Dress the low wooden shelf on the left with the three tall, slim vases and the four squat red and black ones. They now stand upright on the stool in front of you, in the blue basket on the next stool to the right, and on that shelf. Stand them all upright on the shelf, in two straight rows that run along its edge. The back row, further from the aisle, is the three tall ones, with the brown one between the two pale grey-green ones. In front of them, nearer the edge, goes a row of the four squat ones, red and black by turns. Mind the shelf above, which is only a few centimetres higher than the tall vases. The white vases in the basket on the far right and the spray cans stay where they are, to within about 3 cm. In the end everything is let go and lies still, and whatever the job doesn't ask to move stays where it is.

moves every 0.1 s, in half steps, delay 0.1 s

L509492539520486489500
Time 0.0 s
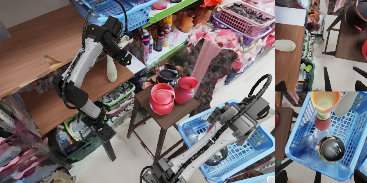C556 R582661319529590533571503430093 L481663410530589535573502432093

L516484577539472478500
L511500596553458473492
L504510603562446468492
L499524594569442467492
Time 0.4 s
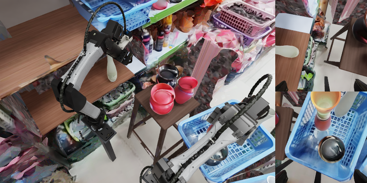C556 R582661319529590533571503430093 L482667418531582549581505441088

L498526592575438465500
L493522586579438464500
L486516581582436464500
L471504575580434466500
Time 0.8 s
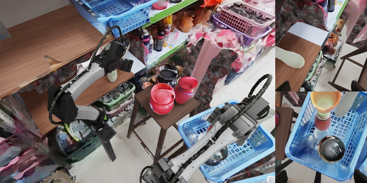C556 R582661319529590533571503430093 L481684425521564574593510464083

L459496570577434465500
L442490565574432468500
L433496557567434471500
L428502548556438477500
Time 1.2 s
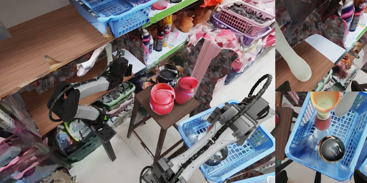C556 R582661319529590533571503430093 L476696434501539592599510494083

L426502539550442482500
L431496533543450486500
L435498525535456489500
L449492516526466491500
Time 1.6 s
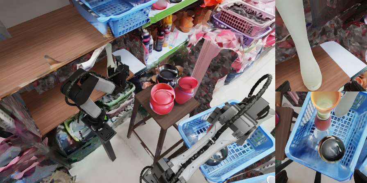C556 R582661319529590533571503430093 L467705439479525595598507519083

L459494510521474494500
L471490506515484496500
L477492500510488497500
L483490498507492499500
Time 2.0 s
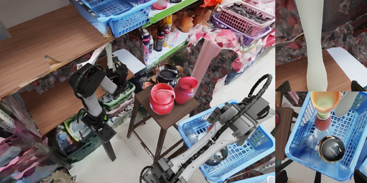C556 R582661319529590533571503430093 L463706441470518594595503530083

L486494499504494499500
L487498497501494502500
L487500497501494502500
L490500498
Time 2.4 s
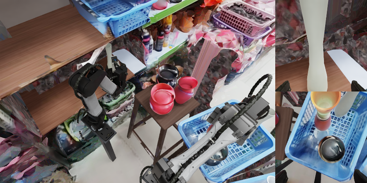C556 R582661319529590533571503430093 L463705441469516594595501531083

L492500499
L496502501
hold
hold
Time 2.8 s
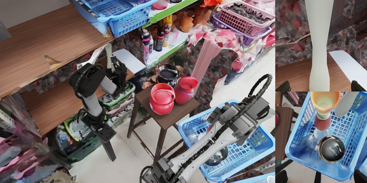C556 R582661319529590533571503430093 L461704441467515593594502533083

hold
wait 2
L502492519504506499500
L505484537510510500500
L492490563511508501500
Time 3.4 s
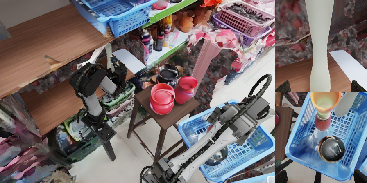C556 R582661319529590533571503430093 L460705442467515593594502533083

L487490583513508500500
L485486587513506500500
L489482581514506499500
L498482564512508498500
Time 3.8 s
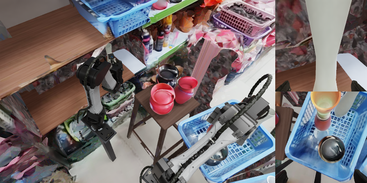C556 R582661319529590533571503430093 L454708452464513592593504536083

L502486550510508497500
L508486532509508498492
L512486521506508498492
L513484516506506498500
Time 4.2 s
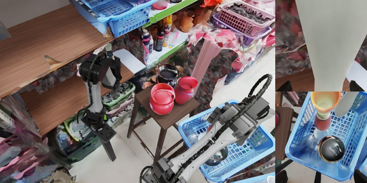C556 R582661319529590533571503430093 L452708458464511593593504536077

L513484513506506498500
L511484514506506498500
L510484512506506498500
L509486511506504498460
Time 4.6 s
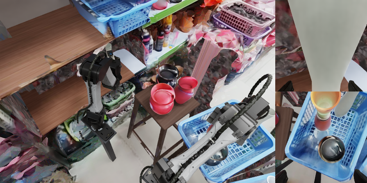C556 R582661319529590533571503430093 L453707459465510593594503535075

L505492506503502497460
L504498502500502500460
L503502500500500500465
L500502500500500500469
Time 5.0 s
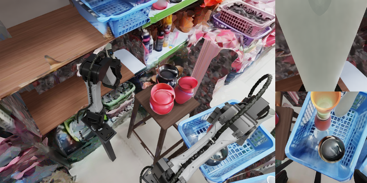C556 R582661319529590533571503430093 L454706460467509594594502533033

L499502498500500500469
L500502500500500500469
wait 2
L499510498496500501490
L499518498491500502490
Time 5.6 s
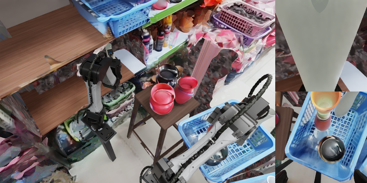C556 R582661319529590533571503430093 L454706460467509594594502533033

L499502498491500502490
L499488498491500502490
L499466498496500501490
L500444497500500500490
L499444498
L498446501510498497490
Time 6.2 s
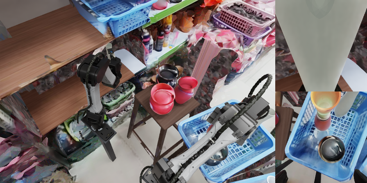C556 R582661319529590533571503430093 L454706460468514594595505532033

L498446504515498496490
L499446506516498495490
L499446506516498495490
L499446506516498495490
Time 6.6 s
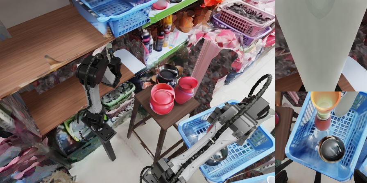C556 R582661319529590533571503430093 L454706459468516593595507531033

L499446506516498495490
L499448506518498493490
L501450507518498493490
L501460507516498495490
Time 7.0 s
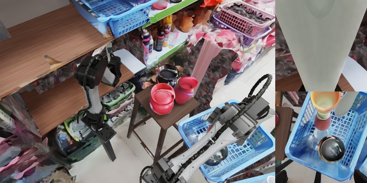C556 R582661319529590533571503430093 L454704459468515594595506531033

L500472503512498496490
L498484501509498498490
L497490500506498498490
L500494500
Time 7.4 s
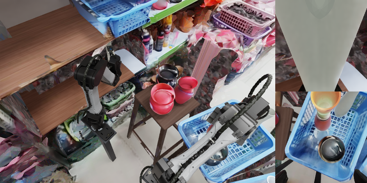C556 R582661319529590533571503430093 L454700460468511594595503532033

hold
hold
hold
L503504500
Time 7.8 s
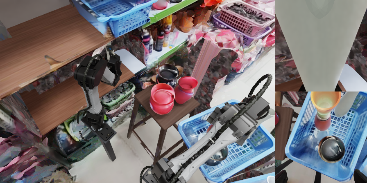C556 R582661319529590533571503430093 L454699460467509594594502533033

L503504500
L497506513498504501490
L493508526498508501490
L475510549496506501490
L459514567496506501490
L445518578496504501490
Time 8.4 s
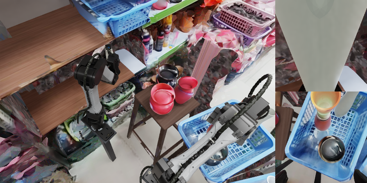C556 R582661319529590533571503430093 L451698464467508594594500533033

L439524580494504502490
L447530571493504503490
L456530564494504502490
L477534547494506502490
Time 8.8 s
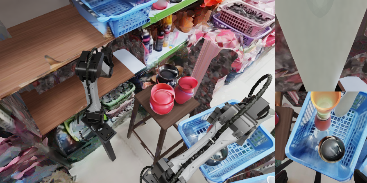C556 R582661319529590533571503430093 L438698476463507592593500538033

L488538536494508502490
L498542523494508502490
L503540516496508501490
L503534513498506501490
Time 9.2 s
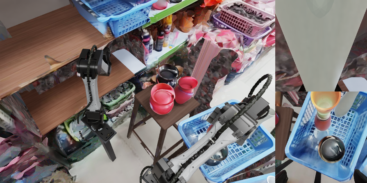C556 R582661319529590533571503430093 L435703480463510592593501537033

L503530513500504500490
L502516512
L499514508
L499514506
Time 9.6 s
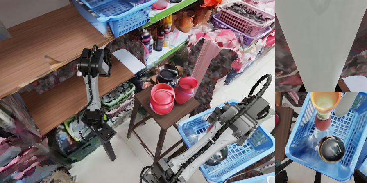C556 R582661319529590533571503430093 L436706482464509593593501536033

L501514504
L501514504
L501514504
L499514506
L500514503
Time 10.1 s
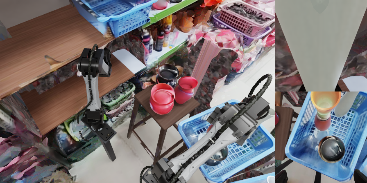C556 R582661319529590533571503430093 L436706482464509593593501536033

L500514500
L502514499
L502514499
L500514497
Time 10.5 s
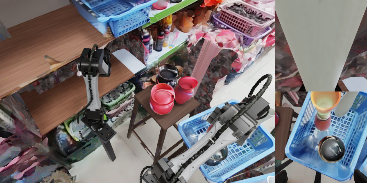C556 R582661319529590533571503430093 L435706483465508593594501535033

L500514497
L500514497
L502512499
L500512497
L500512497
L500512497
L500512497
L500512497
L500512497
L500512497
L500512497
L500512497
L500512497
R508486494509504492500 L500510497496500501540
R518470488519508485500 L500510497496500501540
R524446460530520473500 L497516497493500501537
R528424439539526463500 L496526495489498499506
R524412416541534452500 L501530473483496498500
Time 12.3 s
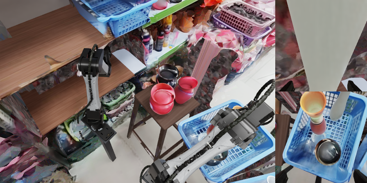C556 R585658314538585537565504424093 L436705483465507594594500535074

R525408407540536447500 L508532452476496496500
R525416410532536448500 L519524425473496496500
R526422415526534450500 L527498413478496495500
R523438433519526456500 L550484410485500494500
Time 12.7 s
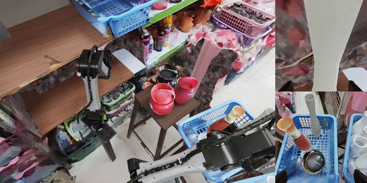C556 R588647297567565536544505410093 L437709476466515593594501535075

R519446444515522462500 L562490408486502496500
R512458464510514471500 L588510402482510500505
R508466475507510477500 L609522396478518502505
R505474491505502483500 L620516394478524505500
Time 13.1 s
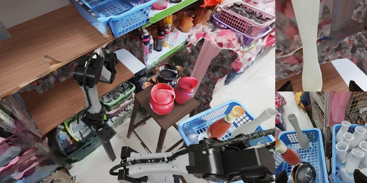C556 R589642286582551528529504405093 L451704462474519595596499527078

R503482497504500489500 L622506396479526506500
R505486503502498493500 L614484399484524508500
R504490505503498495500 L608470402485524510500
R504492505 L598454405486524509500
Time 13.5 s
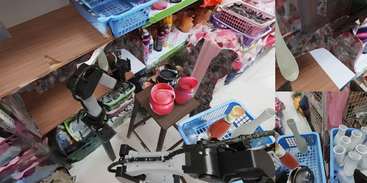C556 R590640285584547527528504404093 L476700447495522597600498506079

R503492503 L593440411489524509500
R501492504 L594426416495524507500
R500494503 L596424412496524508500
R498496501 L597436403496524508500
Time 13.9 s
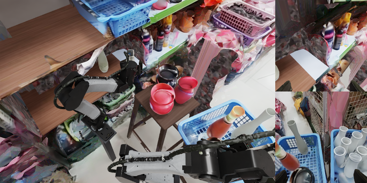C556 R590640285585546527529504404093 L496686432515521597599496485079

L594442400498524510500
L593448393499526511500
L591452390500526510500
L592460384502526509500
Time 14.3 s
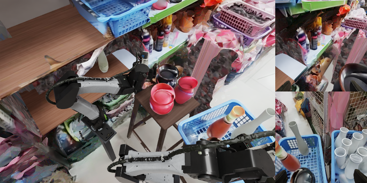C556 R590639286585545528529505404093 L517674414536519591593494464079

L594470385503526510500
L595484382503524513500
L593488380504524512500
L592494376505524509500
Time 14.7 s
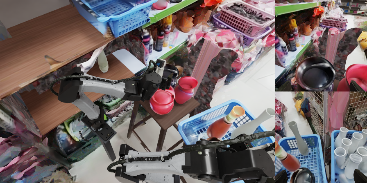C556 R590639286585545528529505404093 L537669393554518582584495445079

L591498374506524508500
L593506373507524505500
L594506372507526502500
L591514371506526498500
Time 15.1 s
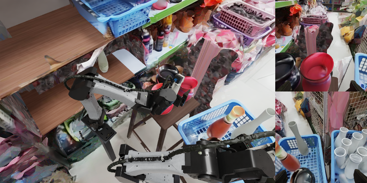C556 R590639286585545528529505404093 L554671370569519570572498431079

L591520371507528497500
L588538374507528497500
L590552376507530497500
L581560388509528498500
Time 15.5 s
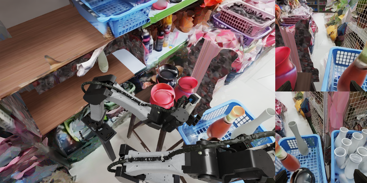C556 R590639286585545528529505404093 L570678349579517558559498420079

L574560398507526499500
L562544418506520498500
L558532432506518498500
L551516461506512498500
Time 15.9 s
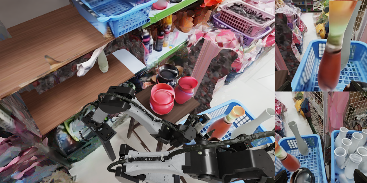C556 R590639286585545528529505404093 L582691334586516548548501412079

L549508484506508498500
L542502502506502498500
L539500512506500498500
L527500517506498501500
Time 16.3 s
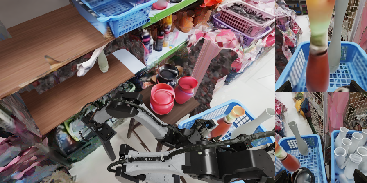C556 R590639286585545528529505404093 L589693330589513544544499410079

L514502511505498503500
L505500503507498505500
L503502497507500505500
L502504499505500506500
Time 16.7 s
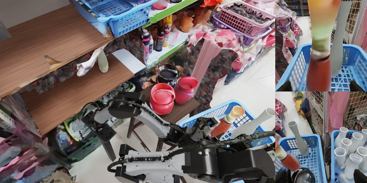C556 R590639286585545528529505404093 L591693333589512545545499411079

L502504499505500506500
L502504499504498505500
L502506499504498505500
L500510500504500505500
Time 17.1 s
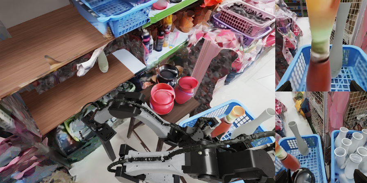C556 R590639286585545528529505404093 L592692332589511544545500411079

L497512500
L497508500
L497506500
L497506500
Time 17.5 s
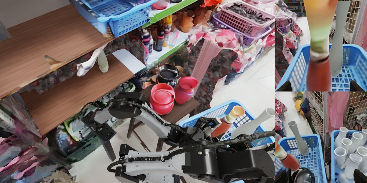C556 R590639286585545528529505404093 L592692332589512545545502411079

L498506501
L498504501
L498504501
L498504501
L498504501
L497504500
L497504500
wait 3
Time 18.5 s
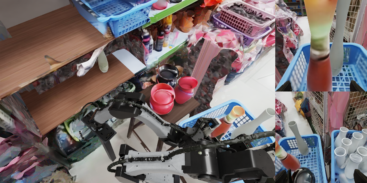C556 R590639286585545528529505404093 L592693332589513545545503411079

hold
L517498505502502499500
L534498511503504497500
L561500525503504495500
L585492541502502490500
L586482546501500486500
L581476542500500484500
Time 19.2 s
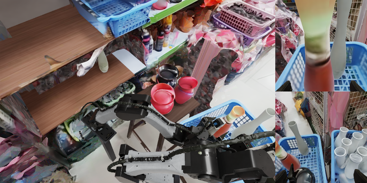C556 R590639286585545528529505404093 L600698337588512545545505411079

L561474528501502486500
L547472516500502487500
L529474507500504490495
L518472503498504491495
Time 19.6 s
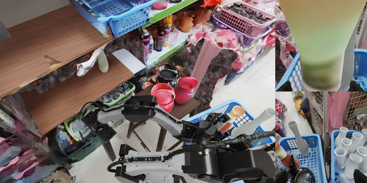C556 R590639286585545528529505404093 L609698342588509547546504411079

L513474503499502493500
L511474504499502493500
L511474504499502493500
L511476504499502493500
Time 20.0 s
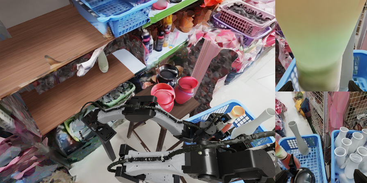C556 R590639286585545528529505404093 L609697342588509546546504411075

L508480504499500493460
L505488503499500496460
L503496500499500498460
L502498499499500498460
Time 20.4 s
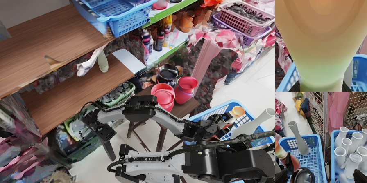C556 R590639286585545528529505404093 L610695342589507546546503411052

L502498499499500498460
L500498500499500498460
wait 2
L500496500
L500492500499500496490
L497430500496500485490
L494370499494500474490
L490318498493498472490
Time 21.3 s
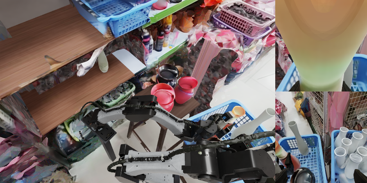C556 R590639286585545528529505404093 L611695342589507546545503411052

L483268495493498469490
L477224493493498469490
L467180491492498465490
L466172489493498462490
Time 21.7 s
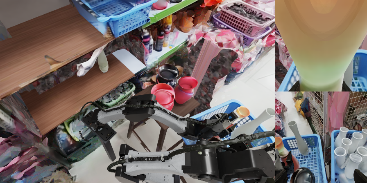C556 R590639286585545528529505404093 L613693342588516545544510411052

L466178489491498461490
L469228487491498464490
L471288487493498469490
L468334492493498472490
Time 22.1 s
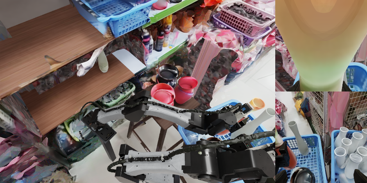C556 R590639286585545528529505404093 L615672340588516545544510411052

L469368497494496474490
L472378500494496471490
L474368500493496467490
L476358499493496462490
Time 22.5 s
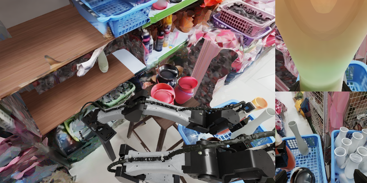C556 R590639286585545528529505404093 L614671339587520544543513410052

L476356499491496461490
L477358500491496461490
L478364502493496462490
L479376506492496465490
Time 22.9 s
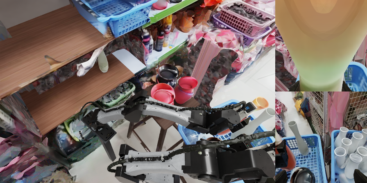C556 R590639286585545528529505404093 L614668338588518544543512410052

L480392511493496469490
L483412511495498475490
L491440508496498483490
L500476503498500491490
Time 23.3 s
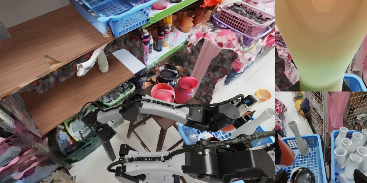C556 R590639286585545528529505404093 L611655339588509546546504411052

L507510497
L511536494501504507490
L512542493503504510490
L512542493503504510490
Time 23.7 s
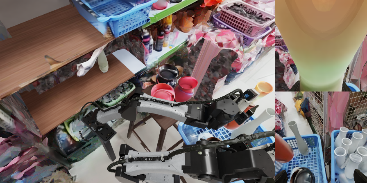C556 R590639286585545528529505404093 L610648339588503547547500412052

L511536504502506512490
L508530516503508513490
L503514544503506513490
L493492578502504512490
L479460617502498509490
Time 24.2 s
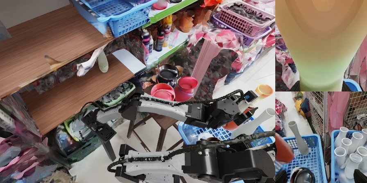C556 R590639286585545528529505404093 L612652340590507543543503410052

L465426644501494504490
L452400660499492498490
L444390659499492496490
L442392653501494494490
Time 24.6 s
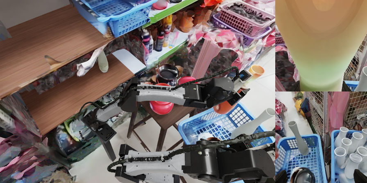C556 R590639286585545528529505404093 L608646367587512548548505412052

L441396643501496494490
L439402634499496493490
L437410629501496492490
L432418622501494492490
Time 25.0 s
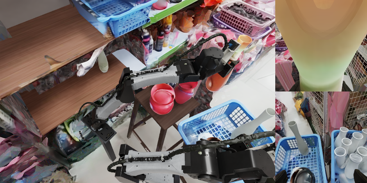C556 R590639286585545528529505404093 L602637390584511553553504415052

L428422618502494490490
L417426619503492487490
L408426621506490485490
L392440624506486485490
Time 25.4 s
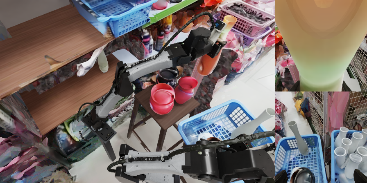C556 R590639286585545528529505404093 L591631413580511559559502419052

L386456626509482485490
L384478623509478485490
L385490619510474484490
L388510606512472483490
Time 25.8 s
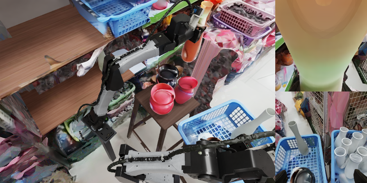C556 R590639286585545528529505404093 L572630436571510569569502428052

L386520595513470481490
L389536572512466480490
L387542558514464479490
L387552538515460477490
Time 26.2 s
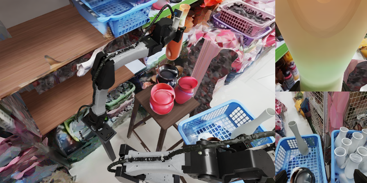C556 R590639286585545528529505404093 L553644451559511580580503441052

L384560525516456479490
L376562513516454479490
L369560504516452479490
L361556494515450480490
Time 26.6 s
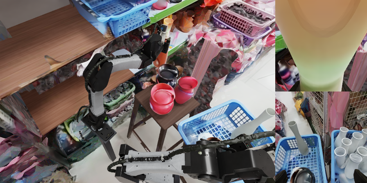C556 R590639286585545528529505404093 L536665453542512590590505457052

L358552487513450481490
L366544480512454483490
L377540476510458484490
L397532478510466487490
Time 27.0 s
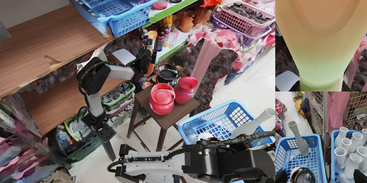C556 R590639286585545528529505404093 L516679449523510597597506476052

L412528481508470488490
L433522487505478491490
L445520493505482493490
L463512499503486495490
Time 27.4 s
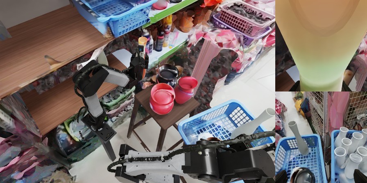C556 R590639286585545528529505404093 L505685445512508599599505488052

L476508502503490495490
L484508503502492496490
L487510503500494497490
L487514503
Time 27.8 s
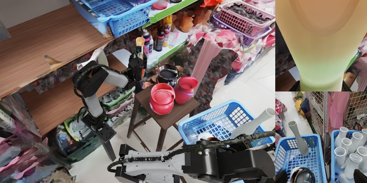C556 R590639286585545528529505404093 L502684445509506599600503491052

L488516502
L488516502
L493514501
L497512503
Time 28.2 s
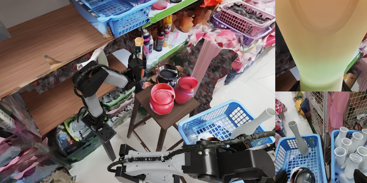C556 R590639286585545528529505404093 L501685445507506600600503493052

L501508502
L504508502
L504508502
L504508502
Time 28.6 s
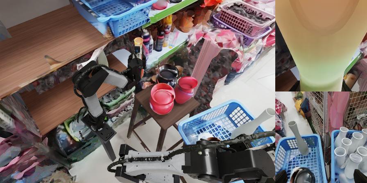C556 R590639286585545528529505404093 L500685445506505600600502493052

L504508502
L503508500
L503504500
hold
hold
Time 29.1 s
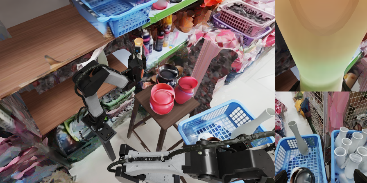C556 R590639286585545528529505404093 L501686445506506600600503493052

hold
R520494502498506491500 L483500501503494497490
R541488503497514484500 L466502502506488492490
R563504534500510482491 L434518505506480492490
R576516559504508479491 L408532508505472493490
R582532585506506479492 L378552512502464499490
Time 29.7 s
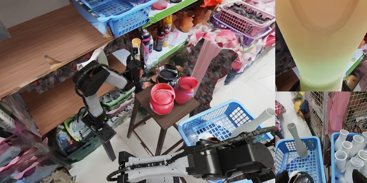C556 R594642290586543528530502404087 L496687446502504600600500498052

R587538597509510477500 L359564514497460503490
R583542608511512478500 L343554517497460503490
R577544613514514479500 L337536519498460501490
R564540610514514479500 L347514518503466500490
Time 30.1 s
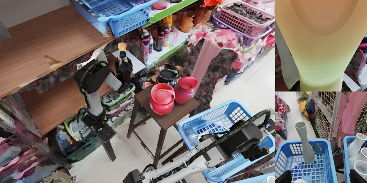C556 R605656309585541532534501406082 L472698449480507598598503520052

R553538604515514480500 L365502517504472499490
R545526587513512481500 L382498513504482499490
R541520575511508486500 L391500512503488500490
R545510549510508487500 L394500509501490502490
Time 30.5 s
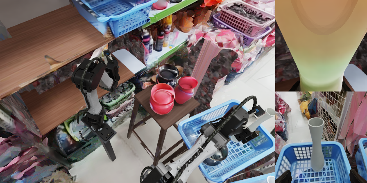C556 R612669327587539531534500406082 L447699452460506591592502540052

R548506533508508491500 L395500511501490502490
R546504519506506492500 L393500515501490502490
R543504514505506496500 L391502519501490502490
R530490509506504495500 L401504527503490503490
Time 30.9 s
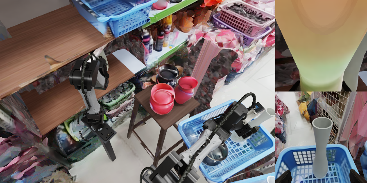C556 R617674333588538529532499405082 L425700452449508586586501551052

R521480506506504492500 L411496534505492503490
R512472506508502491500 L438488535511496504490
R511472507506502492500 L458480531515500503490
R509476505506502495500 L480484526515504503490
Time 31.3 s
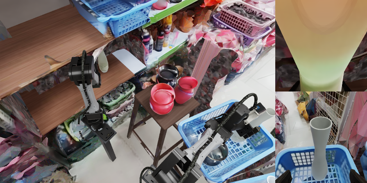C556 R619675333588538529531500405082 L409706454440511580580503560052

R508478504506502495500 L493488523514506504490
R508482504505502496500 L501496520511506504490
R505490503 L501502517508504504490
R504496502 L501498514505504503490
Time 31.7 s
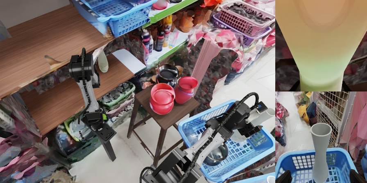C556 R620672334589535529531501405082 L407708456441509580580502559052

L502498512
L502498509
L502498509
L502498509
L502498509
L502498506
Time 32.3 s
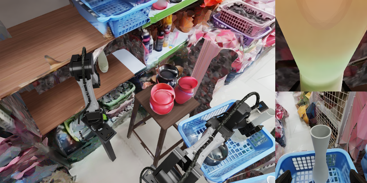C556 R621672334589535529530501405082 L407708457441507580581502559052

L501498504
hold
hold
hold
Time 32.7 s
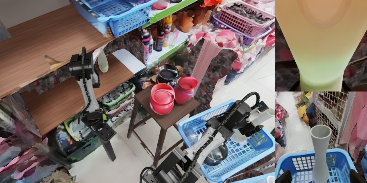C556 R621672334589535529530501405082 L407708458442507581581502558052

hold
R515502509500498497500 L500502500
R531500516503496495500 L500506500
R559512522502496496500 L500506500502500499524
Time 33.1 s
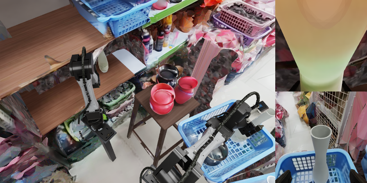C556 R622672334589535528530501405082 L407708458442507581581502558052

R577518525 L500506500500500500524
R578520527500496497500 L500512497496498498521
R570518528 L499564486474498493500
R550508524500494497500 L507596471457498488482
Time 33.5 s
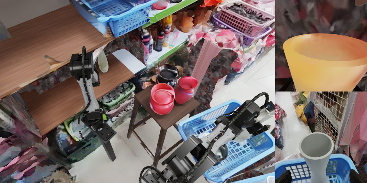C556 R634678337589536527528502404082 L407697460442491581582495558075

R538500518500494497500 L514604457450496486482
R520494512500494497492 L526610443446498485508
R509494508499494496492 L534622434439498482518
R502498506500494497460 L545634432435502483510
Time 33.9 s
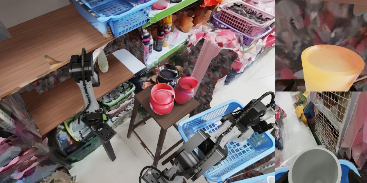C556 R640679339589536527528502404076 L408694457442490581581493558070

R501500504499496498460 L551638430431504484500
R501502504499496498460 L563640428429514488500
R500502503497496500463 L574640427426522491500
R503500503499498498464 L593642427424536495500
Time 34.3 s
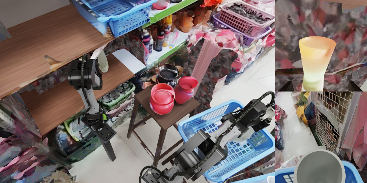C556 R640678339589535528529502404036 L417693450447497585585493553075

R504496502500498497464 L611646428422546499500
R500440497507500489464 L621652427421556505506
R499382496512502480490 L623654426422562509506
R488326489515502477490 L617646423426564514500
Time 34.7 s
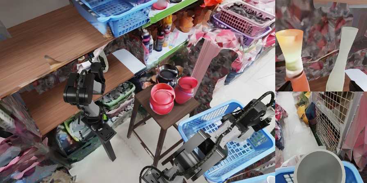C556 R640678340589536529530502405036 L434692443468504595595497532079

R478270482517502473490 L616642421429566514500
R468222477520502468490 L612644416429568517500
R460182473524502463490 L610652413428568520500
R449170472527498460490 L603652408430568521500
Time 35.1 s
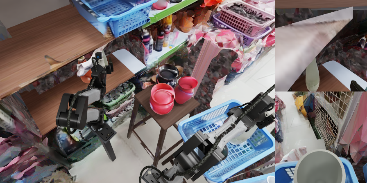C556 R639669339585545526530499405036 L451686436499503600600502501081

R436184469524496463490 L601652405432570521500
R417230474522488467490 L595646402434568520500
R403278479517480473490 L595638402437570521500
R383330489515468477490 L593624399440570521500
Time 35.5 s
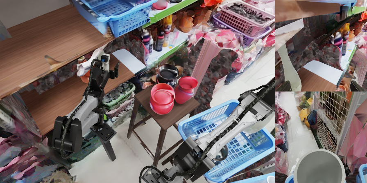C556 R634633337587537532533501406036 L467682424534504594593509466081

R362356501514456479490 L587610398444570520500
R329368505517444473490 L583596393447570517500
R305364507522436470490 L580592389449570516500
R287368508526428466490 L574590385447570517500
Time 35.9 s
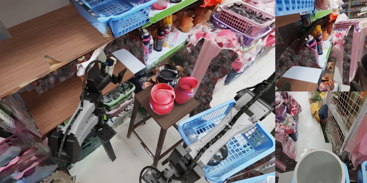C556 R619631337578544545550501413036 L477677413559505581580514441081

R284382511528424467490 L570586384448570519500
R291402515527422470490 L563580381450568518500
R298422518524422473490 L560576377450570518500
R301434518524420475490 L551572376451568516500
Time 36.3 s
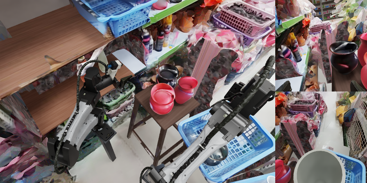C556 R589626338558541571576504436036 L487671399582506558556518419081

R301440515527418476490 L544566377453568518500
R303446511528416477490 L535564379453566518500
R303454508528414477490 L529560381451566519500
R309462506529410479490 L525558385452566521500
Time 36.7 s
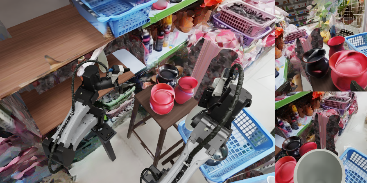C556 R562629340526541588595505469036 L494665382596506529527521406081

R315472501530410480490 L521556390451564522500
R331488501530410483490 L516556399451560525500
R340498503530412486490 L514556406449556526500
R363504509532418489490 L510556417450550528500
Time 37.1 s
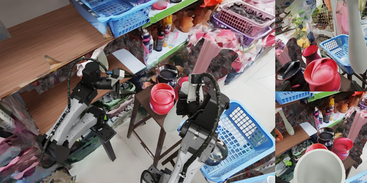C556 R538638340487542590599507511036 L498659367600507498496523403081

R378504514534422491490 L506558425452544529500
R400496514533434493490 L504560438453536531500
R415488513535442495490 L501562445456532531500
R434478510532454498490 L502566458457526533500
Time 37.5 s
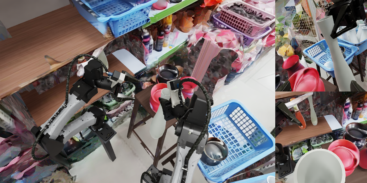C556 R523651343459544580590510541036 L499655357597507475474523406081

R445474509528462500490 L502568465457520535500
R458458503528472500490 L501570479458514537500
R465448498530478502490 L499572486459508536500
R469440494530480502490 L498576491459504536500
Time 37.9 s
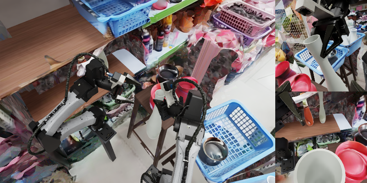C556 R519656345450545574585510551036 L500654352594506466465523409081

R471440493530482502490 L498578491459504536500
R470442491528482503490 L499578493459502536500
R470442491528482503490 L498578494459502536500
R472444491527484504490 L498578494459502536500
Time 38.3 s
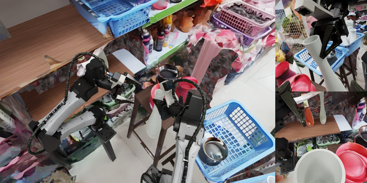C556 R519655345449543574584509553036 L500654352594507465465522409081

R480452491523488502490 L498572494461502534500
R487464493517492502490 L497558493467500529500
R493478498510496502490 L494542492475500523500
R498490501 L494530492481500518500
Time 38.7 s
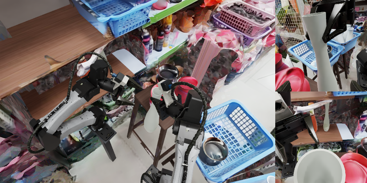C556 R516650344444535575581504558036 L500660352592511463462510408081

R501498504 L493524495486498514500
R503500503 L495518497489498512500
R503502503 L496512498492498506500
R504504502 L497508500495498504500
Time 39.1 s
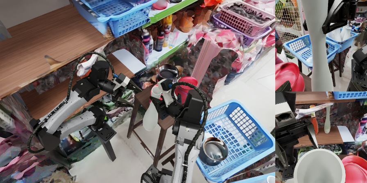C556 R515649344443534575580504559036 L500663351592514463462502408081

R504504502
R504502502
R504504502
R504502502
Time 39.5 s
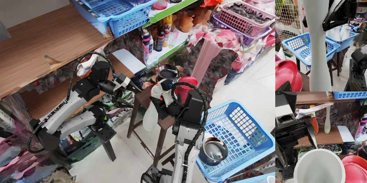C556 R515649344443534575580504559036 L499664351591515462462500407081

R504502502
R504502502
R504502502
R504502502 L520484518505488493500
R503502503 L538472534508476488500
L560472513506482482500
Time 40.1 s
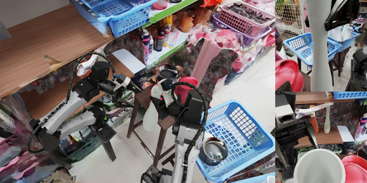C556 R515649344443534575581504559036 L500664352592515465464500407081

L575474491502490480500
L584486476497498484500
L586492479496496488500
L572496490495494491500
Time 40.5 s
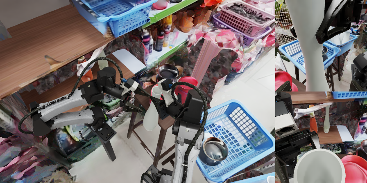C556 R516649344444534575581504559036 L510664345591511460460501408081

L556496493497494493500
L533484502500494490494
L518478506501494489494
L508480506502496490500
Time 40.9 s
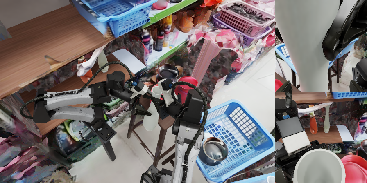C556 R516649344444534575581504558036 L518667343591511460460498408077

L505484503502498493500
L504488502502498493500
L504488502501498494500
L504490502502498496460
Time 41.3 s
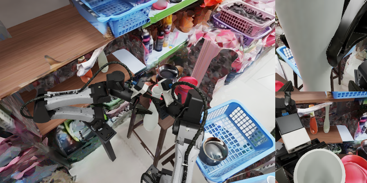C556 R516649344444534575581504558036 L518665344592509462462499408075

L503494500502500499460
L503498500502500499460
L502496499502502499464
L500496497502502499468
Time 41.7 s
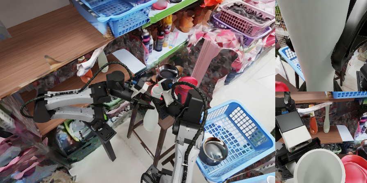C556 R516649344444534575581504558036 L519665345593509463463500407034

L500496497502502499468
L500496497500502500468
L500496497
L500496497
L500496497
L500496497
L500496497
L500496497
R500500500500500500540 L500496497
R499498498500498500540 L500496497
R491508489496494501540 L499494498
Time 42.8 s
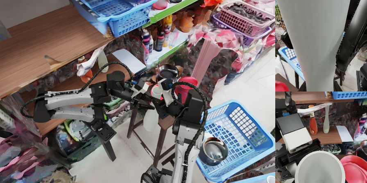C556 R516647345444532576581501559058 L519667345592512463463498407034

R487546477480490504511 L495466497503502485490
R496564457468490505506 L493436498507500471490
R508564440465488505500 L496428498508500468490
R531546431469498507500 L500438500507500474490
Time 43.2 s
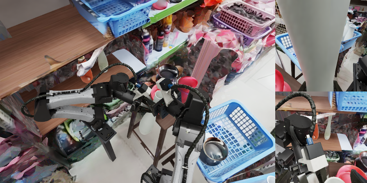C556 R515643342440528575577496564084 L519672344591518463463493407034

R542528428475502507500 L504454499505500481490
R538526438475504510500 L506464501503502485490
R526528450473502514500 L503470500503500487490
R513540466471500518500 L504474502502500490490
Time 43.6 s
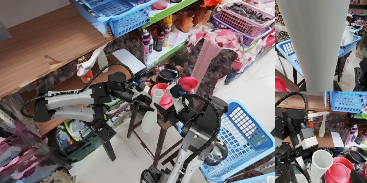C556 R523638334446528579580488559084 L519668344592512462462498407034

R509546477468500521500 L501482502
R499548480471500521500 L501488502
R493544482472500520500 L501492502
R492544484472500520500
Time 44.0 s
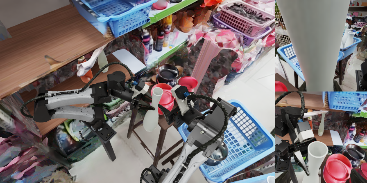C556 R526638333446529579580489559084 L519666344592510462462500407034

R493544488471500521500
R493542488472502523500
R494540487474502521500
R493538488475502520500
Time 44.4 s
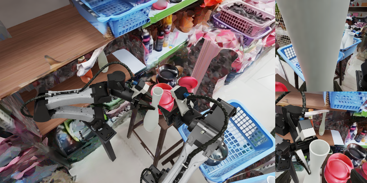C556 R526638332445530578580490559084 L519665344592509462462500407034

R494534489477500519500
R492528491481500515500
R494520492486500511500
R494512492491500508500
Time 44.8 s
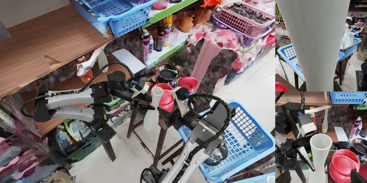C556 R526642332444532576580500560084 L519665344592509462462500407034

R496504495495500504500
hold
hold
hold
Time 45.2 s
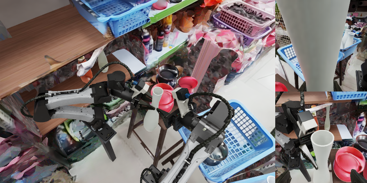C556 R525643331442533575580505560084 L519665344592509462462500407034

hold
R516498497497512497500 L485516510498496507490
R529500494493524498500 L470532517496490511490
R553500486492544496500 L443542531496484511490
R568498479491556495500 L425552541496482511490
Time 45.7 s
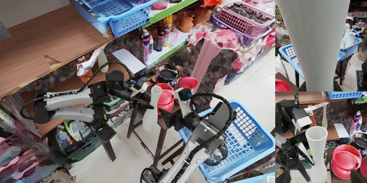C556 R528643330448534578584505554084 L517664346593509465465500406034

R584496470491570495500 L416570561495472509490
R596496469489576496500 L416586574494466512490
R602496464489580499500 L424594585494462512490
R603496462489580499500 L434590590496460511490
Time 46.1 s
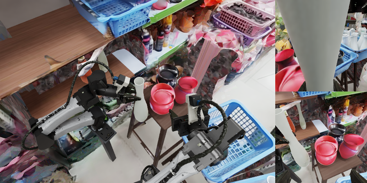C556 R539642325480538590598504520084 L502664358599502487487506401034

R606492455490582498500 L442590594496460511490
R605488448492584496500 L445586597496462508490
R609484437495586497500 L438594605495460507490
R611482430496586495500 L430602614495458504490
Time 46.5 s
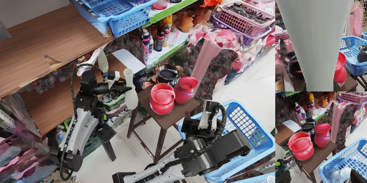C556 R553642319518543589598505478084 L491670377598503520520511403034

R609480422496586495500 L413606618495454504490
R605478417498586494500 L398604616495452504490
R605476407497586493500 L383594603494452502490
R607474397498586491500 L375588591494452499490
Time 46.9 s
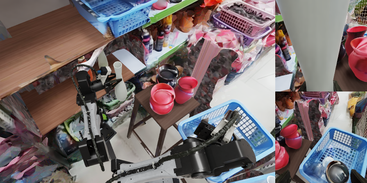C556 R567642308552546572580505440084 L474682399586505551551511414034

R603474393498582491500 L382580567492460496490
R599476394499576493500 L397574548492466494490
R586478407499564493500 L419558530494474492490
R575480418499554493500 L434550520495478491490
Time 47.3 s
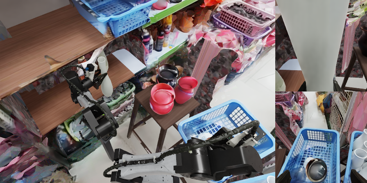C556 R580641295575547547551504414084 L452690414567507574574508433034

R556478439500542490500 L440540515495480491490
R543478452500532490500 L437540515494476489490
R530478468500522490500 L424540518490470488490
R524480475500516490500 L414538521489466486490
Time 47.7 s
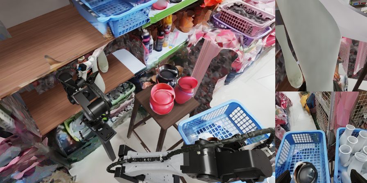C556 R587641288581548533536504407084 L439693420556505583582510444034

R519482485498512491500 L397532525489458486490
R517482486498510491500 L383524531491454486490
R516482487498508491500 L373518531494448489490
R514482489500508490500 L369518529494444489490
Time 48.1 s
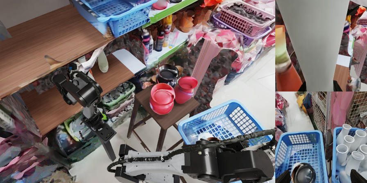C556 R588641286582548530532504405084 L422695425538505592592505462034

R512482493501506492500 L364522523496440488490
R506488495501504494500 L360524521496436488490
R503494497 L359532517496434488490
L361534510496432488490
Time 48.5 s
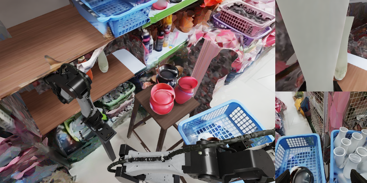C556 R590639285585545528530503405084 L401696431511504599599504488034

L376534506497438490490
L392534503497444493490
L419534502498456494490
L440532500499466496490
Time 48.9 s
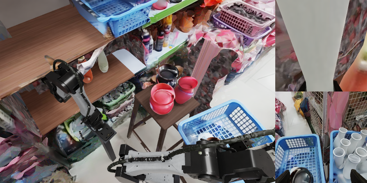C556 R590639285585545527529502404084 L383699434485505599599502515034

L466534499500478497490
L483534498499486498490
L496536498497492497490
L503538497497496497490
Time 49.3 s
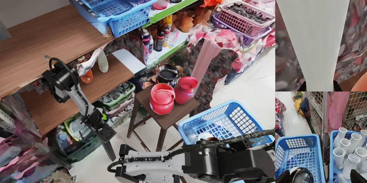C556 R590639285585545527529502404084 L376704435475506597597500525034

L506526498
L506516495
L508510494
L508512494
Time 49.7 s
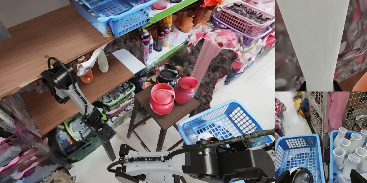C556 R590639285585545527529502404084 L375707435474506596597500526034

L508512494
L508512494
L508512494
L509514492
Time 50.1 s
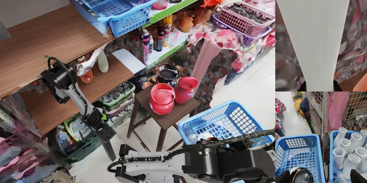C556 R590639285585545527529502404084 L375707435474506596597501526034

L509514492
L508514494
L505510496
L503510497
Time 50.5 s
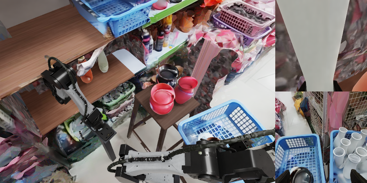C556 R590639285585545527529503404084 L376707435473506596596501527034

L502510499
L502510499
L502516499
L502522499
L502522499496500495540
L500522500496500495540
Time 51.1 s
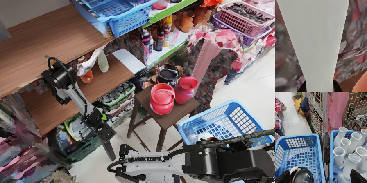C556 R590639285585545527529503404084 L376707435473504596596502527036

L506532501492502491536
L510562500482504481505
L518578480472506471500
L526586459465506467500
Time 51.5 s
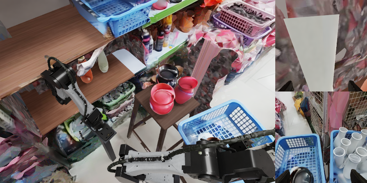C556 R590639285585545527529503404084 L377702435474498596596507527075

L530584432463502463500
L526578412461498462500
L535590420458494454500
L548606432456494446500
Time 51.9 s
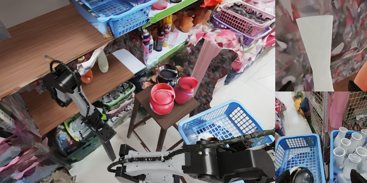C556 R590639285585545527529503404084 L378701426472504596596508528075

L589622454453496435482
L617632467448496426482
L648628483446498428477
L668622495444500432486
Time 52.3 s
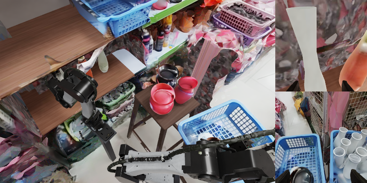C556 R590639285585545527529503404084 L390702421472516595596502528055

L673624494441500434489
L666626489437498438500
L659626479429496444500
L652624472424496451500
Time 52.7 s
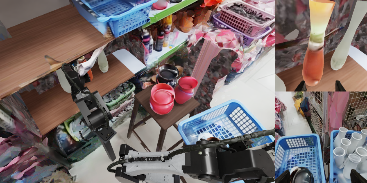C556 R590639285585545527529503404084 L421701428489526596598489514041

L645602462424496461500
L636572459429496473500
L630550448434496482500
L621542440436496491500
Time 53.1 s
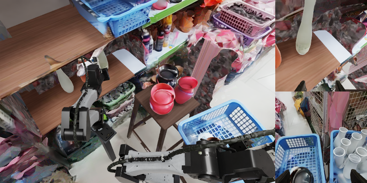C556 R590639285585545527529503404084 L453702429510542590596472502041

L611534430439494498500
L604532425440494505500
L596522422444492510500
L588512421449492516500
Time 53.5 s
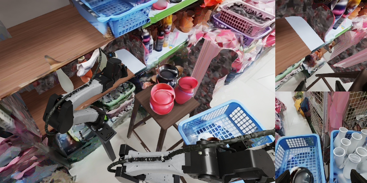C556 R590639285585545527529503404084 L482694424527552581592461495041

L585502421454490519500
L581500422458492524500
L573504425462492526500
L564504430467492529500
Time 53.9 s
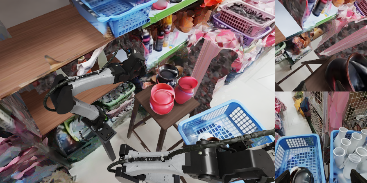C556 R590639285585545527529503404084 L510683414537559572588453493041

L549512442473494530500
L536518455477494532500
L509540477482494535500
L495556491485494535500
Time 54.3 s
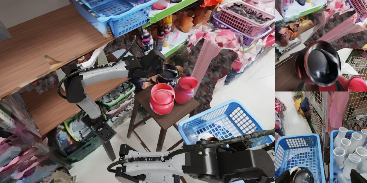C556 R590639285585545527529503404084 L529674407543561566585447494041

L468578502487494541500
L456588510487492544500
L451578506487494541500
L451570504488494539500
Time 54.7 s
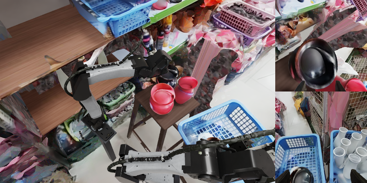C556 R590639285585545527529503404084 L533676407542564565586448496041

L450562499489496537500
L451560496489496537500
L452562495489496537500
L452562495489496537500
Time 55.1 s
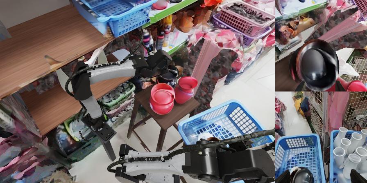C556 R590639285585545527529503404084 L533677408541564565586449496041

L451558494491496536500
L451548491491498533500
L456538490491498528500
L461532490493500523500
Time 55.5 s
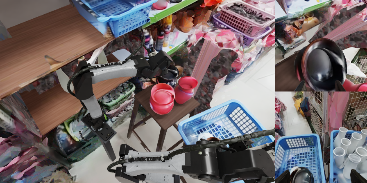C556 R590639285585545527529503404084 L532681409536567564589454498041

L468528490494500521500
L475522492495500517500
L481518492496500511500
L489512493498500507500
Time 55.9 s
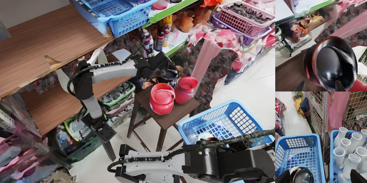C556 R590639285585545527529503404084 L528683408531571563592461500041

L495508497
hold
hold
hold
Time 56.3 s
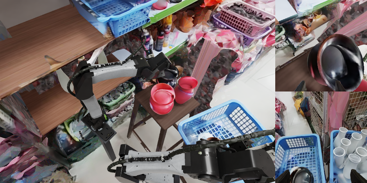C556 R590639285585545527529503404084 L527685407528573563593464500041

L502498499
L503496500
L504496499
L504496499
L504496499
L503496500
L503496500
L517504517502502493500
L532514533504506489500
L532540549502504493500
L527566558497502500500
L521566548495502504500
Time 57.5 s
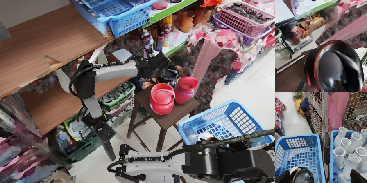C556 R590639285585545527529503404084 L529688413530570565592461500041

L518554535494504502500
L515526519496504498492
L512512508497504497492
L510508502497504497495
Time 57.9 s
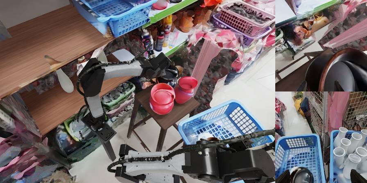C556 R590639285585545527529503404084 L530695418527572564593464501035

L508508501496504498500
L507510499496504498500
L506512498494504499500
L504510499497504500468
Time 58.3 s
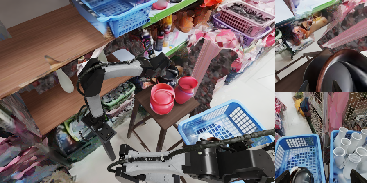C556 R590639285585545527529503404084 L531695418528571564593463500033

L502508499497502500468
L497508497497502503488
L495510494495500504490
L494500492497500505490
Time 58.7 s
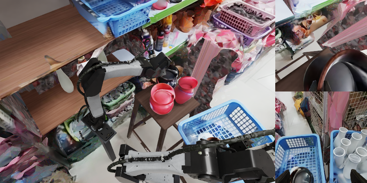C556 R590639285585545527529503404084 L531695419529572563593463500011

L491490492495500507490
L492468494497500505490
L496444495
L502430499499500498490
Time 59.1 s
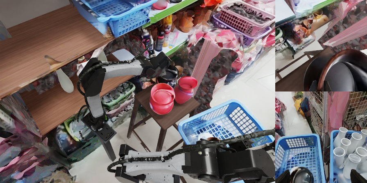C556 R590639285585545527529503404084 L530695418527574562594466500011

L510418502504500492490
L512424506507498487490
L516426510510496481490
L520428515514496479490
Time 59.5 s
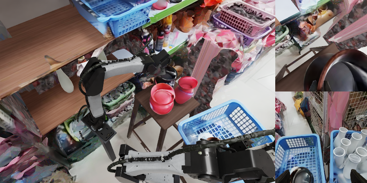C556 R590639285585545527529503404084 L528694416523579558596472500011

L523428515514496479490
L523428515512496477490
L523428515512496477490
L523432515514496479490
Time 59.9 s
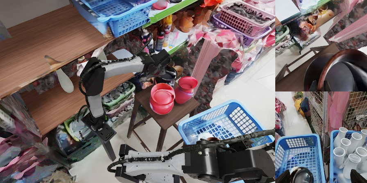C556 R590639285585545527529503404084 L528693416523578558596472500011

L519442513512496480490
L513458510510496484490
L506468508508496488490
L501474504506496492490
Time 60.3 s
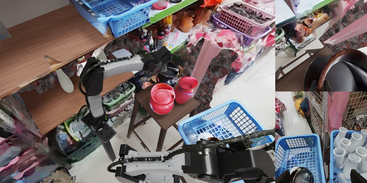C556 R590639285585545527529503404084 L531688418527576560594467499011

L501478504505498493490
L500484503503498495490
L503490503
L501496502
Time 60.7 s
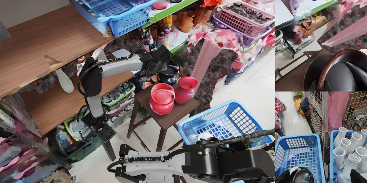C556 R590639285585545527529503404084 L531685418528573562593464500011

L501500502
hold
hold
L479504506500490500490
L457504514500480500490
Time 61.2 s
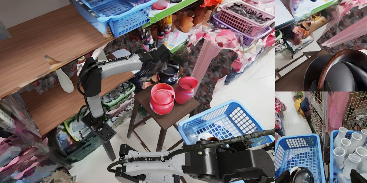C556 R590639285585545527529503404084 L531685418528573562593464500011

L422506528502464499490
L389510538500454500490
L356528545500442503490
L339546546498434504490
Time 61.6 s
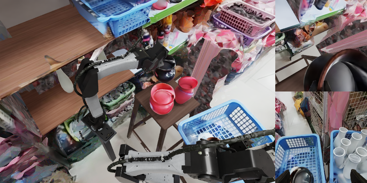C556 R590639285585545527529503404084 L523681423523570568590457513011

L340572532496436508490
L350590522495440507490
L351606513494442508490
L349612514497442505490
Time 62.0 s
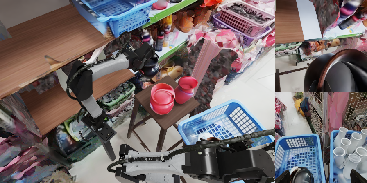C556 R590639285585545527529503404084 L500688430501570571580457541011

L341610516498442504490
L335606519499444506490
L330598520499444506490
L329592518501446507490
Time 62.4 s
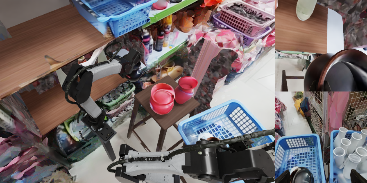C556 R590639285585545527529503404084 L475704433480572567565458564011

L335586510499450508490
L342584505496452508490
L364578497493462511490
L383580495490468510490
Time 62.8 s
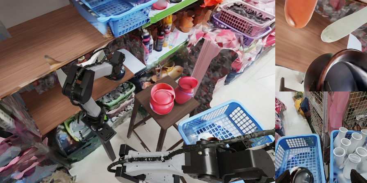C556 R590639285585545527529503404084 L450714437462571560543456579011

L413578488488478510490
L433576485485484510490
L458570483485492507490
L472568481485496507490
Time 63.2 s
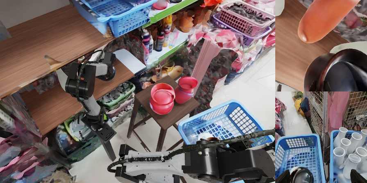C556 R590639285585545527529503404084 L436720439453570554532456584011

L479570474482500507490
L482574468479500506491
L482568465479500506490
L485558466479500506490
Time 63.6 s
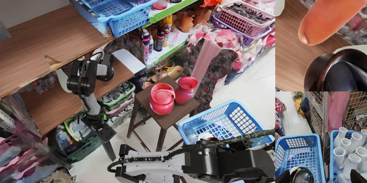C556 R590639285585545527529503404084 L435724440452569554531456584011

L488550466481500505490
L489546468481500505490
L488546466481500505491
L488546466481500505491
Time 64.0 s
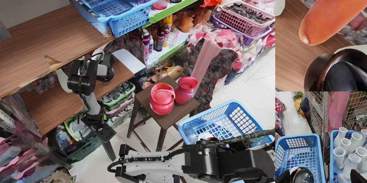C556 R590639285585545527529503404084 L434725440452569554531456584011

L488542466481500505490
L491530474485500504490
L496514485491500502490
L498504494
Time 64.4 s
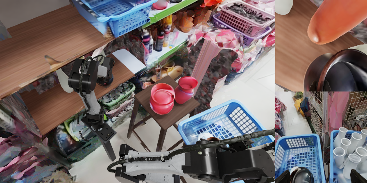C556 R590639285585545527529503404084 L433730437451572549532462587011

L498502494
L498502494496500501522
L498502494497500500522
L497508484491500502518
L497518471483500501500
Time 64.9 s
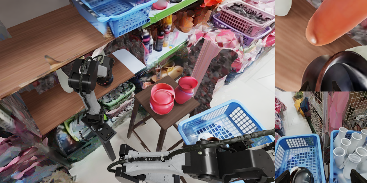C556 R590639285585545527529503404084 L433729438450570551531460586031

L500506459480502501500
L501490450478502502500
L504466445483502501500
L506454444483502501500
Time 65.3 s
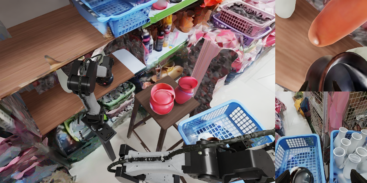C556 R590639285585545527529503404084 L432726435449571549531461587032

L518458434481504502500
L531466424478510502500
L565476406475524505506
L588480392475536505506
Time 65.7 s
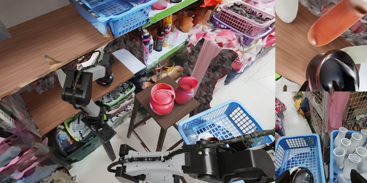C556 R590639285585545527529503404084 L436715430451569553533459585033

L610478385475548507506
L609480380475554510500
L605476381474558513500
L600464385479560515500
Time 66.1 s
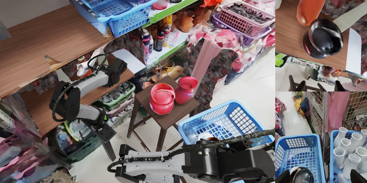C556 R590639285585545527529503404084 L457706417469570565556458572040

L596454386481562515500
L590452386485564517500
L583452386488564520500
L580450386491564520500
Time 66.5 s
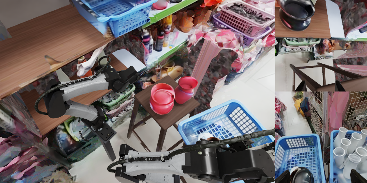C556 R590639285585545527529503404084 L480695401498570571578457545040

L577450386494562521500
L577450386495562522500
L568458390498556523500
L562466398499550521500
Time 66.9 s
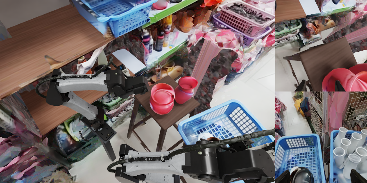C556 R590639285585545527529503404084 L499682383526570567588455513040

L551478414501542520500
L544486428501538517500
L532506456503528516500
L521522478504522517500
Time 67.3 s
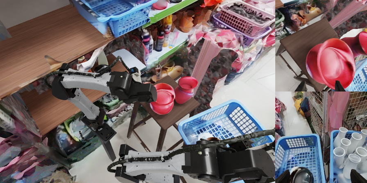C556 R590639285585545527529503404084 L512675369541569560588454493040

L507540499502512522500
L499552511502508524500
L490554510500504526500
L488550502499506524500
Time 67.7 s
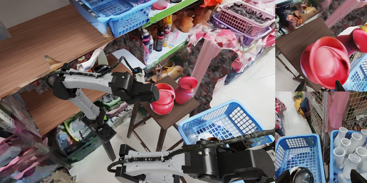C556 R590639285585545527529503404084 L515675370542568560588454490040

L488540492498508523500
L487538490496508521500
L485540491498508523500
L485540491498508523500
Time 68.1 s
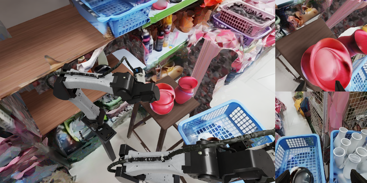C556 R590639285585545527529503404084 L515676370542568561589455489040

L485534491498506520500
L488522494497504515500
L489512496499502508500
L493506498
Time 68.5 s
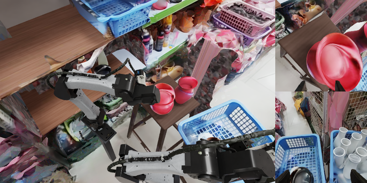C556 R590639285585545527529503404084 L514680370538571559591462487040

L497502500
hold
hold
hold
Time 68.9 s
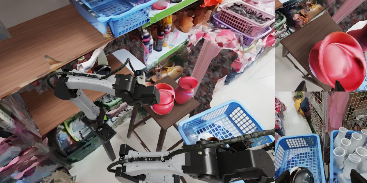C556 R590639285585545527529503404084 L513681370537572559592463487040

L524508511499504493500
L548518521498510488500
L548540541498506491500
L544552551499502493500
L535546546501500494500
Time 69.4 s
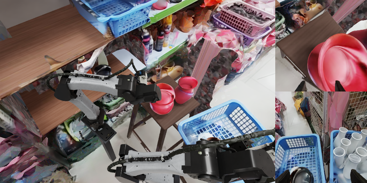C556 R590639285585545527529503404084 L515687374537573558592464487040

L529540536500500497500
L528514519501502494492
L523500509501502492492
L518494503501502492495
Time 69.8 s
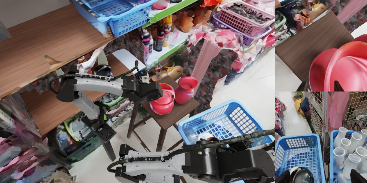C556 R590639285585545527529503404084 L517694379535573559593466488035

L513494503499502493500
L511496504
L508496504
L507496502501500494468
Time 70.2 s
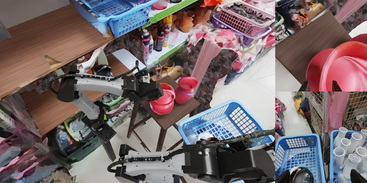C556 R590639285585545527529503404084 L519694380536573558593465487033

L504496502500500497468
L498498501500500500488
L493502501500498503492
L490492500499498506492
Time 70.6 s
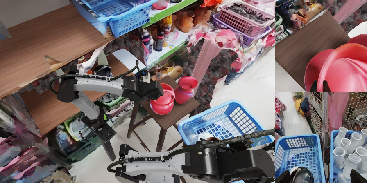C556 R590639285585545527529503404084 L519694380537572558592464486009

L487480500499498506492
L492458499
L497436500501500502492
L507424502503498495492
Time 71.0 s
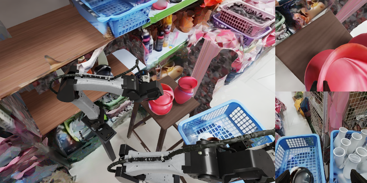C556 R590639285585545527529503404084 L518693379534575557594468487009

L517416505503498485492
L523422507505496478492
L528428509505494475492
L529436510507494474492
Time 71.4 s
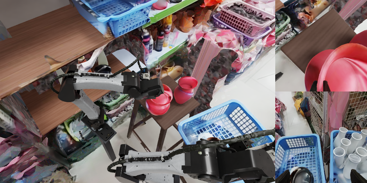C556 R590639285585545527529503404084 L516690379530578555595474485009

L529440510507494474492
L530440512506494472492
L532438510506492472492
L529442510507494474492
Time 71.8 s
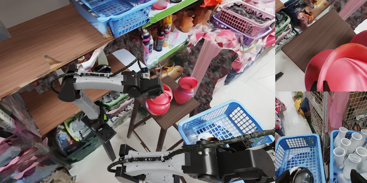C556 R590639285585545527529503404084 L516689379531578555595473485009

L523454509505494478492
L513472510506494485492
L503486507504494492492
L499490506503496495492
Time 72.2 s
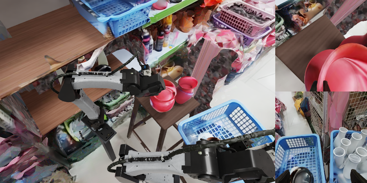C556 R590639285585545527529503404084 L519684379536574557593466486009

L500490503
L501492502
L500494500
L502494499
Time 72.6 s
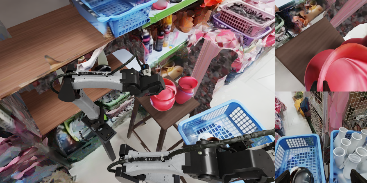C556 R590639285585545527529503404084 L519683380536573558593465487009

hold
hold
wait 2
L488500517500490500492
L475500533500482500492
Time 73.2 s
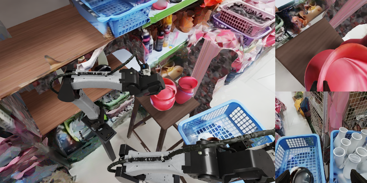C556 R590639285585545527529503404084 L519682380537573558592464487009

L455500565500466500492
L438498589500454500492
L418500618501438502492
L406500635501428502492
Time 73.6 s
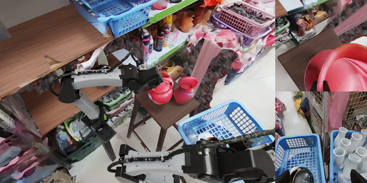C556 R590639285585545527529503404084 L514682390528572563592461504009

L401512645502420499492
L404528648502418499492
L412566636500420503492
L420592624498424501492
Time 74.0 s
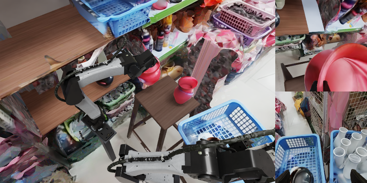C556 R590639285585545527529503404084 L499681415501570571580457542009

L424614613497430503492
L421626606497432503492
L410632602497434505492
L398636596494436508492
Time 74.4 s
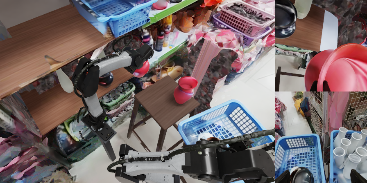C556 R590639285585545527529503404084 L488696435475572565558457570009

L396624582493444511492
L402606572493452511492
L419578558496462508492
L435560550498470507492
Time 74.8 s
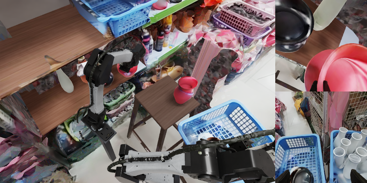C556 R590639285585545527529503404084 L472716450456573551535461585009

L449548536498478507492
L458546524495484509492
L464548506493490511492
L469550494492492512492
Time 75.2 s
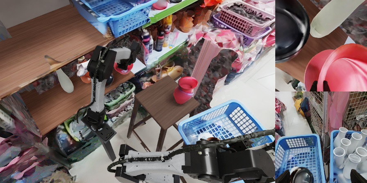C556 R590639285585545527529503404084 L467721459452573549524458587009

L469550484487494513492
L467552478486496514492
L467548475484496515492
L467542472484496515492
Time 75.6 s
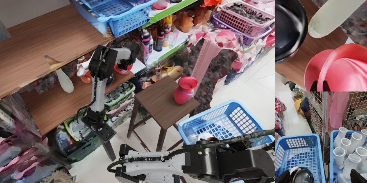C556 R590639285585545527529503404084 L467724461452572549523456587009

L469540468484498515492
L469538468484498515492
L469538468484498515492
L468538467481498515492
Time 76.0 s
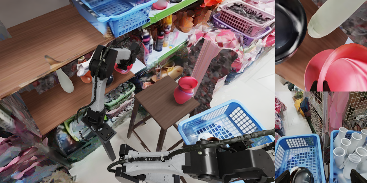C556 R590639285585545527529503404084 L466724461451572549522456587009

L472534469483498514492
L477524475486498511492
L486512483491500508492
L494502492494500505492
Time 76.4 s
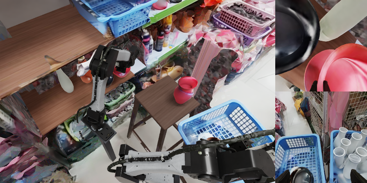C556 R590639285585545527529503404084 L463728458447572545523461589009

L497502493
L498502494
L499502496
L499502496
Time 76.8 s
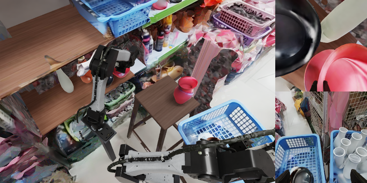C556 R590639285585545527529503404084 L463728458446572544523462590009

L499502496
L500502497497502500524
L500502497497502500524
L501504492494500499518
L502514483489502496500
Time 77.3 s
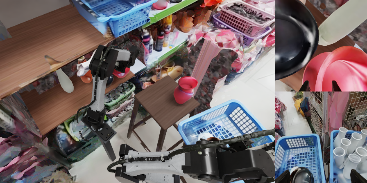C556 R590639285585545527529503404084 L462727459444569545524461589032

L504502471486502496500
L505488462486502496500
L509464454488502494500
L515444452491502495500
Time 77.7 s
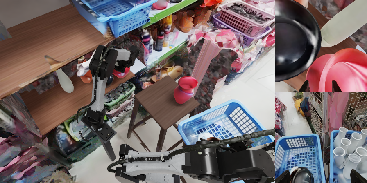C556 R590639285585545527529503404084 L460725457442569543524464590032

L531434444491508495500
L548436435489514496500
L577440417486526499506
L599442404484534500506
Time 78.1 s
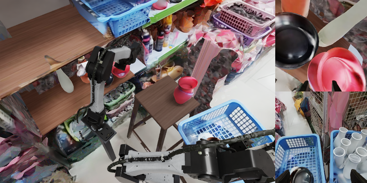C556 R590639285585545527529503404084 L465713451444568547527462588033

L617442397486542501506
L622442393486546501500
L617446390487546503500
L612450388485548504500
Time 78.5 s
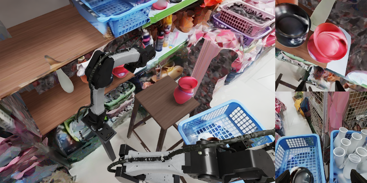C556 R590639285585545527529503404084 L485700438456568559548462579040

L610452385487548506500
L607454384488548507500
L606456383489548509500
L603458380489548509500
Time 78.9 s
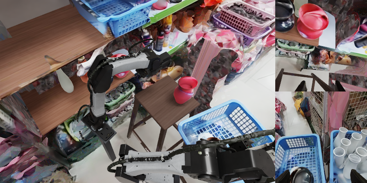C556 R590639285585545527529503404084 L507689422473566570568462563040

L602466378490548510500
L602478378491550515500
L602490375493550516500
L604492374493550516500
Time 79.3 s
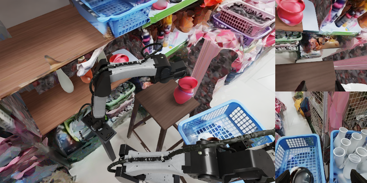C556 R590639285585545527529503404084 L526678404494564576581458541040

L598496379493546516500
L590502386494542515500
L577514404493538513500
L570522418494534512500
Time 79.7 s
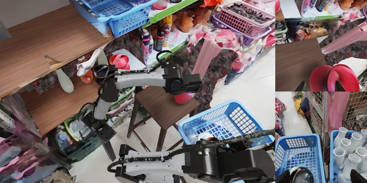C556 R590639285585545527529503404084 L544671386513562577588456520040

L552534447493526511500
L543542470493520511500
L525552493492512512500
L514562504491508515500
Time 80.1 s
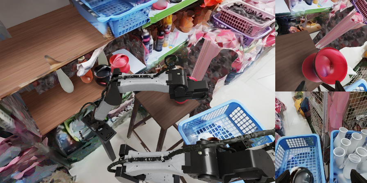C556 R590639285585545527529503404084 L551671379522561576589456510040

L507562505491506518500
L504554499490506516500
L507542489489506512500
L506542485489506512500
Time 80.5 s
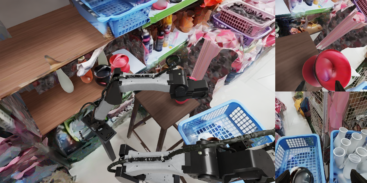C556 R590639285585545527529503404084 L552673382520561577590458509040

L506542485489506512500
L506542485489506512500
L506540485489506509500
L504534486491504508500
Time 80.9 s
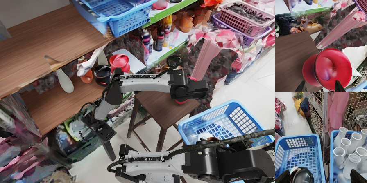C556 R590639285585545527529503404084 L552675381520562576591460509040

L502522490493504503500
L502508493
L500502497
L499496498
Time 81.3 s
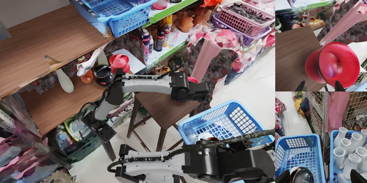C556 R590639285585545527529503404084 L553679380519566573593463509040

L499492498
L497492500
L498492501
L497492503
L498492501
L498492501
L498492501
L498492501
L498492501
L498492501
L498492501
L498494501
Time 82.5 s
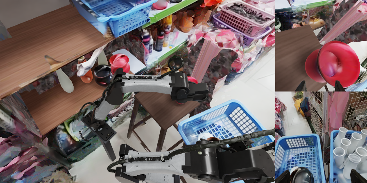C556 R590639285585545527529503404084 L553679380519566573593463509040

L498496501
hold
hold
hold
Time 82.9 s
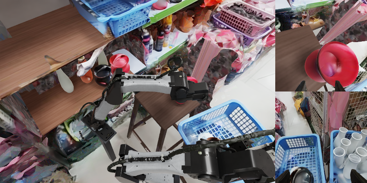C556 R590639285585545527529503404084 L552679380520566573592463509040

hold
L517510515500502497500
L532522530501504492500
L529542551502502496500
L519556567500500500500
L511550558498500501500
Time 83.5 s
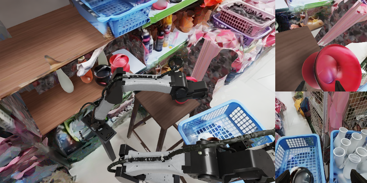C556 R590639285585545527529503404084 L554683385520565574592463508040

L510540544497500500500
L512520518496502498492
L512508506496504495492
L510504500495502497500
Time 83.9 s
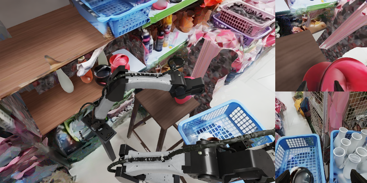C556 R590639285585545527530503404084 L554689392518564574593464509035

L507506499
L504506499
L504506499
L504504502496502498468
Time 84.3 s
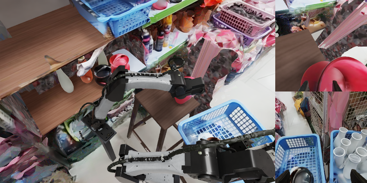C556 R590639285585545527530503404084 L555689392519565574593464508033

L504502502497500500468
L496508501498500504486
L490508503502500509487
L486498501500500510487
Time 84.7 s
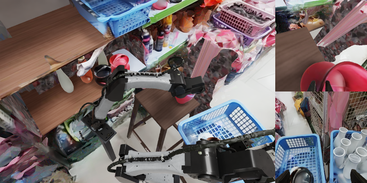C556 R590639285585545527530503404084 L556689391521566572592462509014

L481486502502500512490
L486464501500500510490
L494442502502500506490
L507434505506498498490
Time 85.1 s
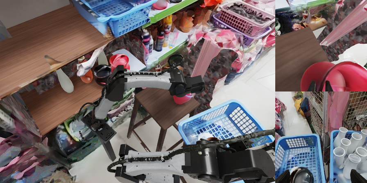C556 R590639285585545527530503404084 L553687391517569570594468508014

L518430509510496487490
L515446509509494485490
L510462510508494488490
L510474510510494490490
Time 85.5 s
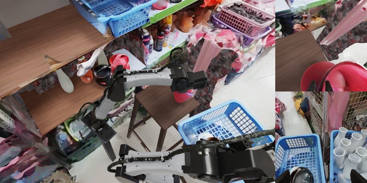C556 R590639285585545527530503404084 L554681391518570570595468508014

L510478510510494490490
L513474510510496487490
L516472510510496487490
L516472510509496485490
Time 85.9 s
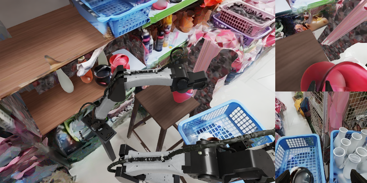C556 R590639285585545527530503404084 L553681391516570570595470508014

L513474510510496487490
L509480508510496490490
L503486507506496495490
L500492503
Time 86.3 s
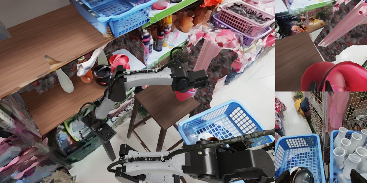C556 R590639285585545527530503404084 L555679392519567572593465508014

L500496500
hold
hold
L499504498
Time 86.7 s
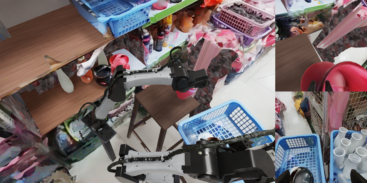C556 R590639285585545527530503404084 L555678392519566573593464509014

hold
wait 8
L480498504500494497490
L462498507499488496490
L423496516500482497490
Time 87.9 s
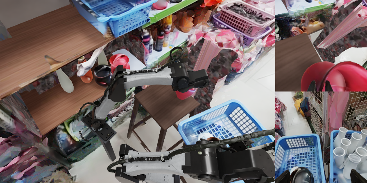C556 R590639285585545527530503404084 L555679392518566573593464509014

L388486524500476497490
L347466534503470495490
L325454542504466492490
L311462540505464493490
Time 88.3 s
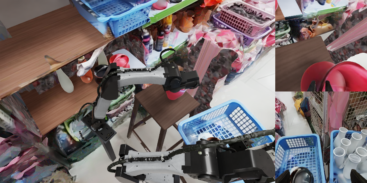C556 R590639285585545527530503404084 L540681395509568573592466520014

L307474538506464498490
L308492533506464501490
L309504529503464503490
L309514522503464503490
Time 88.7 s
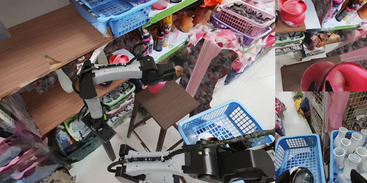C556 R590639285585545527530503404084 L511677401498567574586463536014

L311520515503464503490
L315534507503466503490
L319544500502466506490
L332558493501468507490
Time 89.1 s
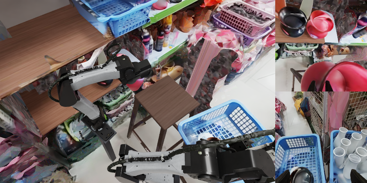C556 R590639285585545527530503404084 L482680404484567573576461552014

L345566490501472507490
L356576494501472504490
L362580499503474503490
L372584504501472502490
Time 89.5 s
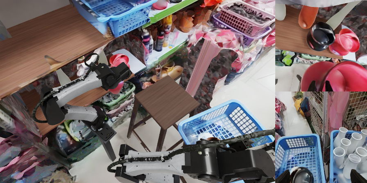C556 R590639285585545527530503404084 L454690402468565568563461567014

L383588508500474500490
L404578519502478499490
L419568530503484497490
L443548544507494497490
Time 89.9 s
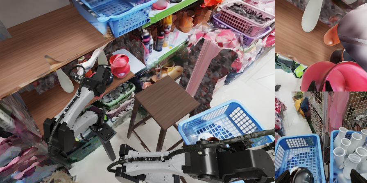C556 R590639285585545527530503404084 L427705399447565554542464584014

L455534555512500496490
L468520565516506495490
L473516571516508495490
L473514571517508496490
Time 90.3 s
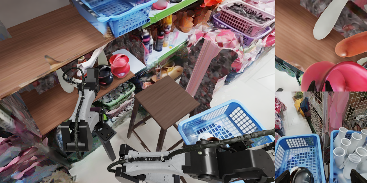C556 R590639285585545527530503404084 L417710402442565548534466588014

L473512571520508496490
L470512568520508496490
L467512568520506496490
L471514562519506498490
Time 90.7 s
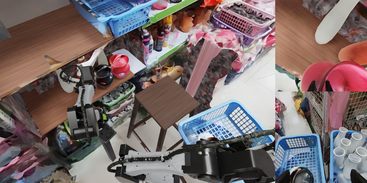C556 R590639285585545527530503404084 L410716406440567544530468590014

L475516559519506498490
L486518550519510498490
L496518542519512498490
L504518533517512496490
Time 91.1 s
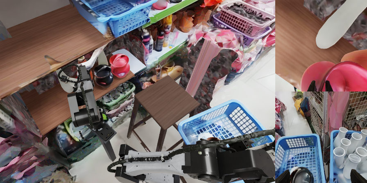C556 R590639285585545527530503404084 L405721410439567541527469591014

L507520528513512494490
L506512526513510494490
L508508522512510496490
L511508517511512494490
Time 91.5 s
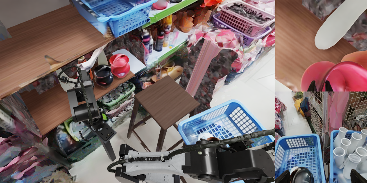C556 R590639285585545527530503404084 L404723412439567542527467591014

L513508516509512495490
L513508516509512495490
L513506516509512495490
L513506513508510494490
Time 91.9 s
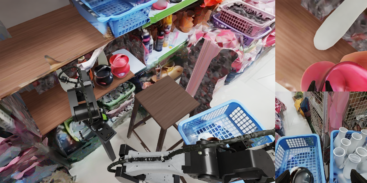C556 R590639285585545527530503404084 L404723413439566544528466590014

L512506511506508495490
L511504507503506495490
L508504504
L506504501
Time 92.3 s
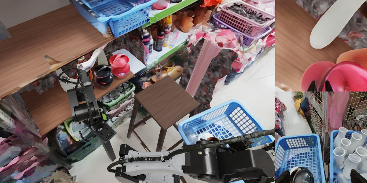C556 R590639285585545527530503404084 L405723414441565548530463588014

L503502500
L502502499
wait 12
L500500497498500501519
L500496497498500501519
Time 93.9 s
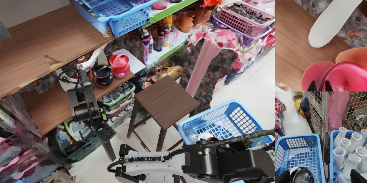C556 R590639285585545527530503404084 L405723414442566548530462587015

L501506489493500498516
L504516479486500496500
L507508471483500495500
L511492466485502497500
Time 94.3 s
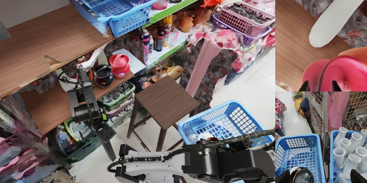C556 R590639285585545527530503404084 L406723413442566548529463588032

L514470463489502499500
L512456464492502499500
L518462462490502498500
L522474457486504496500
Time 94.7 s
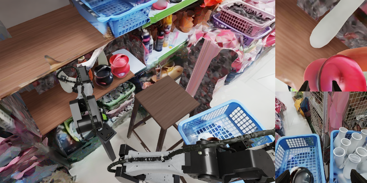C556 R590639285585545527530503404084 L406715411442565549530461587032

L550500457483514495500
L574514461482524494500
L607534467482538494506
L620550464481546495506
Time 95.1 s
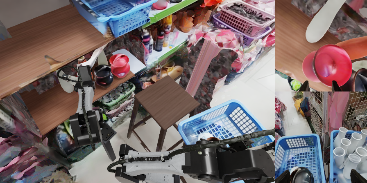C556 R590639285585545527530503404084 L415710408448565556538459583033

L641560460479558496505
L648564457476564499500
L650548456480568504500
L644534455482568507500
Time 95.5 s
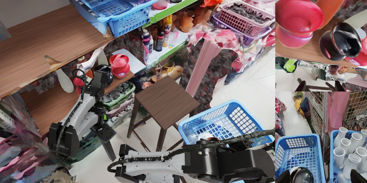C556 R590639285585545527530503404084 L443713406477568570566458562039

L640522448485568510500
L639512446489568512500
L644494439496568511500
L647486437499568508500
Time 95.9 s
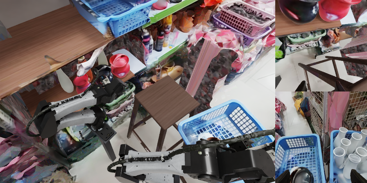C556 R590639285585545527530503404084 L471716397509573568588463529039

L647480430504566505500
L647476427505564503500
L645474418506562501500
L648472413507564499500
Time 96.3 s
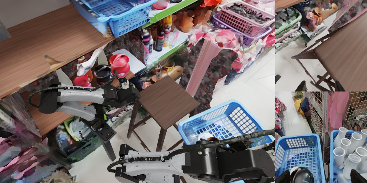C556 R590639285585545527530503404084 L496714384533574558593465492039

L645474405507564499500
L643476400507564499500
L642476392506564498500
L641478388506564498500
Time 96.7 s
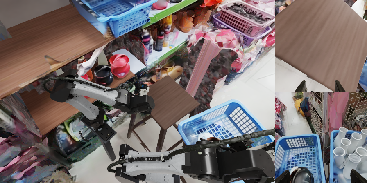C556 R590639285585545527530503404084 L519710368550573546586465462039

L638480385506564498500
L637480380507564497500
L633482379507564497500
L632484377506564495500
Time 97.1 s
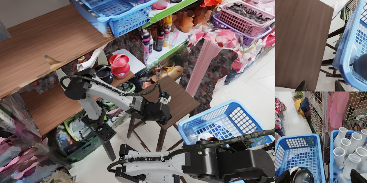C556 R590639285585545527530503404084 L541706350564571530569464438039

L624486383506558495500
L619488390505554493500
L604492405505546493500
L589498420503540495500
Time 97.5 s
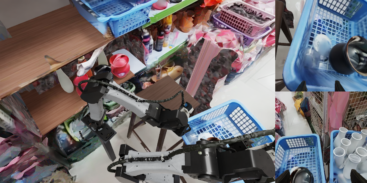C556 R590639285585545527530503404084 L562703334573567513549462422039

L570510443505530496500
L557518459504522499500
L542532476504516502500
L536538484504512505500
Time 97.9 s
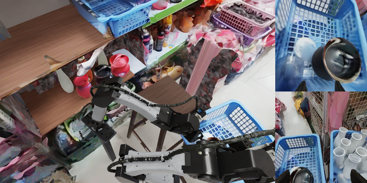C556 R590639285585545527530503404084 L573703326576565504539460417039

L522532490504508505500
L514522491504508502500
L508514494504506502500
L506510495503506500500
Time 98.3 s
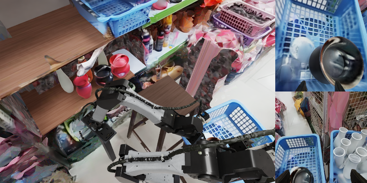C556 R590639285585545527530503404084 L576706324575566503538461416039

L503512495504506502500
L503512495504506502500
L503512495504506502500
L503510497
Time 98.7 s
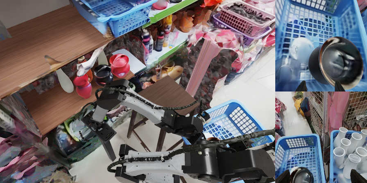C556 R590639285585545527530503404084 L576706324575566503537462415039

L503506497
hold
hold
hold
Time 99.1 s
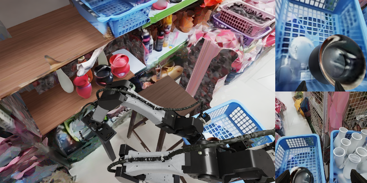C556 R590639285585545527530503404084 L576708324575566502535463414039

hold
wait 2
L518512500
L538524500499500498500
L559544503
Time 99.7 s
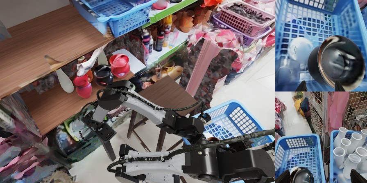C556 R590639285585545527530503404084 L578708323575566502535463414039

L567558510
L559550512
L547532511500498500500
L527510504499500498493
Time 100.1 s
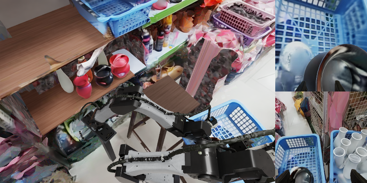C556 R590639285585545527530503404084 L588718324574567502536463414039

L514496501499500498493
L504496505
L501500507
L498502507
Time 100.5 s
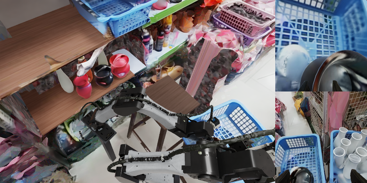C556 R590639285585545527530503404084 L590718323575566501535462414033

L498504507
L498504507501500502467
L498504504501500502467
L498502501500500500487
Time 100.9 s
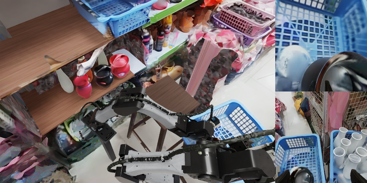C556 R590639285585545527530503404084 L591718324575566501535462414011

L498502501500498500492
L507454502498498491492
L517406502495498484492
L515360509493498482492
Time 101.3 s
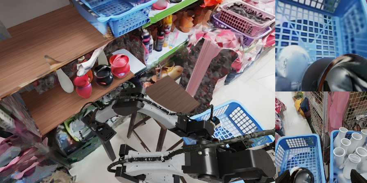C556 R590639285585545527530503404084 L591717324575566501535461415009

L513316516494498479492
L506274523492498478492
L503232526491500474492
L505226525493500472492
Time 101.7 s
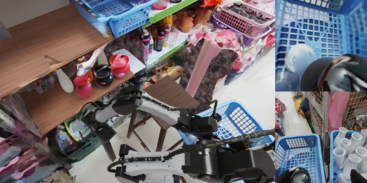C556 R590639285585545527530503404084 L589712327569573503538468414009

L502244522494500474492
L500304516494500479492
L495368509496500488492
L494418502495500491492
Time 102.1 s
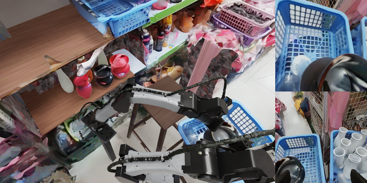C556 R590639285585545527530503404084 L591685332572569504537466414009

L500444497495500491492
L508452494494500487492
L514442491492500481492
L518426490491500476492
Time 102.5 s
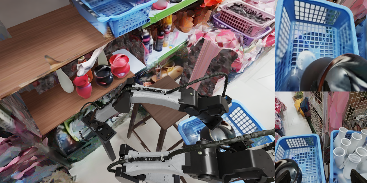C556 R590639285585545527530503404084 L588686333566575505539471413009

L521416491490500472492
L521418491490500472492
L518428493493498475492
L513440497494498479492
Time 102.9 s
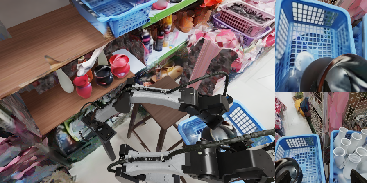C556 R590639285585545527530503404084 L590683332569573503538468413009

L506448498495498484492
L502456499497500487492
L500466500498500491492
L500482500
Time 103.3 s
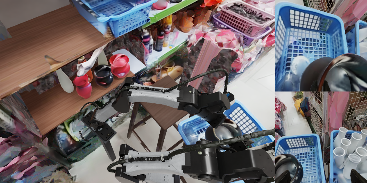C556 R590639285585545527530503404084 L591678332573568502536464414009

hold
L502512499
L500516500
L500516500
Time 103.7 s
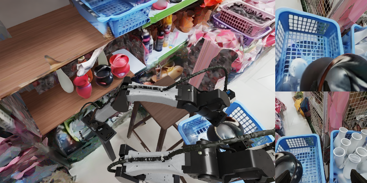C556 R590639285585545527530503404084 L591675332575566502535462414009

L500516500
L500514500
L500514500
L500514500
L500514500
L500514500
L500514500
L500514500
L484506515500492500492
L470500530499486498492
L426496555499476498492
L394470579500470497492
L357442600502462490492
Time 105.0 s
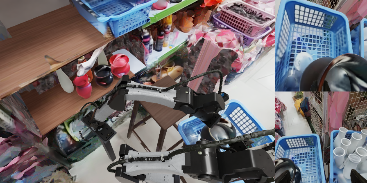C556 R590639285585545527530503404084 L584682335570571505541465416009

L342424613503456485492
L330434618504454486492
L326456616504452492492
L324480613503452497492
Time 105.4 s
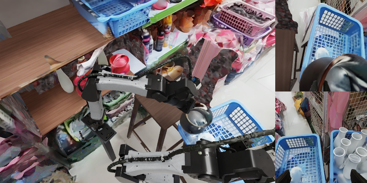C556 R590639285585545527530503404084 L558673350571569518555464425009

L317502611504452505492
L310512606503452510492
L309516601504452512492
L308520594504452512492
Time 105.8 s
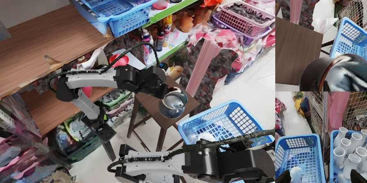C556 R590639285585545527530503404084 L530668366567567533569461439009

L309528588504454512492
L310536580503452513492
L311542572501452514492
L317546561500450516492
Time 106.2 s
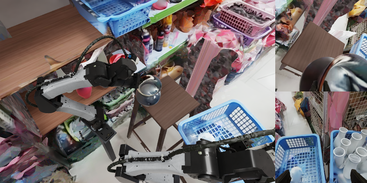C556 R590639285585545527530503404084 L501667380558565549581459458009

L323550551497448515492
L333554538496444514492
L342554531494440512492
L362558517493442511492
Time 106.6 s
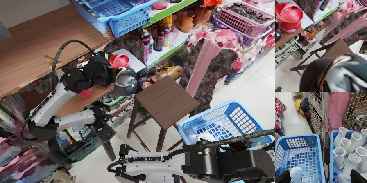C556 R590639285585545527530503404084 L469669390537562569590457490009

L378554509492446509492
L403552499492454506492
L421550495493462503492
L434548492494472502492
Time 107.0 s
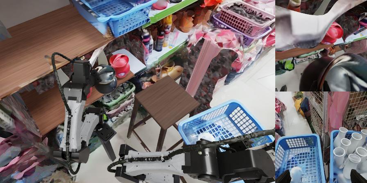C556 R590639285585545527530503404084 L444675392500563578586460532009

L438546491496474501492
L436544488497478503492
L441542488498484501492
L428542478501478502492
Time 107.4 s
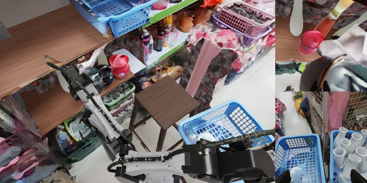C556 R590639285585545527530503404084 L427679388470563572571464561009

L415544471503474500492
L390550453504466502492
L368550440507458505492
L366566459509472505492
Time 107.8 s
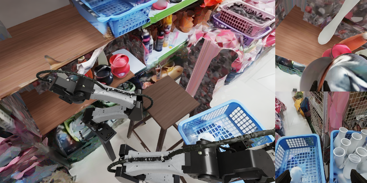C556 R590639285585545527530503404084 L406687375444564553543468584009

L368580484511486507492
L390594520513502500492
L405598539510510497492
L425582553510516500492
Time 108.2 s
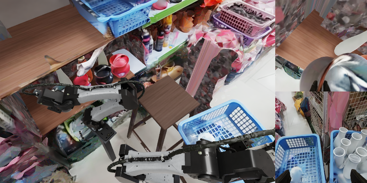C556 R590639285585545527530503404084 L388702374443564551538466586009

L437568556510518502492
L446556551509516505492
L455546549508516506492
L464550547507516502492
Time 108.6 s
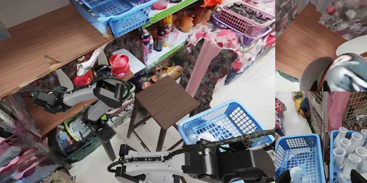C556 R590639285585545527530503404084 L380713380448565555543464583009

L471556547506516498492
L480560542506514495492
L488558539505512493492
L497550531506510495492
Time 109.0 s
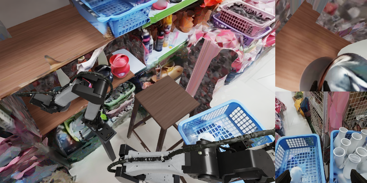C556 R590639285585545527530503404084 L373720385451565558547464580009

L503546526506508495492
L515548519506508492492
L525552518506508488492
L531544516504508486492
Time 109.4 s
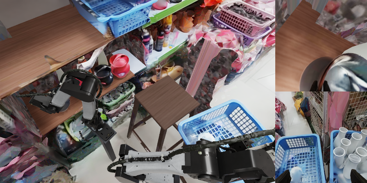C556 R590639285585545527530503404084 L370725387451564559549464580009

L533534515504508486492
L530526512504506489492
L529524510504506489492
L532526510504506489492
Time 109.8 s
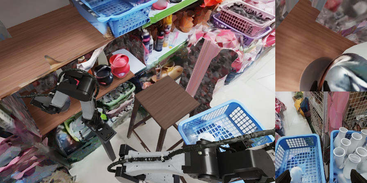C556 R590639285585545527530503404084 L370727388452565559549464579009

L533526509504506486492
L530524509504506486492
L522516508505504491492
L515506509505504493492
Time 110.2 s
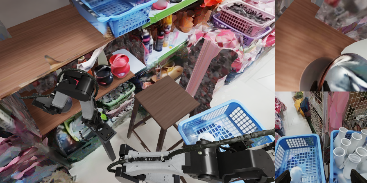C556 R590639285585545527530503404084 L372730388454566559548462579009

L512502508505504496492
L508502504
L504502502
hold
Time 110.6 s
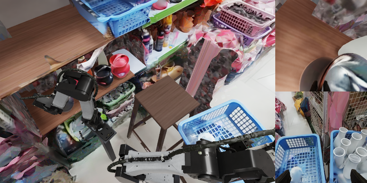C556 R590639285585545527530503404084 L373730389456566562549460577009

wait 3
L499504498
L499508498
L499506498498500501524
L500506497498500501524
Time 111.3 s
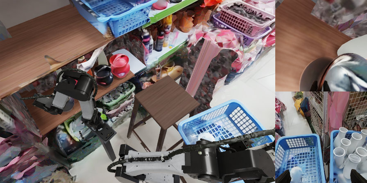C556 R590639285585545527530503404084 L374730390457565563549459577011

L511514494496500495519
L523530487489500486500
L528522477487498484500
L529510469486498483500
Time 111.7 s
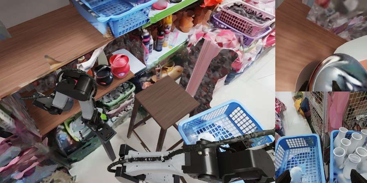C556 R590639285585545527530503404084 L373729391457562566552457574032

L525490461487498484500
L516472456488498489500
L519470456486498489500
L528476459485498484500
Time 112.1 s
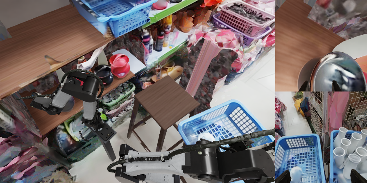C556 R590639285585545527530503404084 L374723388458562566550456574032

L562490468480498478500
L586498476476498473500
L618496497471504477500
L634498510465506479500
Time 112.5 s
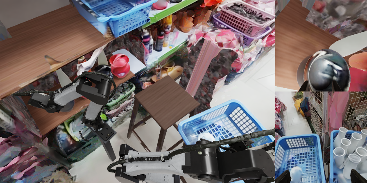C556 R590639285585545527530503404084 L380714387459563566551457574032

L647506519465510485500
L648518517463510486500
L645534513464512491500
L635546511464512493500
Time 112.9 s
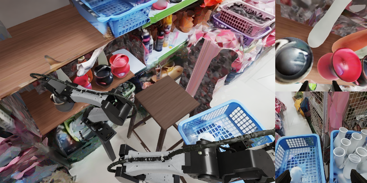C556 R590639285585545527530503404084 L402704398467563570567463564032

L620556505467510498500
L599554502473506504500
L584554496477504513500
L576552495482506520500
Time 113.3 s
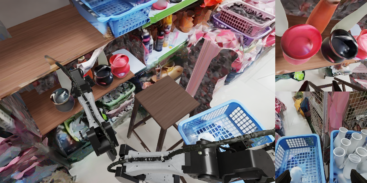C556 R590639285585545527530503404084 L430705407488566574582464545032

L576542492492510525500
L575526493501512527500
L572508490511516530500
L568498491518516529500
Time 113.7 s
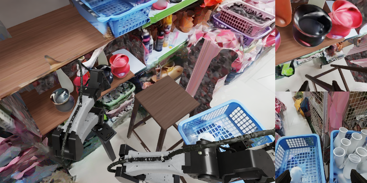C556 R590639285585545527530503404084 L454709408506566574592467522032

L552498488518514529500
L541500490517510527500
L518504493514502527500
L502506496511498527500
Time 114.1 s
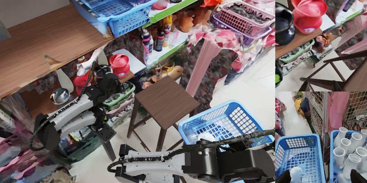C556 R590639285585545527530503404084 L472707404523561576595469497032

L478508502510490525500
L462508507509484524500
L455508511508482522500
L456510510508482522500
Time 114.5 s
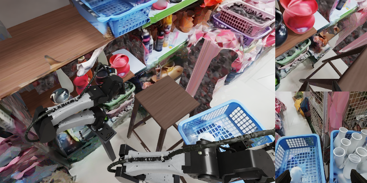C556 R590639285585545527530503404084 L476706403525559577595470492032

L458512508505484522500
L458512508505484522500
L461512506505486522500
L464514503504488520500
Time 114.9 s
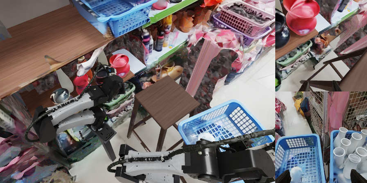C556 R590639285585545527530503404084 L475706403522558578596472494032

L470510504503490516500
L480506504502494512500
L488500502502496506500
L496500501
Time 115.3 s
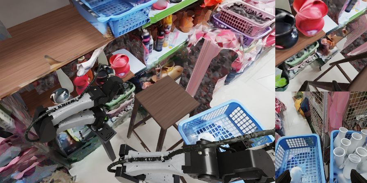C556 R590639285585545527530503404084 L471707404515559580598479498032

hold
hold
hold
hold
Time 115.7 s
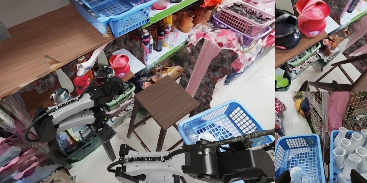C556 R590639285585545527530503404084 L470708404513558580598480499032

hold
hold
hold
hold
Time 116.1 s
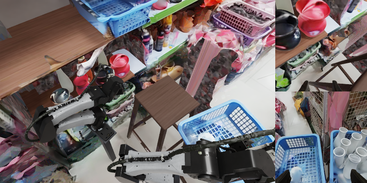C556 R590639285585545527530503404084 L470708404513559580598480499032

hold
hold
hold
hold
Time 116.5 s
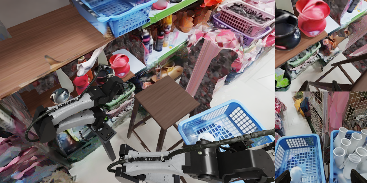C556 R590639285585545527530503404084 L470708404513559580598480499032

hold
hold
hold
hold
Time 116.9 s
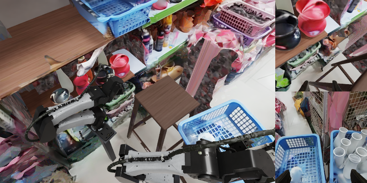C556 R590639285585545527530503404084 L470708404513559580598480499032

done
